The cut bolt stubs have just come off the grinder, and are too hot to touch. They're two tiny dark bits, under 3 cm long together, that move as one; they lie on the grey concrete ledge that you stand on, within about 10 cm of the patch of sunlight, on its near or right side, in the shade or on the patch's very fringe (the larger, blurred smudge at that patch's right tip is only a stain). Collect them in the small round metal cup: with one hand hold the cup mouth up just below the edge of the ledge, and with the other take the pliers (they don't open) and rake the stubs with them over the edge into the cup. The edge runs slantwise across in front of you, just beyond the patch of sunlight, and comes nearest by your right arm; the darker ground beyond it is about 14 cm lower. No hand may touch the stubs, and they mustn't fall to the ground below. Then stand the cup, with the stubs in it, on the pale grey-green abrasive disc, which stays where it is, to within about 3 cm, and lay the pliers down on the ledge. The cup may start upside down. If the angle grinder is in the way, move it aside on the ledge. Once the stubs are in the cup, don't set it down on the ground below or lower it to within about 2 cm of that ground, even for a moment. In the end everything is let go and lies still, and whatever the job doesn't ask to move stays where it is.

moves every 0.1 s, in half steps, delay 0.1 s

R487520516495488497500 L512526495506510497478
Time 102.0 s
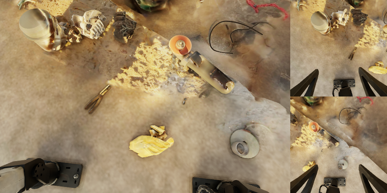C572 R571558283503589546599503489094 L408558296506589546599500488094

R476542532487478495500 L525554488514522491478
R475546534487476495500 L529552488516524491488
R474554543486472492500 L535538494526530489500
R475554546485468490500 L540530506536534488500
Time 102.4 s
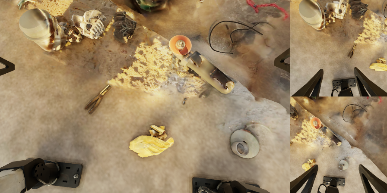C572 R567562286499591541600503497094 L410568293510590542599497484072

R478542540490472490500 L536528506532532488500
R476550544488470489500 L538532505532534488500
R474554543488468489500 L544534508535538485500
R478546536490472490500 L538530505532534488500
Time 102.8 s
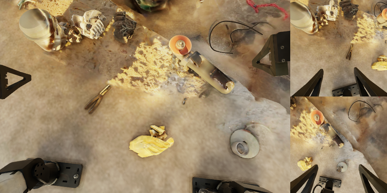C572 R563570292496594533599500512094 L415578291522584549595493470072

R476554540485470490500 L542532502532536488500
R475556541485466490500 L545530506537538486500
R476548537487470491500 L539528503533534489500
R473546542487468491500 L541532500533536486500
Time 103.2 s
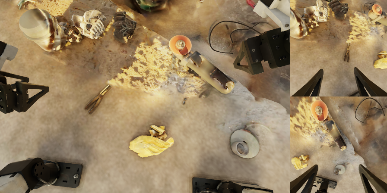C572 R558579298494597524596499528094 L420589289534579551590490457072

R473542547488466489500 L544530503537540486500
R477532542491470491500 L539526503534534487500
R474538543490468490500 L544530499534536487500
R473542542487466491500 L545530501538540484500
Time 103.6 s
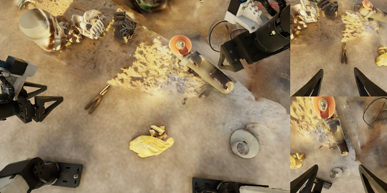C572 R554588304494599515591499542094 L425599287545572552582489444072

R477534538491470491500 L538524500534534487500
R475542534487468491500 L539526499534536487500
R477538531487470491500 L540522501534536487500
R477536533487470491500 L539528499533534486500
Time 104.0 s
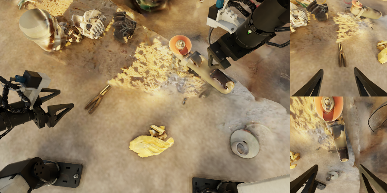C572 R550595311496599510584498555094 L429607285556565552573490432072

R483526518488478493500 L530512500527526487500
R486522509488480493500 L526506503526522489500
R489516503487482495500 L523500503525520491500
R487518502485484494500 L522506501522520489500
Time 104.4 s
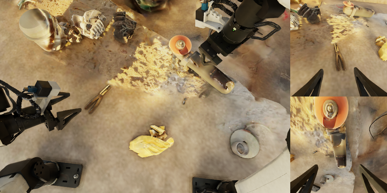C572 R547600317497600507578498563094 L433613284564558550566493425072

R488522498485484494500 L522506498519520490500
R489520492483486493500 L520502497516518491500
R492516489485488494500 L520500497516516491500
R493512492485488494500 L518498496516516491500
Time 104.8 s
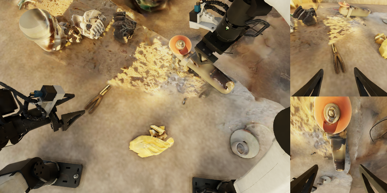C572 R546602320498600505574498567094 L435617284568555549561494421072

R492514489484488496500 L518502496515514490500
R492514489484488496500 L516500495514514491500
R493512483484492496500 L515494497511512492500
R497508480487494495500 L513490498511510492500
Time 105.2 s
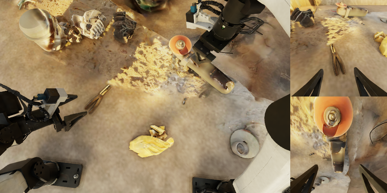C572 R545604322499600504571498570094 L436619284570553548558496419072

R498504478488496496500 L512488495508508493500
R500504479488496496500 L513488493508508493500
R498504478488496496500 L513490493507508492500
R498504478488496496500 L513490493507508492500
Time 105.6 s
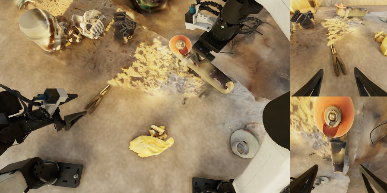C572 R545604322499600503571498571094 L436619284571552548557498418072

R498504478488496498500 L513490493507508492500
R498504478488496498500 L511490492504508493500
R498504478488496498500 L512492491504508493500
R498504478488496498500 L512492491504508493500
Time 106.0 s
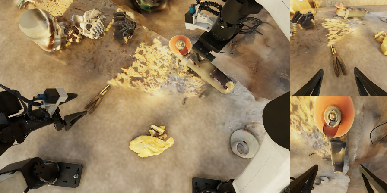C572 R545604322499600503570498571094 L436618285571551549557499418072

R498504478488496498500 L512492491502506492500
R498504483490496497500 L512492491502506492500
R498504487492498498500 L512492491502506492500
R500502491 L512492491502506492500
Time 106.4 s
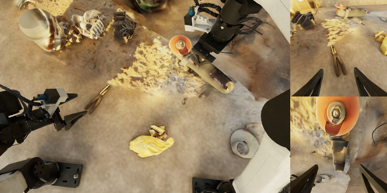C572 R544605320500600500569501572094 L436618285571551549557499418072

R502500496 L512492491502506492500
L512492491502506492500
L511492492504506493500
L507492495503504495500
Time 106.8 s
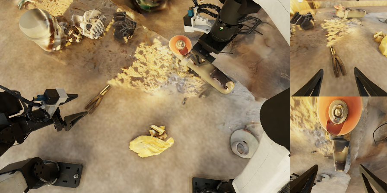C572 R544605320500600499569501572094 L437618284572550548556498417072

R502502496 L504494497
L503494499
L502496501
L500496500
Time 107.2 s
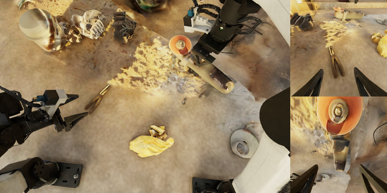C572 R544605319500600498569501572094 L437618283574549547555497417072

L500496500
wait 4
R503530499 L504512505
R504560500 L507530508502502501500
R505582503 L509542512
R504558514506500501500 L509530514
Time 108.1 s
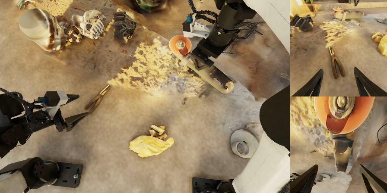C572 R545610317501600494569504572094 L438620284574548547554499416072

R502538526513500500500 L508530518502502501500
R501528528513500500500 L506530526
R503528520511500501500 L508540523
R502520517509500500500 L507530517
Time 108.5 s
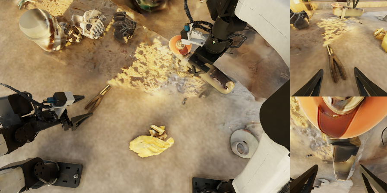C572 R545617317501600494569503572094 L440626284576548544552497415072

R503520515508500502500 L501518519507498504500
R501518514506500501500 L496518520505496503500
R503520511 L498526512
R501522510 L499526506
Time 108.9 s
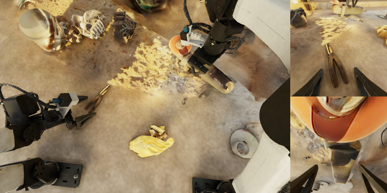C572 R545618318501600496569503573094 L440629286576547545551498414072

R502524508 L498524508
R502524508 L498520508
R504520509 L498516508
R504516509 L498512504
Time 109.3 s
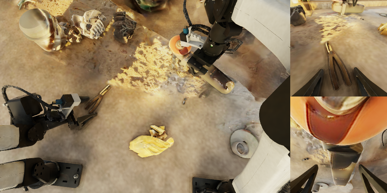C572 R545620318501600496569502573094 L440632286576547545551499414072

R502514508 L499508502495496502500
R502512508 L500504500494496503500
R503512506 L498504499494496503500
R503512506 L498506499494496503500
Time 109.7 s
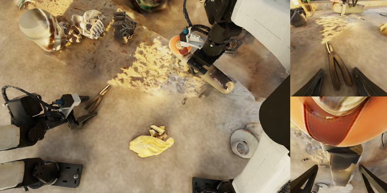C572 R545620318501600496569502573094 L440632287576546546551500414072

R503512506 L499510497490496501500
R502512505 L500514496488496501500
R503512506 L500514496490496501500
R502510505 L500514496488496501500
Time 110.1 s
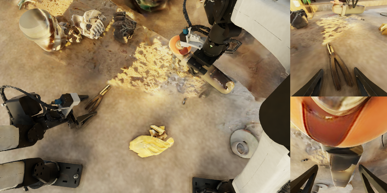C572 R545621318501600496569502573094 L440631287576545547551502414072

R501508507 L500514496488496501500
R501508507 L500514496490496501500
R502508505 L500514496490496501500
R502508505 L500514496488496501500
R502506505 L500514496488496501500
R500506504 L500514496488496501500
R502506505 L500512496490496501500
R502506505 L500512496490496501500
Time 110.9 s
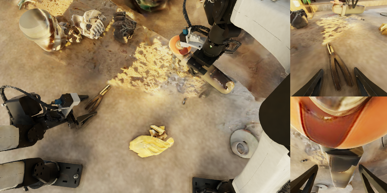C572 R544621319501600497569502573094 L440631287576546547551502414072

R502506505 L500512496490496501500
R500506504 L500512496490496501500
R500506504 L500512496490496501500
R501506503 L500512496490496501500
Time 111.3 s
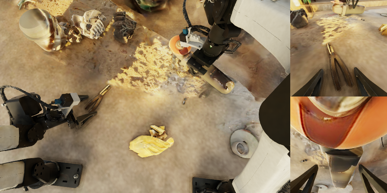C572 R544621319501600497568502573094 L440631287576546547552501414072

R501506503 L500512496492496502500
R501506503 L500512496492498502500
R501506503 L500512496492498502500
R501506503 L499512497492498502500
R501506503 L499512497492498502500
R501506503 L499512497492498502500
R501506503 L499512497492498502500
R499504502 L499512497492498502500
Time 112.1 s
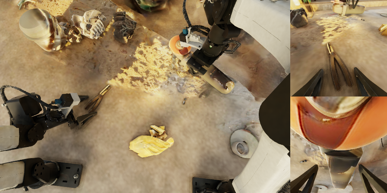C572 R544621319501600497568502573094 L440631287576546546552500415072

L499510497494498503500
L500508500
L499504502
L499504502
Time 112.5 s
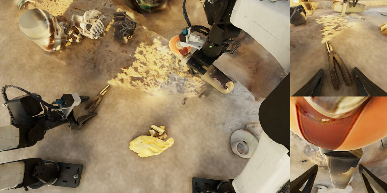C572 R544621319501600497568502573094 L440632286575547546552499415072

L499504502
L499504502
L499504502
L499504502
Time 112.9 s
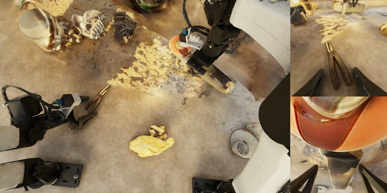C572 R544622319501600498568501573094 L440632286575547546552499415072

L499504502
L499504502
L497504501
L497504501
R500500500500500500460 L497502501497498501460
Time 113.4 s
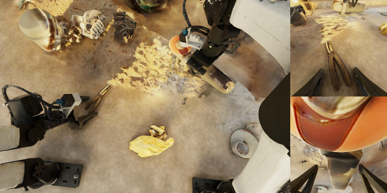C572 R544622319501600498568501573094 L440632286575547546552500415072

R501500498500500500460 L497502501497498501460
R500500500500500500460 L498502499497498501460
R497500489496500503460 L498502499498498499465
R497500489496500503460 L498502499498498499466
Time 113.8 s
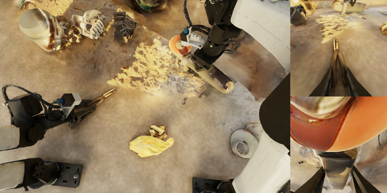C572 R546622321502600500569499573056 L440632287575548546552500415035

R497500489496500503460 L499502497498498499466
R497500489
R496500491
R496464491 L499464497
R494428490 L499424497
R506400476 L504388497497516496490
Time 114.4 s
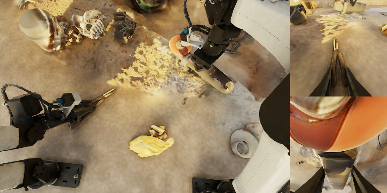C572 R546622321502600499569499573056 L440631286574549546554499416035

R517374464 L512368499496534491490
R533372443501506503490 L535388485490544485490
R546374432505510503490 L558408463487550482490
R549376438512512502490 L564432453488544480490
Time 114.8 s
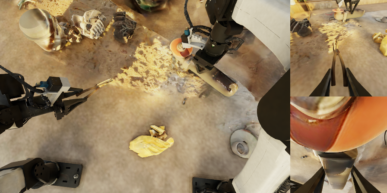C572 R547620316502600491569505572056 L440614291577552538545500411035

R555378427515516501490 L580442457492544477490
R557380428518516501490 L589448471497542476490
R548382440522516501490 L586452480502538476490
R546386448527516501490 L589454491502536476490
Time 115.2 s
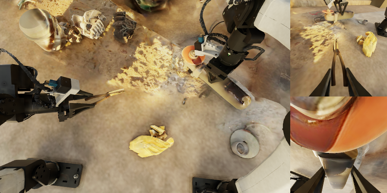C572 R556618305501599485575509566056 L452611284584552516525490404035

R548390453530516500490 L590454498503534474490
R543398458528514499490 L587454506508532473490
R546402452526514498490 L590452510509534471490
R547408451526516498490 L594452512510534469490
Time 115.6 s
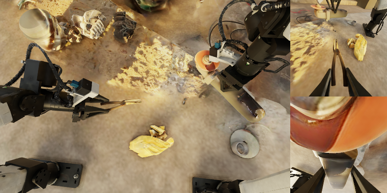C572 R564615296500599486580508559056 L464612280586550498508482402035

R543412455526514498490 L591450513512534470490
R547412451524514497490 L594450507510534469490
R549414451525514495490 L596450507508536468490
R543418455525512495490 L590450506506534467490
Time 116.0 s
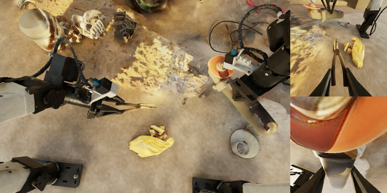C572 R571614287498599487585508551056 L477613279586547483492479402035

R545420451523514494490 L594452503505536466490
R547424451522514494490 L594452499504538468490
R544426453522512494490 L590452498504536468490
R548428449522514494490 L570474497506526481490
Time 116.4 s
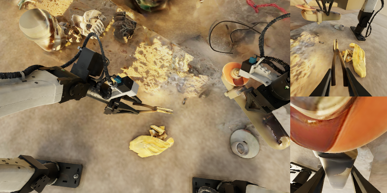C572 R579613278497599488590508543056 L491613279584543469476478405035

R551430443520514493490 L548496496507518492490
R544432453521512491490 L531504497508512498490
R545434450521512491490 L530518503512508504490
R546436448519512490490 L531526505515506510490
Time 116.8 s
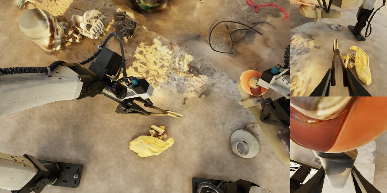C572 R587612268496599489594508534056 L498616277581545462470478407035

R540436456518510492490 L530522507514506508490
R545436451519512490490 L522506510511504501490
R546438448517512489490 L515490510507502495490
R537438452517510489490 L511478513506502489490
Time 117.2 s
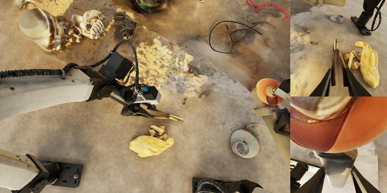C572 R595611260495599491596507526056 L500623276575555463470479407035

R542438448515510490490 L512476511504504488490
R545440447516510488490 L513474509502504488490
R538440455516508488490 L514472508503504486490
R542440448514510487490 L514472508503504486490
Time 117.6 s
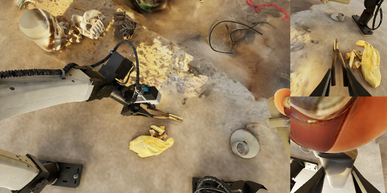C572 R603611250494599492598508517056 L500623277575556464471479407035

R546440448514508487490 L514474508503504486490
R542440457512504486490 L514474508503504486490
R547454455512502486490 L514472508503504486490
R551468460512496486490 L514472508503504486490
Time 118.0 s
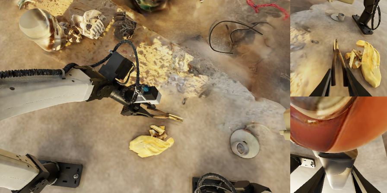C572 R609611240492599493599508509056 L500623277575556464471479407035

R547472471512494486490 L514472508503504486490
R537492486510494485490 L514472508503504486490
R522504501509494487490 L514472508503504486490
R514510508508494489490 L514474508503504486490
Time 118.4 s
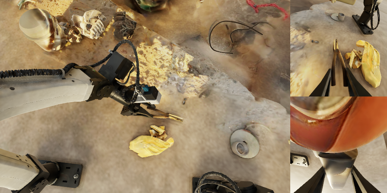C572 R614614234494600495599506509056 L500623277575556464471479407035

R511506508507496490490 L512474507502504488490
R515494510508498489490 L510480503501504489490
R520484513510498485490 L508482502501504489490
R520480513510498485490 L506484501500504491490
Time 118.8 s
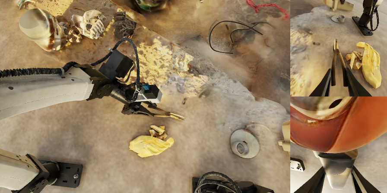C572 R613621233492600494599508511056 L501622278576555464470480407035

R519486515510498485490 L506486501500504491490
R519492515510500485490 L506486501500504491490
R519496515509500487490 L504488500500504491490
R518502512507502488490 L504488500500504491490
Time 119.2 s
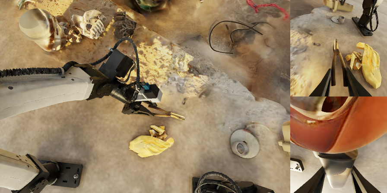C572 R613621233493600495599508512056 L501621278576554464470481407035

R518502512507502488490 L504488500501504494490
R518502512507502488490 L504488500501504494490
R518502512507502488490 L504490500501504494490
R518502512506500489490 L503490499499504493490
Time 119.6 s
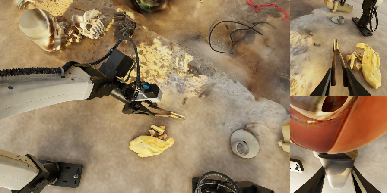C572 R613621233494600496599507512056 L501621278576554464470481407035

R518502512506500489490 L501492498499504493490
R518500512506502489490 L501492498499504493490
R518500512506502489490 L501492498499504493490
R520502513506500489490 L501492498499502493490
R520502513506500489490 L501492498501502494490
R518500512506502489490 L501494498501502494490
R518500512506502489490 L500494500
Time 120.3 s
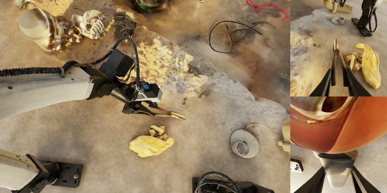C572 R613621233494600496599507512056 L501621278576553464469481407034

R518502512506500489490 L500494500
R518502512506500489490 L500494500
R518502512506500489490 L501494498
R518500512506502489490 L501494498
R520500513506502489490 L500496500
R518500512506502489490
R518500512506502489490
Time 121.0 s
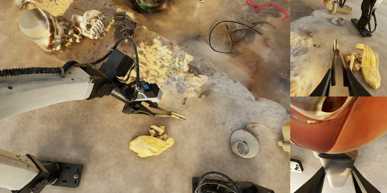C572 R613621233494600496599507512056 L501620278577553464469481407035

R518500512506502489490
R520500513506500489490
R518500512506502489490
R518500512506502489490
R518500512506502489490
R520500513506502489490 L497502496
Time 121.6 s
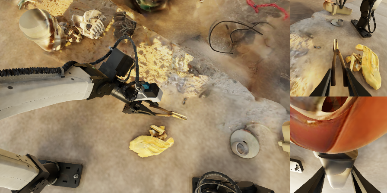C572 R613621233494600496599507512056 L502620278578552464468482407035

R518500512506502489490 L497502496
R518500512506502489490
R518500512506500489490
R518500512506502489490
R513500509506502489539
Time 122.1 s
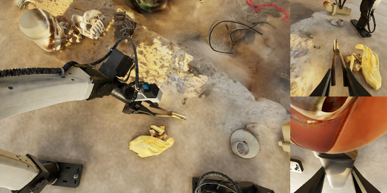C572 R613621233494600496599507512056 L502620278578551463468482407034

R509500505506502489539
R508500507506502489532
R504492505504502493500
R504462505504500493500
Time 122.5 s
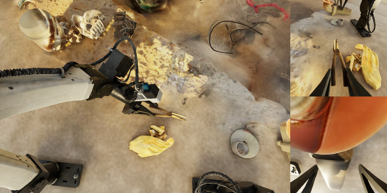C572 R614622233496600497599505512093 L502620278577552463468482407034

R504430505504500493500
R504418505504500493500
R494396506504504493500
R476388507503506495500
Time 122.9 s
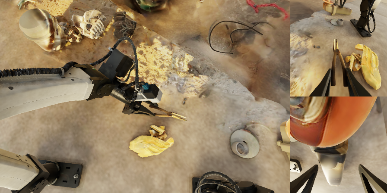C572 R615619234497600497599504512093 L502620278577552463468482407034

R466402504503506499500
R438428510502516501500
R415456515502526501500
R412472516501528503500
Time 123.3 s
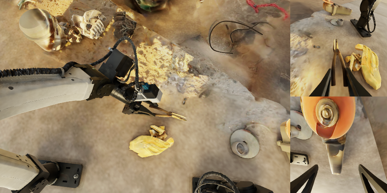C572 R613607235500600498600500510093 L502620278577552463468482407034

R405490512501534503483
R407502511501538503483
R417506510502536501490
R420504514503538499500 L503512511
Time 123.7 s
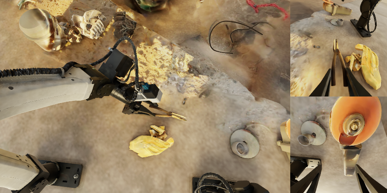C572 R599608238498600497600502500077 L502620278577552463468482407034

R421506516504542497500 L507524520501500503490
R428508516504540497500 L510530524
R429508518505542496500 L514540533
R433508518506542494500 L518540539501500503490
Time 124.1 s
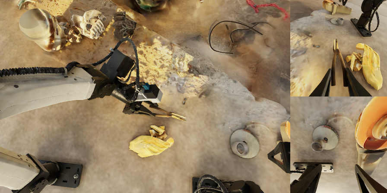C572 R587612241497600496599502487076 L502622278577552462468481407034

R438508519506540494500 L517536544
R461502513507534495500 L514526537
R472500514508532493500 L510524533
R474500515508528493500 L510524528
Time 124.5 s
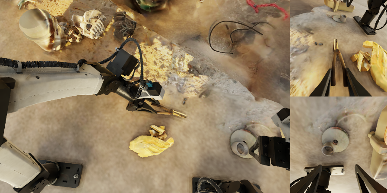C572 R577614242497600494597502477076 L503626281576552462468480407034

R469500515510524494500 L512526529504498502490
R475498514509524496500 L510524528
R480496512509522496500 L508522527
R482496513509520496500 L510522528
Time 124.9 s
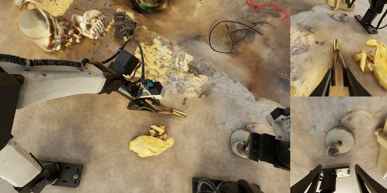C572 R573616243498600494595500468076 L504628282576553462468480408034

R483496511509518496500 L509524530
R483494511509516496500 L507524529
R484494512509516496500 L507524529
R490494510509514496500 L506520526
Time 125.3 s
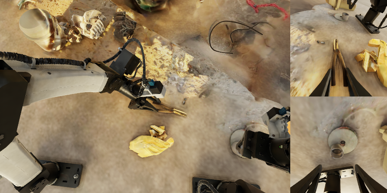C572 R570617244498600494593500464076 L505629283576553462468480408034

R493492508509512496500 L506518523
R498490508510508499500 L505516521
R498490508510506499500 L505516521
R498490508510506499500 L505516521
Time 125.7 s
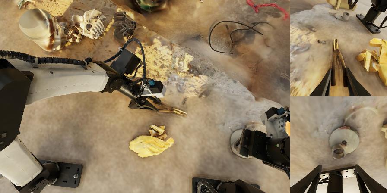C572 R569617244498600494592499461076 L505630284576553462468480407034

R498490508508506498500 L505516521
R499490506508506498500 L505516521
R499490506508506498500 L505516521
R499490506508504498500 L502514517
R499490506508504498500 L501512512
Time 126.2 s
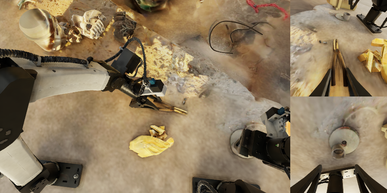C572 R569617245498600494592499461076 L506630285577552462467481407034

R499490506510504499500 L497512505
R499490506508504498500 L497510505
R499490506508504498500 L497510505
R499490506508504498500 L497512505
R499490506508504498500 L497510505
R499490506508504498500 L497510505
R499490506508504498500 L497510505
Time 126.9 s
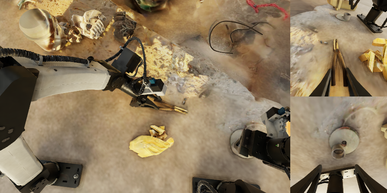C572 R569617245499600495592499460076 L506630286577552462467481407034

R499492506507504499500 L497510505
R499492506507504499500 L497510505
R497492505507504499500 L497510505
R497492505507504499500 L496510503
R499492506507504499500 L496510503
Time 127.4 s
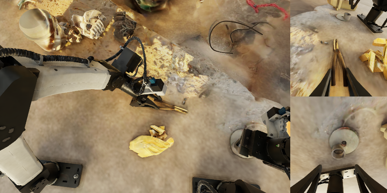C572 R569617245499600496592499460076 L506630286577552463467482407034

R497492505507504499500 L496510503
R497492505507504499500 L496510503
R497494505507504499500 L496510503
R497494505505504498500 L496510503
R497494505505504498500 L496510503
R501522512505502498500 L497510510498498508490
R506552519505502498500 L500512516494500511490
R506558519505502498500 L500510516494500511490
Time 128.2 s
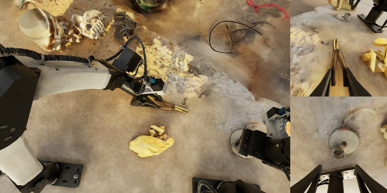C572 R569619245499600496592499460076 L507631287577552463467482407034

R506554522507502499500 L498508517493500510490
R509542525511502497500 L495504513491500509490
R508526523511502497500 L498504521489500508490
R506512519508502498500 L500504525490500506490
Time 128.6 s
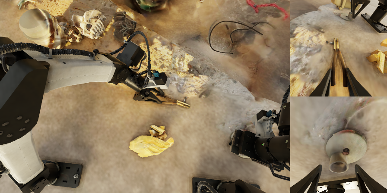C572 R569627245498600495592499460076 L508631292576553463468482407034

R505500516508502498500 L500504525490500506490
R502498513505502498500 L500504521490502506490
R501498507 L502504517488502505490
R499498506 L503506515488502505490
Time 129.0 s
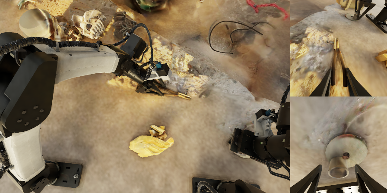C572 R570629247500600497592499460076 L511631300577554464469483407034

R499498506 L501506514488502505490
R499498506 L500506513488502505490
R499498506 L500508513486504504490
R500498504 L501508514486504504490
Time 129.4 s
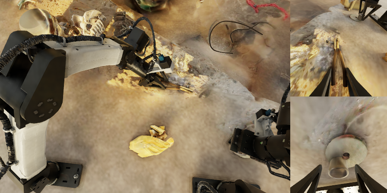C572 R570629247500600497592499460076 L513631307577554465469483406034

R499498506 L501508514485504506490
R498498504 L500508509485502506490
R498498504 L500510509484502505490
R498498504 L500510509484502505490
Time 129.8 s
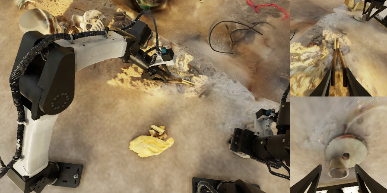C572 R570629247500600497591499460076 L515632314577553465469484406034

R498498504 L501510512484502505490
R498498504 L498512508483502507490
R500498504 L496512495483502507490
L494512490483504507490
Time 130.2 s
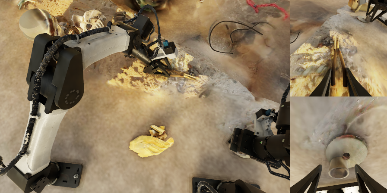C572 R570629247500600497591499459076 L517632321577553465469485406034

L493514487483504507490
L496514491484502505490
L494514490483502507490
L491514484483502507490
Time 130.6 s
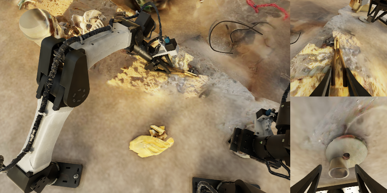C572 R570629247500600497591499459076 L518632323577553465468484407034

L490514481483502507490
L488514475483502507490
L491512479488502505490
L492510485494502506490
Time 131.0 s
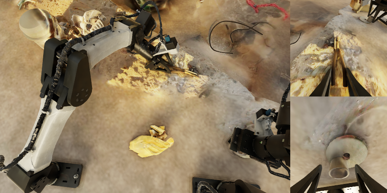C572 R570629247500600498591499459076 L519632324577553464468484407034

L493510487497502505490
L494510485494502506490
L493510487494500506490
L494510485494500506490
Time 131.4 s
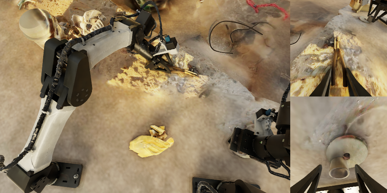C572 R570629247499600498591500459076 L519632324577553464468485407034

L494510485494500506490
L494510485494500506490
L492510485494500506490
L492510485494500506490
L492510485494500506490
L492510485494500506490
L492510485493500508490
L492510485493500508490
L493510487494500506490
L493510487494500506490
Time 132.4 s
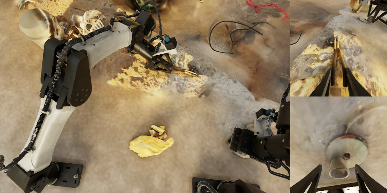C572 R570629247499600498591500459076 L519632324577552464468485407034

R500500500502500501460 L491498484501500498490
R500500500502500501460 L485484481509500491490
R500500500502500501460 L483472477515500485490
R500500500500500500460 L485458481518500480490
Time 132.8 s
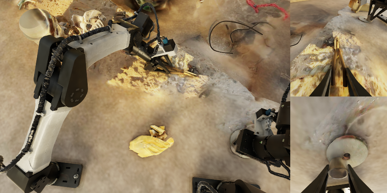C572 R569629247499600498591500459041 L517632323579551466467488406034

R500500500500500500460 L491428488514500483490
R500500500500500500460 L493398492510502485490
L498384495507502488490
L496358491508504486490
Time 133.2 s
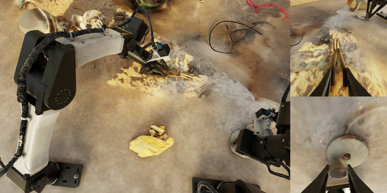C572 R569629247499600498591500459041 L514631320580552469468493405034

L495338484506504485490
L498358483503504486490
L498370483503506486490
R500470500 L501400485501496485490
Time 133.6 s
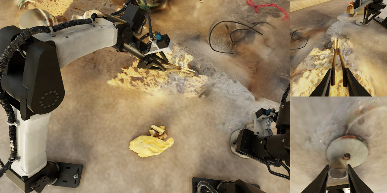C572 R569629247499600498591500459041 L512620321581552471469496405034

R500440500 L504414488501484485490
R500412500 L506418494504474484490
R494430490 L517412507509478480490
R484442496490500506490 L526408519515476476490
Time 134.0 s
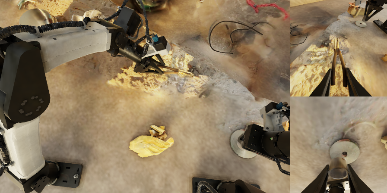C572 R571620251502600504591500459041 L509619317581553476478490403034

R477450506485500506490 L530410521515474476490
R477442526487500507490 L525416516514470478490
R479460548488502505490 L529412518517470477490
R479480555486504504490 L534408516520470476490
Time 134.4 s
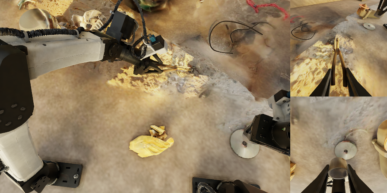C572 R570610257502600504592500460041 L508620319584554490494491401034

R478496561486504504490 L537404516520470475490
R483500541489506503490 L537402516520478475490
R486500547492506502490 L536400517522478476490
R487502557493506501490 L533400518522474476490
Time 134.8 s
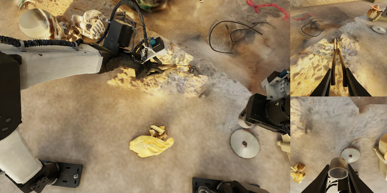C572 R567608267500600501592500460041 L508621320584554504510492401034

R486504577493504501490 L533402515522472476490
R487506557495502502490 L534402514522478476490
R489506558 L533398518524478477490
R488506564 L532398520524474477490
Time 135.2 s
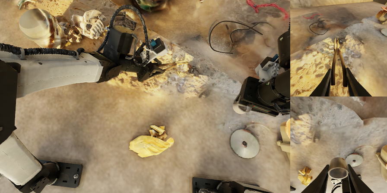C572 R566608278499600500592500460041 L508621320583554516524493403034

R485508583 L531396519525470475490
R486510559 L532396517525478475490
R487510557494502499490 L531394519525476475490
R487508561494504499490 L529392522526472473490
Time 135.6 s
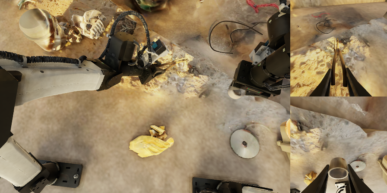C572 R564608290499600501592501460041 L508622320579555528536495407034

R485510578494502499490 L530392521526468473490
R487514550491502500490 L532390517526476473490
R488516543488502501490 L532388520526474473490
R487516545487502500490 L531386523527472471490
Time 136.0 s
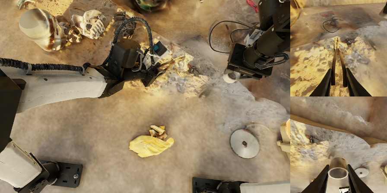C572 R562608304500600504591502459041 L508623321574555539549497413034

R486516568487502500490 L528386524529466472490
R485518544487500500490 L530386521527474471490
R491526538485500499490 L528386520527472471490
R496532537484500500490 L526384523528470470490
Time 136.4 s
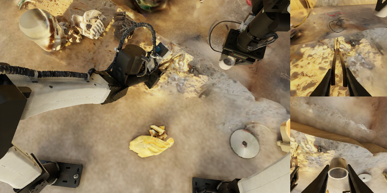C572 R561608316499600505591502459041 L508623321567555550560500420034

R499536556485502499490 L526384523528466470490
R498538538485500499490 L527386521525472470490
R506550522484500500490 L525396513520482475490
R513554509482500499490 L520406509514488478490
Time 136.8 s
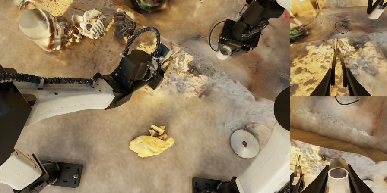C572 R562611327499600505591503459041 L508623322560554559569502428034

R516556516484500500490 L520412504512494482490
R519558515487498500490 L522418498509496484490
R519554506485498499490 L523420494509498484490
R520542497487498500490 L527416496510500482490
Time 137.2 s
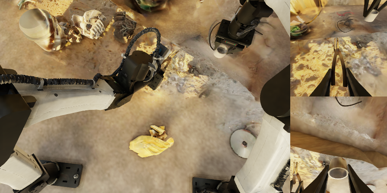C572 R562617333499600503591502459041 L507624322556556561572502431034

R515530492487498500490 L526418498509500484490
R510526485487498500490 L526420498508500486490
R508524481487496500490 L527422496508500486490
R506526481487496500490 L529420497508500486490
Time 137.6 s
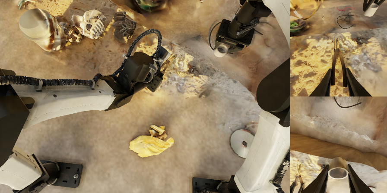C572 R564618334499600504591502458041 L506626320554560559572502431034

R507526479487496500490 L532418499509500484490
R507526479487496500490 L531416501509500484490
R507526479487496500490 L534412505510500482490
R507526479487496500490 L536414506510500482490
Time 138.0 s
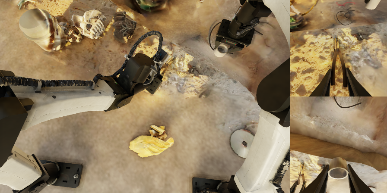C572 R564618334499600504591502458041 L505628318552564556572501431034

R507526479487496500490 L536414508512500482490
R506526481487498500490 L536414508512500482490
R505524482488498501490 L536414508512500482490
R502518488491500500490 L536414508512500482490
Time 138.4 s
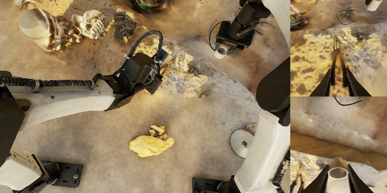C572 R564620333499600501591501459041 L505628318552565556573501431034

R501508494 L535414507512500482490
R501506494 L536414508514502483490
R500506496 L536416508514502483490
R501504498 L536414508514502483490
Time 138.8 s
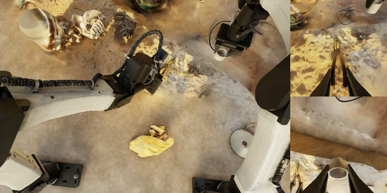C572 R564621332499600499591500459041 L505628318552565556573501431034

R501504498 L535416507514502483490
R501504498 L535416507514502483490
L536414508514502483490
L535416507514502483490
R500500500 L500500500500500500490
R500500500
hold
L506496497
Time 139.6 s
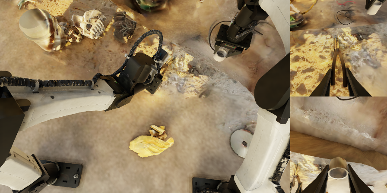C572 R564621332499600497591500459041 L505628318552565556573501431034

L506496497
L513478498503502495490
L519466499507502492490
L523454499507502490490
L524446502508502489490
L528440504509502487490
R500500500 L530436503509502487490
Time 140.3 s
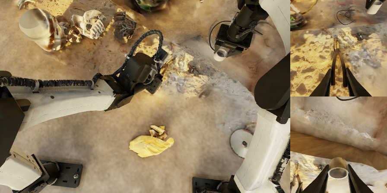C572 R564621332499600498591500459041 L505628318552565556573501431034

L532430504510502485490
L535424503511502483490
L537420504514502483490
R501500498 L538414505514502483490
L538414505514502483490
L538414505512502482490
L538414505512502482490
L537414507512502482490
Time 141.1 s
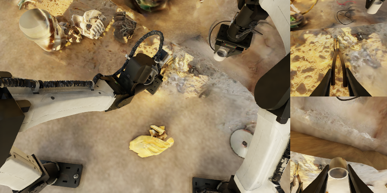C572 R564621332499600498591500459041 L505628318551565556573501432034

L537416507512504482490
L537416507513504480490
L537414507513504480490
L537414507513504480490
L537416507513504480490
L537416507513504480490
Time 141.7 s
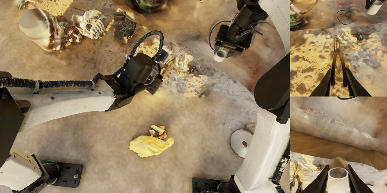C572 R564622332499600497591500459041 L505628318551565556573501432034

R501496503 L537416507513504480490
R501496503 L537416507513504480490
R501496503 L537414507513504480490
R500496504 L536418508512502482490
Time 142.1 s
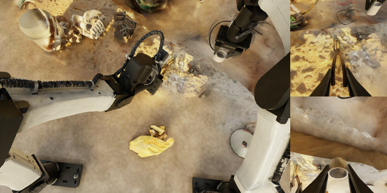C572 R564622331499600496591500459041 L505627317552565556573501431034

R502494505 L530430512511500483490
R502494505 L522450510509500487490
R502494505 L516462509506500489490
R502494505 L515464506506500489490
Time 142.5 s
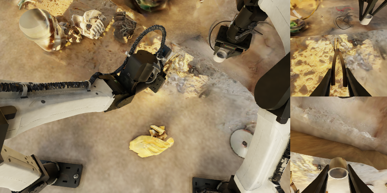C572 R564622331499600496591499459041 L508622317554561557572501431034

R502494505 L515464506506500489490
R502494505 L514464508507500490490
R502494505 L515464506507500490490
R502494505 L515464506507500490490
R500494504 L515464506507500490490
R500494504 L515464506507500490490
R500494504 L515464506507500490490
R500494504 L514464508507500490490
R500496504 L523480499507500490490
R500494504 L532496492507500490490
R500496504 L537512486507498490490
R500496504 L537526486507496492490
R500494504 L530542491506494494490
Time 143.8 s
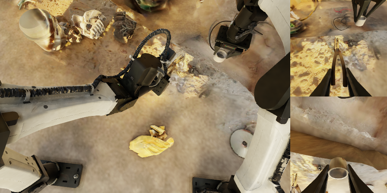C572 R564622331499600496591499459041 L512621314557560557571500429034

R500496504 L522556494504492497490
R500496504 L514554499504492497490
R500494504 L510538503505492496490
R500494504 L509530505505494496490
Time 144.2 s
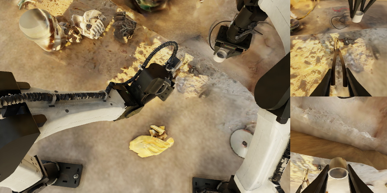C572 R564622331499600496591499459041 L516626311557560557571500430034

R500496504 L507528504505494496490
R500496504 L508534502504494497490
R500496504 L507538499504494497490
R500494504 L507540499503494499490
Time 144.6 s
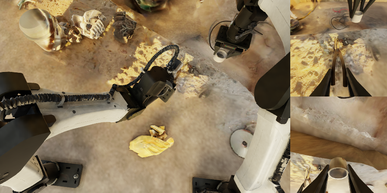C572 R564622331499600496591499459041 L517628311557558558572499430034

R500496504 L507536499504494497490
R500496504 L505532503504494497490
R500496504 L503526504504496497490
R500496504 L499522506
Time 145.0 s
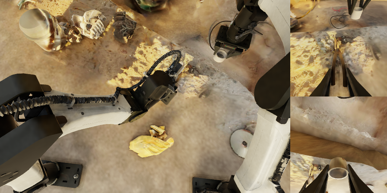C572 R564622331499600496591499459041 L518630310557558558572499430034

R500496504 L499522506
R500494504 L499524506
R500494504 L499524506
R500496504 L499522506
R500496504 L499524506
R500496504 L499524506
R500496504 L499524506
R500496504 L499524506
R500494504 L499524506
R501496503 L497520505
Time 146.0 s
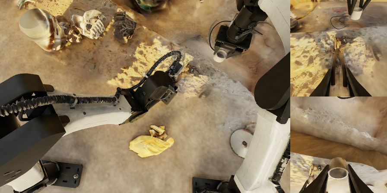C572 R564622331499600496591499459041 L518630310557558558572499430034

R501496503 L495518502
R501496503 L494514499
R501496503 L492514498
R499496502 L492514498
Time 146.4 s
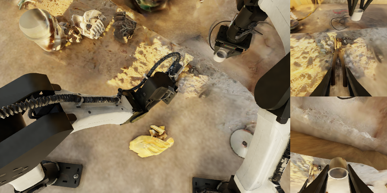C572 R564622332499600497591500459041 L519631311558556560572499431034

R499496502 L492514498
R499496502 L492514498
R499496502 L492514498
R499496502 L492514498
R501496503 L492514498
R499496502 L493514496
R499496502 L493512496
R499496502 L493512496
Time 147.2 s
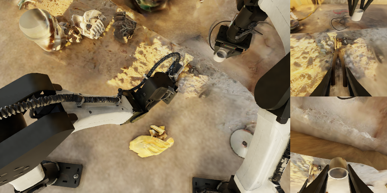C572 R564622332499600497591500459041 L519631311557555560573499431034

R499496502 L493512496
R499496502 L511516488494500506490
R499496502 L528520477491502509490
R499496502 L541516470491502509490
R501496503 L548512462488506509490
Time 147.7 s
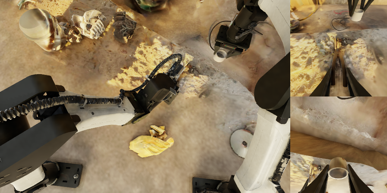C572 R564622332499600497591500459041 L521631311556555562574500433034

R502496501 L544512456488506509490
R499496502 L543512455491506509490
R499496502 L540512456491506509490
R499496502 L539512457492506507490
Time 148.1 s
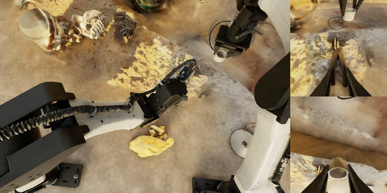C572 R564622332499600497591500459041 L527632306556557560574499432034

R502496501 L539512457491506509490
R502496501 L542510457493506508490
R501496503 L543510455493506508490
R499496502 L543510455493506508490
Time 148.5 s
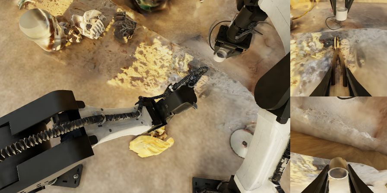C572 R564622332499600497591500459041 L533632301556557560574499432034

R499496502 L542508457493504508490
R501496503 L539510457493504508490
R501496503 L539510457493504508490
R499496502 L535510460493504508490
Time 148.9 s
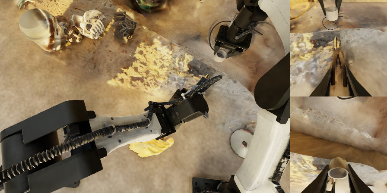C572 R564622332499600497591500459041 L539632296556557560573500432034

R499496502 L527510467493504508490
R499496502 L523510469493504508490
R502496501 L520510472493504508490
R502496501 L522510471493506508490
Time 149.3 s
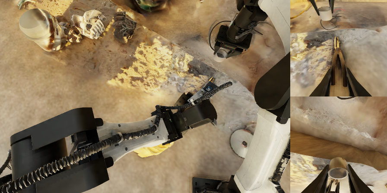C572 R564622332499600497591500459041 L543632293555558560574499433034

R501496503 L521510470493506508490
R499496502 L517512473493508508490
R499496502 L512510477493508508490
L511510479493508508490
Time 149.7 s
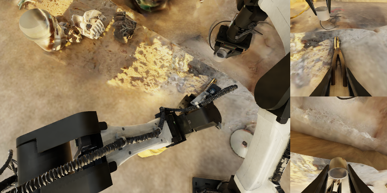C572 R564622332499600497591500459041 L544632292555558561574499433034

R502496501 L505512482493506508490
L499514486496504507490
L496516486496504507490
L498516487496504507490
L498516487496504507490
L498516487496504507490
L498516487496504507490
L496516486496504507490
L498516487496504507490
L498514487496504507490
L498514487496504507490
L498514487496504507490
L498516487496504507490
L498514487496504507490
L498514487496504507490
L498514487496504507490
L492502489501504503490
L488488489504504500490
L481476490508504498490
L478464490512504495490
L470430493510504499490
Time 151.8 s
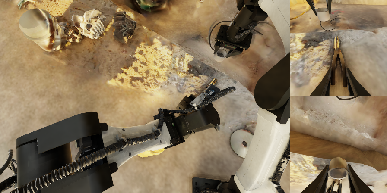C572 R564622332499600497591500459041 L544632291556555561574499433034

L470392500507502499490
L471356507505502498490
L486360513508500493490
L489338517510500485490
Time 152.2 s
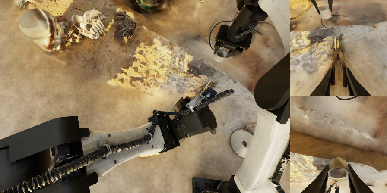C572 R564622332499600497591500459041 L539628288554559560573503432034

L495370518507516483490
L495398518504530484490
L500416516503544481490
L500424521503550481490
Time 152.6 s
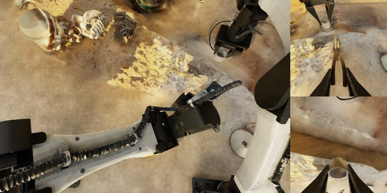C572 R564622332499600497591500459041 L537619287559560555568501427034

L511416517504554475490
L524400511506558467490
L530386507508560461490
L531382505508562459490
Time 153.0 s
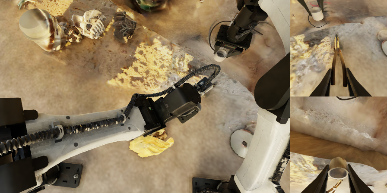C572 R564622332499600497591500459041 L534624289566566536552495415034

L528382506508562459490
L527384505510564460490
L527386505510564460490
L529390505509564462490
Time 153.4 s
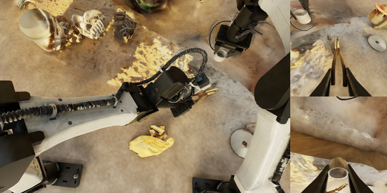C572 R564622332499600497591500459041 L534622289577562514529486405034

L526400503508566464490
L519422499505566469490
L507446495503566474490
L502456492500566479490
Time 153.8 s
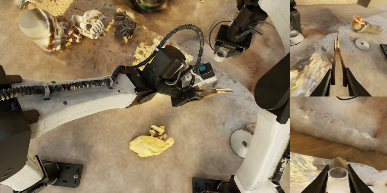C572 R564622332499600497591500459041 L538614291585553493502483401034

L498454492498566478490
L496450491499566477490
L483462493500552487490
L474476497504536497490
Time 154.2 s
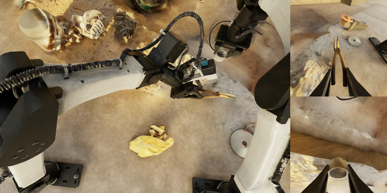C572 R564622332499600497591500459041 L540614291581550470477481405034

L467488498502522505490
L474484497501516503490
L478482506502512501490
L483480514504508500490
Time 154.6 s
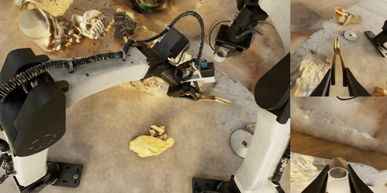C572 R564622332499600497591500459041 L537617290575555463469480407034

L485480519506506501490
L483482523506504501490
L483484523506504501490
L483486523505504503490
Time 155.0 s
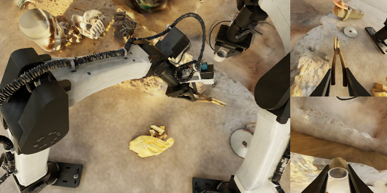C572 R564622332499600497591500459041 L535619290571560462468480407034

L487480520
L490474518503504495490
L493468517500504491490
L495466518501504489490
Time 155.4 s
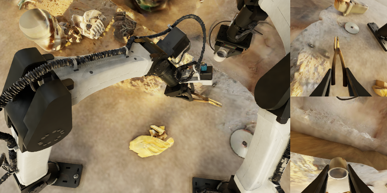C572 R564622332499600497591500459041 L534621291568563463468479407034

L495466518501502489490
L496464516501502489490
L496464516501502489490
L496464516499502488490
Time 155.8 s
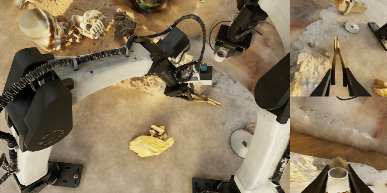C572 R564622332499600497591500459041 L534621291567564463469480407034

L497464514499504488490
L497464514499504488490
L497464514499504488490
L497464514500502487490
L498464517500502487490
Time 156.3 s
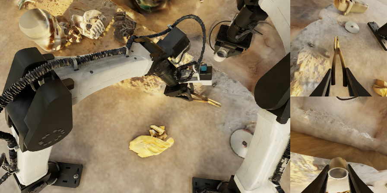C572 R564622332499600497591500459041 L533621291567564463469480407034

L500466513499502488490
L502464508499504488490
L503464506499504488490
L503466504499504488490
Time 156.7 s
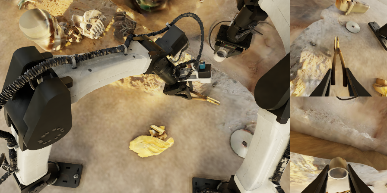C572 R564622332499600497591500459041 L533621293568564464469480407034

L501470503499504488490
L501470503499504488490
L501470503499504488490
L501470503499504488490
L501470503499504488490
L501470503499504490490
L502472501499504490490
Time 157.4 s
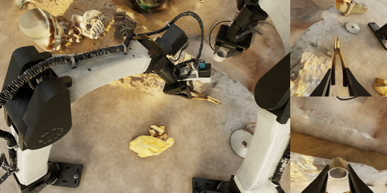C572 R564622332499600497591500459042 L533620293568563463469480407034

L502476501499502493490
L504478500501502494490
L504478500
L504478500
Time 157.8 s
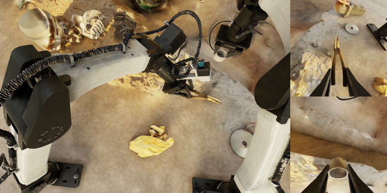C572 R564622332499600497591500459042 L533619293569562462468480408034

L504480500
L504478500
L504480500
L504480500
L504480500
L504478500
L504478500
L504480500
R514510524514506499490 L508494511
R532520547529510497490 L511510522
R530546546526510498490 L515524531
R522568539522508498490 L513546534
R508584532514506499490 L510558533
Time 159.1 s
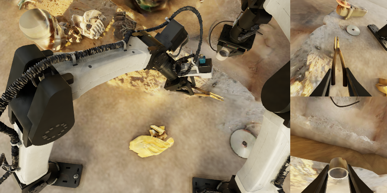C572 R568623334500600504590502457042 L535619296571560463467483407034

R498584524510504499490 L508556527
R497568526510502499490 L509540521
R498556521507502499490 L508532518
R496552512 L508528515
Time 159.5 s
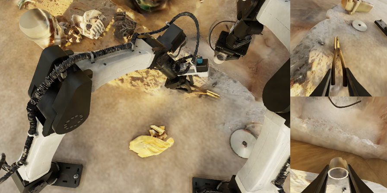C572 R569631335500600507590503456042 L536627301571561464467483407034

R495554502497502501490 L504528514
R493554496 L501530510495502502490
R493550496 L499528506494502503490
R493554492493502501490 L497524501494502503490
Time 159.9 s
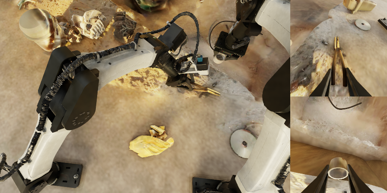C572 R569632336501600509590503456042 L537629304571560464467484407034

R492556489492502502490 L496518495494500503490
R492556489492502502490 L495516493494500503490
R492558489490502501490 L497514494494500503490
R492558489490502501490 L497514494494500503490
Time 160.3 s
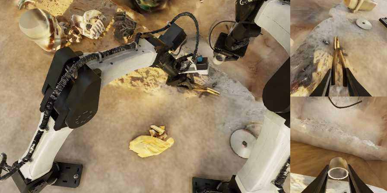C572 R569633335500600508590503456042 L538630304571560464466484407034

R494556490492502502490 L497514494494500503490
R493556492493502501490 L497514494494500503490
R493556492493502501490 L497514494494500503490
R493556492493502501490 L497514494494500503490
R493554492493502501490 L496512495
R493554492493502501490 L497508496
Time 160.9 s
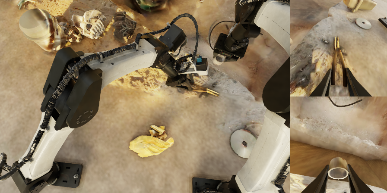C572 R569633335500600507590503456042 L537631304571560463466483408034

R493554492493502501490 L498504499
R493554492493502501490 L498504499
R492552493493502501490 L498504499
R496548495493504501490 L498504499
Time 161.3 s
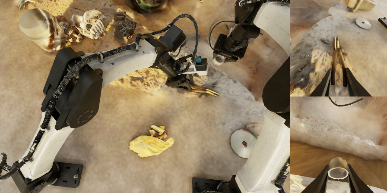C572 R568634334500600507590503456042 L537631304571560462466482408034

R497542496495502502490 L498504499
R499536497 L498504499
R499532497 L498504499
R497532496 L500504500
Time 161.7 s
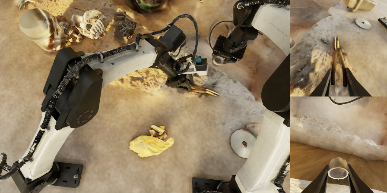C572 R568636334500600506589503455042 L537631304571560462466482408034

R496532495 L500504500
R496532495 L500504500
R496532495 L498504499
R497532496 L498504499
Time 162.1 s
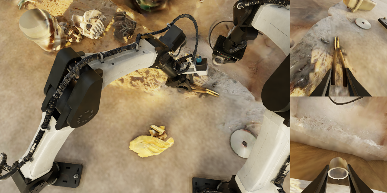C572 R568636334500600506589503455042 L537631304571560462466482408034

R497532496 L498504499
R498530495 L498504499
R497524496 L498504499
R497522496 L498504499
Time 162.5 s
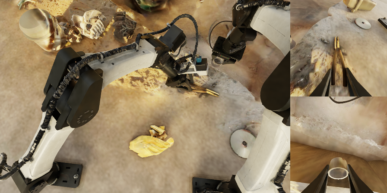C572 R568637334500600506589502455042 L537631304571560462466482408034

R496522495 L498504499
R497522496 L498504499
R497522496 L498504499
R497520496
R496520498 L498504499
R497520496
R497520496 L498504499
R497520496 L498504499
R497520496
R497520496
R497518496
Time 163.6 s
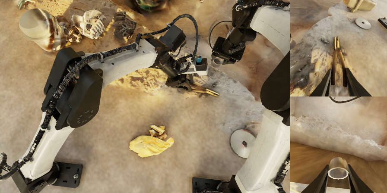C572 R568638334500600506589502455042 L537631304571560462466482408034

R497514496
R498508499
hold
hold
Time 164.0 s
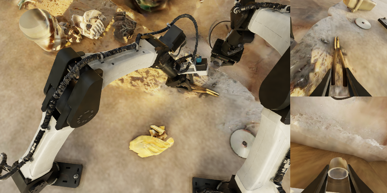C572 R568640334500600504589502455042 L537631304571560462466482408034

hold
L506496519506490501490
L511488538512478502490
L517496544513472505490
L523504551515468506490
L528502561517466507490
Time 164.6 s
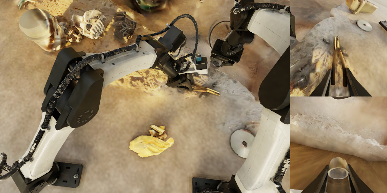C572 R568640334500600504589502455042 L538631305573559464471479407034

L529504564519466508490
L525504559517470507490
L524504561518470505490
L523504558518470505490
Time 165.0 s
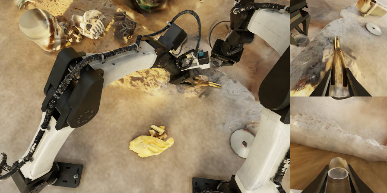C572 R568640334500600504589502455042 L540632310575561473482479404034

L523504558518472505490
L519504549516476504490
L517504541517482502490
L515504535517486502490
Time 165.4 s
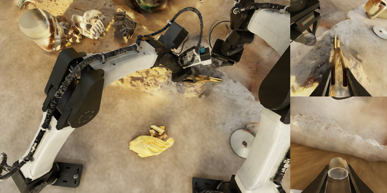C572 R568640334500600504589502455042 L541632313576562479490480403034

L508504527514490503490
L505506521510492503490
L500506516507496504490
L497508510504498505490
L498508508504498505490
L501508507504498505490
L501508507504498505490
L501508507504498505490
L501508507504498505490
L501508507504498505490
L501508507504498505490
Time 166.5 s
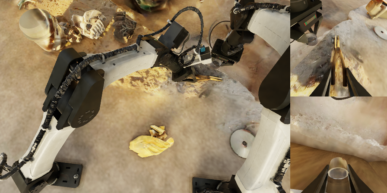C572 R568640334500600504589502455042 L542632314576562480491480403034

L501508507505498503490
L501508507505498503490
L501508507505498503490
L501508507505498503490
L499508506505498503490
L501508507505498503490
R491500500 L501508507505498503490
R484500500500498500490 L501508507505498503490
R482500499498496499490 L501508507505498503490
R479500493496496500490 L501508507505498503490
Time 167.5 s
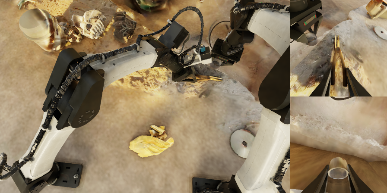C572 R568640334500600504589502455042 L542631314576562480491480403034

R479500489493496501490 L501508507505498503490
R484500487493496501490 L501506507505498503490
R485502481490498501490 L499506506505498503490
R486504472488498501490 L499506506505498503490
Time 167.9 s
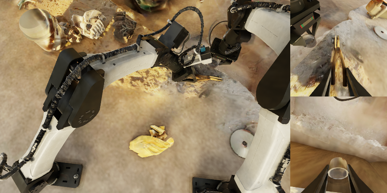C572 R566640335500600505590502456042 L542632314576562480491480403034

R486504472487498502490 L499506506
R485504474488498501490 L499506506
R487504473488498501490 L499506506
R488504475490498501490 L499506506
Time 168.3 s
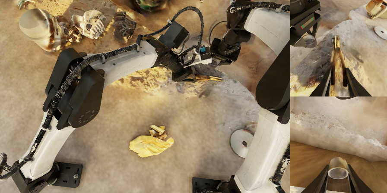C572 R566640334500600504590502456042 L542632314576562480491480403034

R490504476490498501490 L499506506
R491504475490498501490 L499506506
R491504475490498501490 L499506506
R491504475490498501490 L499504506
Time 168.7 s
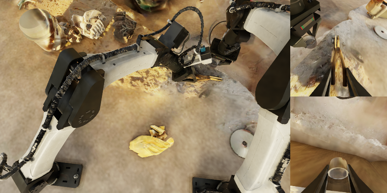C572 R565640334500600504590502456042 L542632314576562480490480402034

R491504475490498501490 L498504504
R493504476488498501490 L498504504
R492504477491498500490 L499504506
R494502481493498501490 L497506505
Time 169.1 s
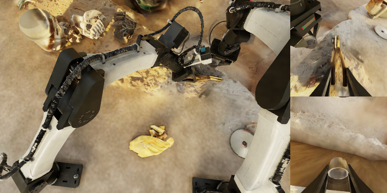C572 R565640333500600503590501456042 L542632314576562480490481402034

R494504485494498499490 L499504506
R496502486 L500504504
R496502486 L498504504
R496502486 L499504506
R498502487 L497506505
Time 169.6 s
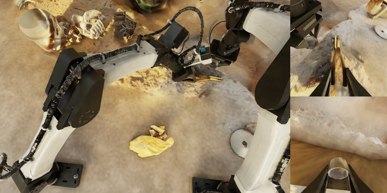C572 R565640333500600502590501457042 L542632314576562480490481402034

R497502489 L497504505
R497502489 L498504504
R497502489 L498506504
R497502489 L498506504
R497502489 L499504506
R499502490 L498506504
R499502490 L498504504
R499502490 L498504504
R499502490 L497504505
R499502490 L497504505
R501502494497500501490 L500486504504484500490
R504502497500500500490 L501466503507472499490
R504502497 L495480522506458501490
R502502496 L492496536504450502490
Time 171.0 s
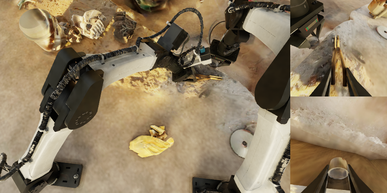C572 R565640333500600501590501457042 L542632314577562485494483402034

R504502497 L487500554498462504490
R502502496 L483504561494478506490
R502502496 L480504571492488507490
R502502496 L476504587493490505490
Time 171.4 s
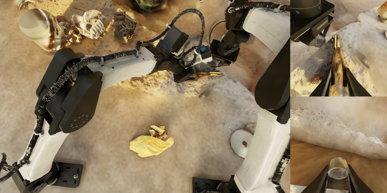C572 R565640333500600501590501457042 L543632318577563494506484401034

R504502497 L471506562493492505490
R502502496 L474506531493496505490
R502502492 L477506522497494505490
R501500494 L477506522498492504490
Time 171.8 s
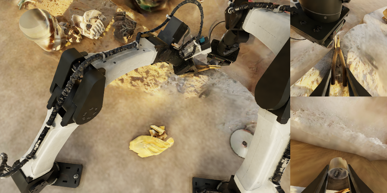C572 R565640333500600502590501457042 L542632324577564493506482402034

R501500494 L477506522498492504490
R501500494 L477506522498492504490
R501500494 L479504509498492504490
R501500494 L480502496499492502490
R501500494 L480500482497492501490
R501500494 L482498470497492501490
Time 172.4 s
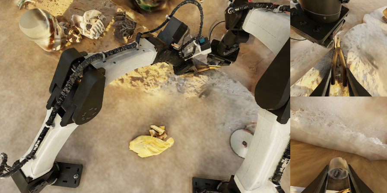C572 R565640333500600502590501457042 L542632324577563494506483402034

R502498496 L485498474495492502490
R502498496 L485496481491492504490
R502498496 L489496483491494504490
L488498480490494506490
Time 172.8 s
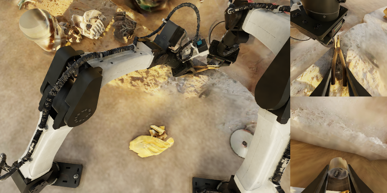C572 R565640333500600502590501457042 L541632323578562497508486401034

R502498496 L488498480490496506490
R502498496 L488498480490496506490
L488498480490496506490
L488498480490496506490
L488498480490496506490
L488498480490496506490
L487498482490496506490
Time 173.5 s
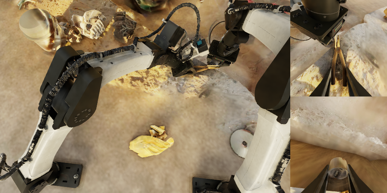C572 R565640333500600502590501457042 L541632323578562498508486401034

L489496483490496506490
L492498485491498504490
L494498485491500504490
L494498485492500502490
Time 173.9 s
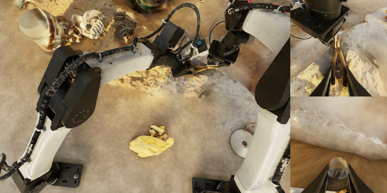C572 R565640333500600502590501457042 L540632323578563499510486402034

L494498485492500502490
L494498485492500502490
L494498485492500502490
L494498485492500502490
L494498485492500502490
L494498485494500503490
L494498485494500503490
L494478478503502499490
L496456470512502495490
L497438467521502491490
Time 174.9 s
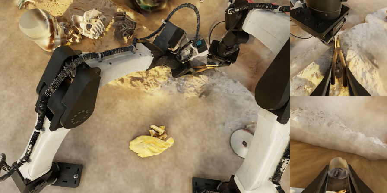C572 R565640333500600502590501457042 L539632322577563500512486402034

L506418467528504486490
L512406474527506483490
L514394483524506481490
R500496516507500499490 L514380491520508479490
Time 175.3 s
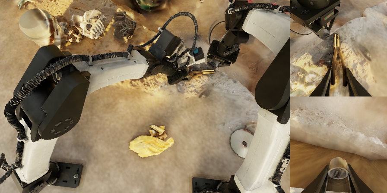C572 R565640333500600502590501457042 L535632316574567504514490402034

R503496533514500499490 L514370496520508476490
R504466534514500499490 L519386508520510476490
R506436535514500499490 L525408516520510476490
R505414537513500498490 L529428522520510479490
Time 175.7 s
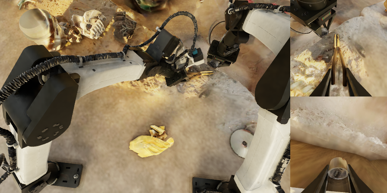C572 R565640333500600501590501457042 L533629314573568504515490402034

R505390537514500499490 L521442516519510481490
R506380535514500499490 L516452509518510483490
R506384535516500500490 L512462502517510482490
R507386520519498499490 L509466496518510483490
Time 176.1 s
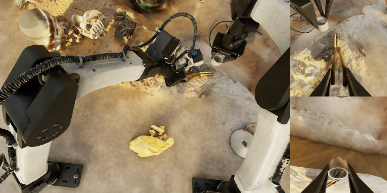C572 R565629332500600498590499457042 L532631314572569505515491402034

R509394500517498498490 L505466491518510484490
R510408490517498498490 L500470487514510487490
R515426476519500499490 L495478479511510492490
R519448465519500499490 L492488473510510494490
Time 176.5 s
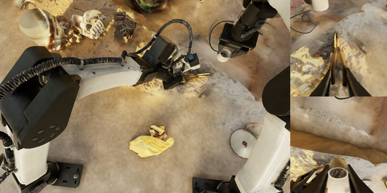C572 R565615327500600497591499458042 L530632312574567507514494401034

R523464467520502497490 L491494470509508496490
R525472479527502496490 L497492476506508497490
R525478488531500497490 L502492480504508497490
R524480493534500496490 L505492482501508498490
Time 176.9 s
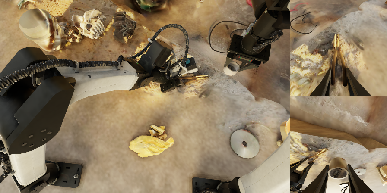C572 R566612310499599490591497458042 L529632311575566508514497401034

R527480496534500496490 L505492482501508498490
R527482496535500494490 L505492482501508498490
R527484496532500495490 L505492482501508498490
R527484492532500495490 L505492482501508498490
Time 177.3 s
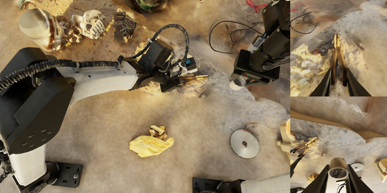C572 R568611298499599490591497458042 L529632311575566509514497401034

R528484490532498495490 L504492484499508497490
R527486492531498494490 L506492485499506497490
R526486489531498494490 L505492487499506497490
R527488487531498494490 L505492487497504496490
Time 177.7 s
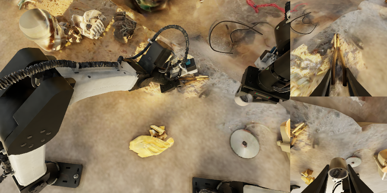C572 R569610283498600491591498458042 L528632310574566508512499401034

R527490487529498493490 L506492489
R530490487529498493490 L506492489
R531490485527498492490 L507492492
R532492483524498493490 L507492492
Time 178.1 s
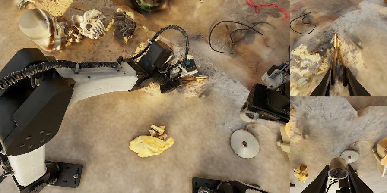C572 R571609270498600492591499458042 L528632310574566508512499401034

R531492480524498493490 L507490492
R530494473523498492490 L507492490
R530496471520496493490 L507492492
R530514473518496492490 L507492492
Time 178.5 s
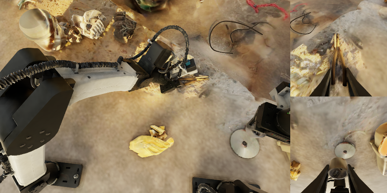C572 R573610258498600494590499457042 L528632310574566508512499401034

R531530480517494493490 L507492492
R532540488515494492490 L507492492
R533524518521494491490 L505492491
R538522548525496486490 L507492492
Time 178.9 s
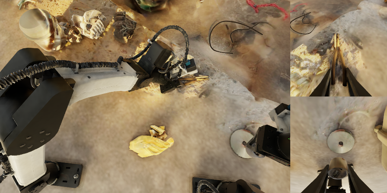C572 R572615245495599490590501457042 L528632310574566508512499401034

R541524563526496485490 L507492492
R541530563526498485490 L505492491
R539528562524500486490 L505492491
R539526562523500487490 L507492492
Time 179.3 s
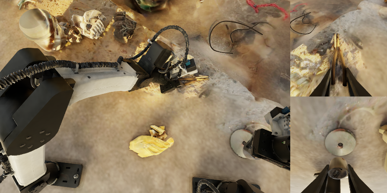C572 R572619245495600492591501459042 L528632310574566508512499401034

R539522562523500487490 L507492492
R538520559521500486490 L505492491
R538518559521502486490 L505492491
R538520559520502488490 L505492491
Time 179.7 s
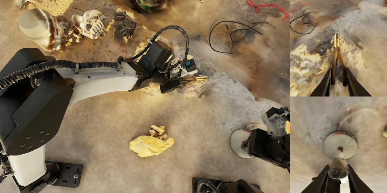C572 R573623246496600493591501459042 L528632310574566508512499401034

R538518557520502488490 L507492492
R536512556520502488490 L505492491
R536504556520502488490 L507492492
R536502556520502488490 L507492492
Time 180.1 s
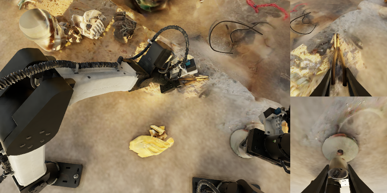C572 R573625246496600493591501459042 L528632310574566508512499401034

R535502553520502488490 L507492492
R535500553520502488490 L507492492
R533500552520502488490 L507492492
R533500552520502488490 L506492494
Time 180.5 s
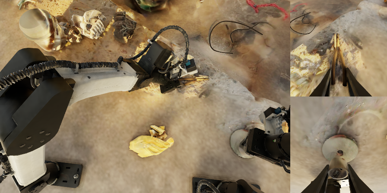C572 R573625246496600493591501459042 L528632309575566508512499401034

R533500552520502488490 L505492496
R533500552520502488490 L503492499
R533500552519502490490 L502492501
R533500552519502490490 L503492504
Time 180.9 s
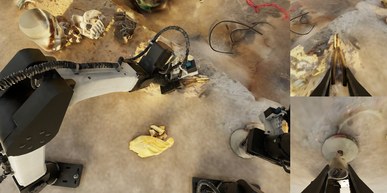C572 R573625247496600493591501459042 L529632308575566506510497401034

R532500549517502489490 L503494504
R531498548517502489490 L503492504
R530498546517502489490 L502492505
R530498546517502489490 L502494505
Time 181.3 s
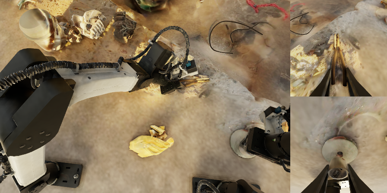C572 R574625247497600494591500459042 L529632308575566506510497401034

R530498546517500489490 L502492505
R530498546517500489490 L502492505
R528498545516502491490 L502492505
R528498545516502491490 L502494505
R528498545516502491490 L502492505
R528498545516502491490 L502494505
R528498545516502491490 L502494505
R527496542516500491490 L502494505
R525494538516500491490 L502492505
R521492532514500491490 L502494505
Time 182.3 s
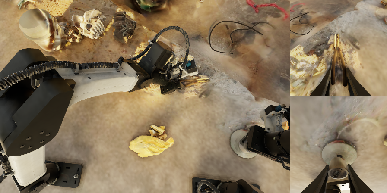C572 R575626249498600496591500459042 L529632308575566506510497401034

R517492527511500492490 L502494505
R516492525510500494490 L502492505
R514492524510500494490 L502494505
R514492524510500494490 L502494505
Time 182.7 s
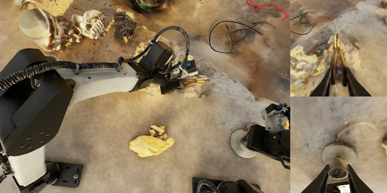C572 R576626250499600497591500459042 L529632308575566506510497401034

R514492524510500494490 L502494505
R514492524509500496490 L502494505
R514492524509500496490 L502494505
R512492520507500495490 L502494505
R511494517507500495490 L503494504
R510494515506500497490 L503494504
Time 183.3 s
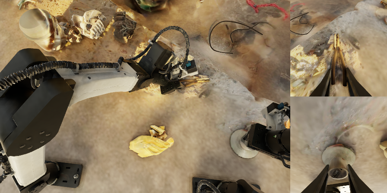C572 R576626251499600499591500459042 L529632308575566506510497401034

R510494515506500497490 L502494505
R510494515506500497490 L503494504
R510494515506500497490 L502494505
R510494515506500497490 L502494505
R510494515506500497490 L503494504
R509494516506500497490 L503494504
R509494514505500496490 L501494503
R506496510 L502494505
R503498506 L502494505
R503498506 L503494504
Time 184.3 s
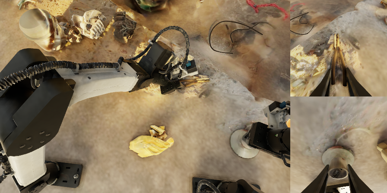C572 R577626252500600500591500459042 L529632308575566506510497401034

R503498506 L503494504
R503504506 L502494505
R503510506 L502494505
R503514506 L503494504
R501520503 L502494505503500499540
R498524499 L502494505503500499540
R497526496 L502494505503500499536
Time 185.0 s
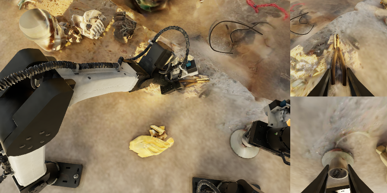C572 R578626254502600502591499459042 L529632308575566505510496401055

R495524493 L500494509
R493520492 L498496512
R493516492 L498496512
R492514489 L498496512
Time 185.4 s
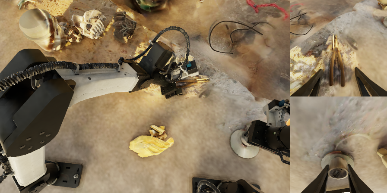C572 R579628254502600503591499459042 L529632307576565504509496400075

R491514488 L498496512
R491514486 L498496512
R491514488 L498496512
R491514488 L498496512
R491514488 L498496512
R491514486 L498496512
R491514486 L498496512
R492512489 L498496512
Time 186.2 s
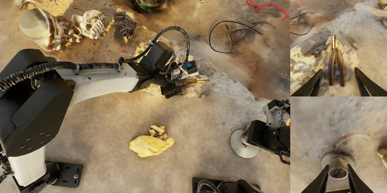C572 R579628254502600503591499459042 L529632307576565504509496400075

R493508492 L499496511
R495508493 L499496511
R496508491 L499496511
R496508491 L499496511
R496508491 L499496511
R493508492 L500496509
R493508492 L501496507
R495508493 L502496505
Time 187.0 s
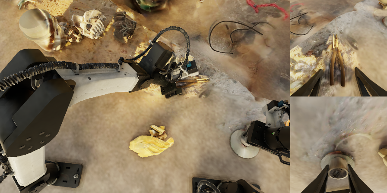C572 R578628254502600502591499459042 L529632307575566505509496401075

R496508491 L503496504
R496508491 L503496504
R495508493 L503496504
R493508492 L501496503
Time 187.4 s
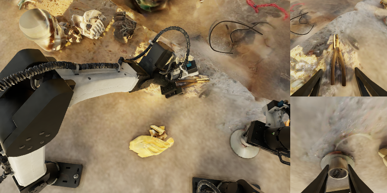C572 R578628254502600502591499459042 L529632308575566505510497401075

R493508492 L502496501
R496508491 L504496502
R496508491 L504496502
R496508491 L502496501
R495508493 L504496502
R495508493497500501535 L496466500
R495508493497498501535 L489436499
R496508491497500501531 L488420498
R493508492 L484402500
R493508492 L481402501
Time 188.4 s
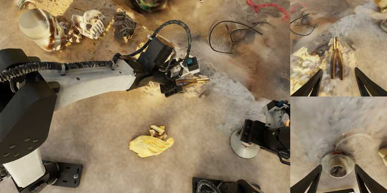C572 R578628254502600502591499459075 L528625307575566506511497401075

R493508492 L478416502
R495470493 L478404502
R495432493 L476390498
R495404493 L484414496
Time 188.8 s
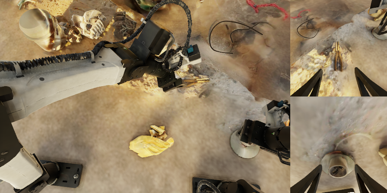C572 R578628254501600502591500459075 L525612308574566508512498401075

R498392495 L489442494499506497500
R491408484 L495478493496506498500
R484442475490500506500 L498500492496506500500
R482454474490498506500 L501498494496506498500
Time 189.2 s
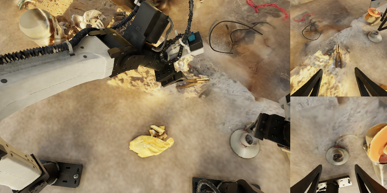C572 R580614256503600505591499459075 L523603308574566508512499401075

R486456479493498505500 L502494496497506496500
R490452485 L504494497498506495500
R492454489 L504494497498506495500
R491460488 L504494497498506495500
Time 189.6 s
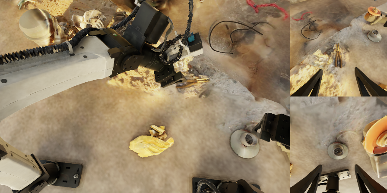C572 R579608255501600502591500459075 L523603308574567508512498401075

R491464488 L504494497498506495500
R492464489 L504494497498506495500
R492464489 L504494497498506495500
R491464491 L504494497500506496500
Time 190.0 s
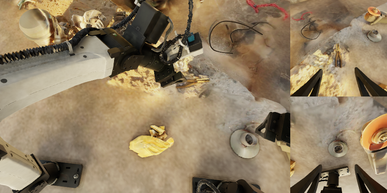C572 R579605254501600501591500459075 L523603308574567508512498401075

R492470489 L505494498
R493476492 L505496498
R493482492 L504496500
R493482492 L504496500
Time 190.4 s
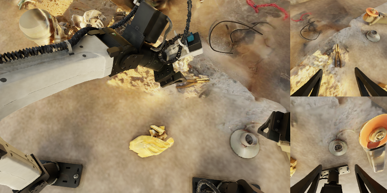C572 R579603254501600501591500459075 L523603307575566506511498401075

R495482493 L504496500
R495482493 L504496500
R494482494 L504496500
R496482495 L504496500
R496482495 L504498502
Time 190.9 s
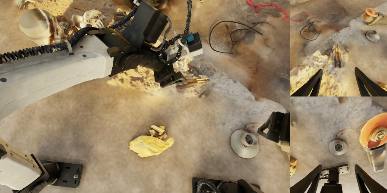C572 R578603254500600500591500459075 L523603307575566506510498401075

R496482495 L504498502
R496484495 L504498502
R496484495 L503498504
R496486495 L503498504
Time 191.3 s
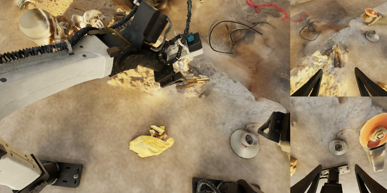C572 R578603254500600500591500459076 L523603307575566506510497401075

R496488495 L503498504
R496488495
R496490495
R497494496
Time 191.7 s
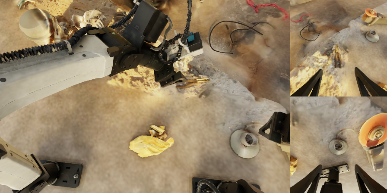C572 R578601254501600501591500459076 L523603307575565506510498400075

R496498498
R498498499
hold
hold
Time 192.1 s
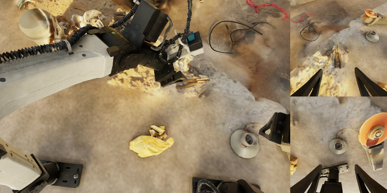C572 R578601253501600501591500459076 L523602307576565506510498400075

hold
hold
hold
hold
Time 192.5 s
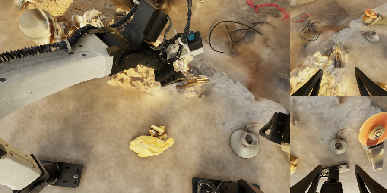C572 R578601253501600501591500459076 L523602307576565506510498400075

hold
hold
hold
hold
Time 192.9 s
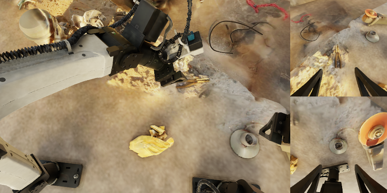C572 R578601253501600501591500459076 L523602307576565506510498400075

hold
hold
hold
hold
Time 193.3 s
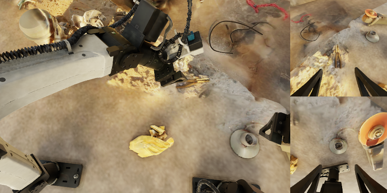C572 R578601253501600501591500459076 L523602307576565506510498400075

done
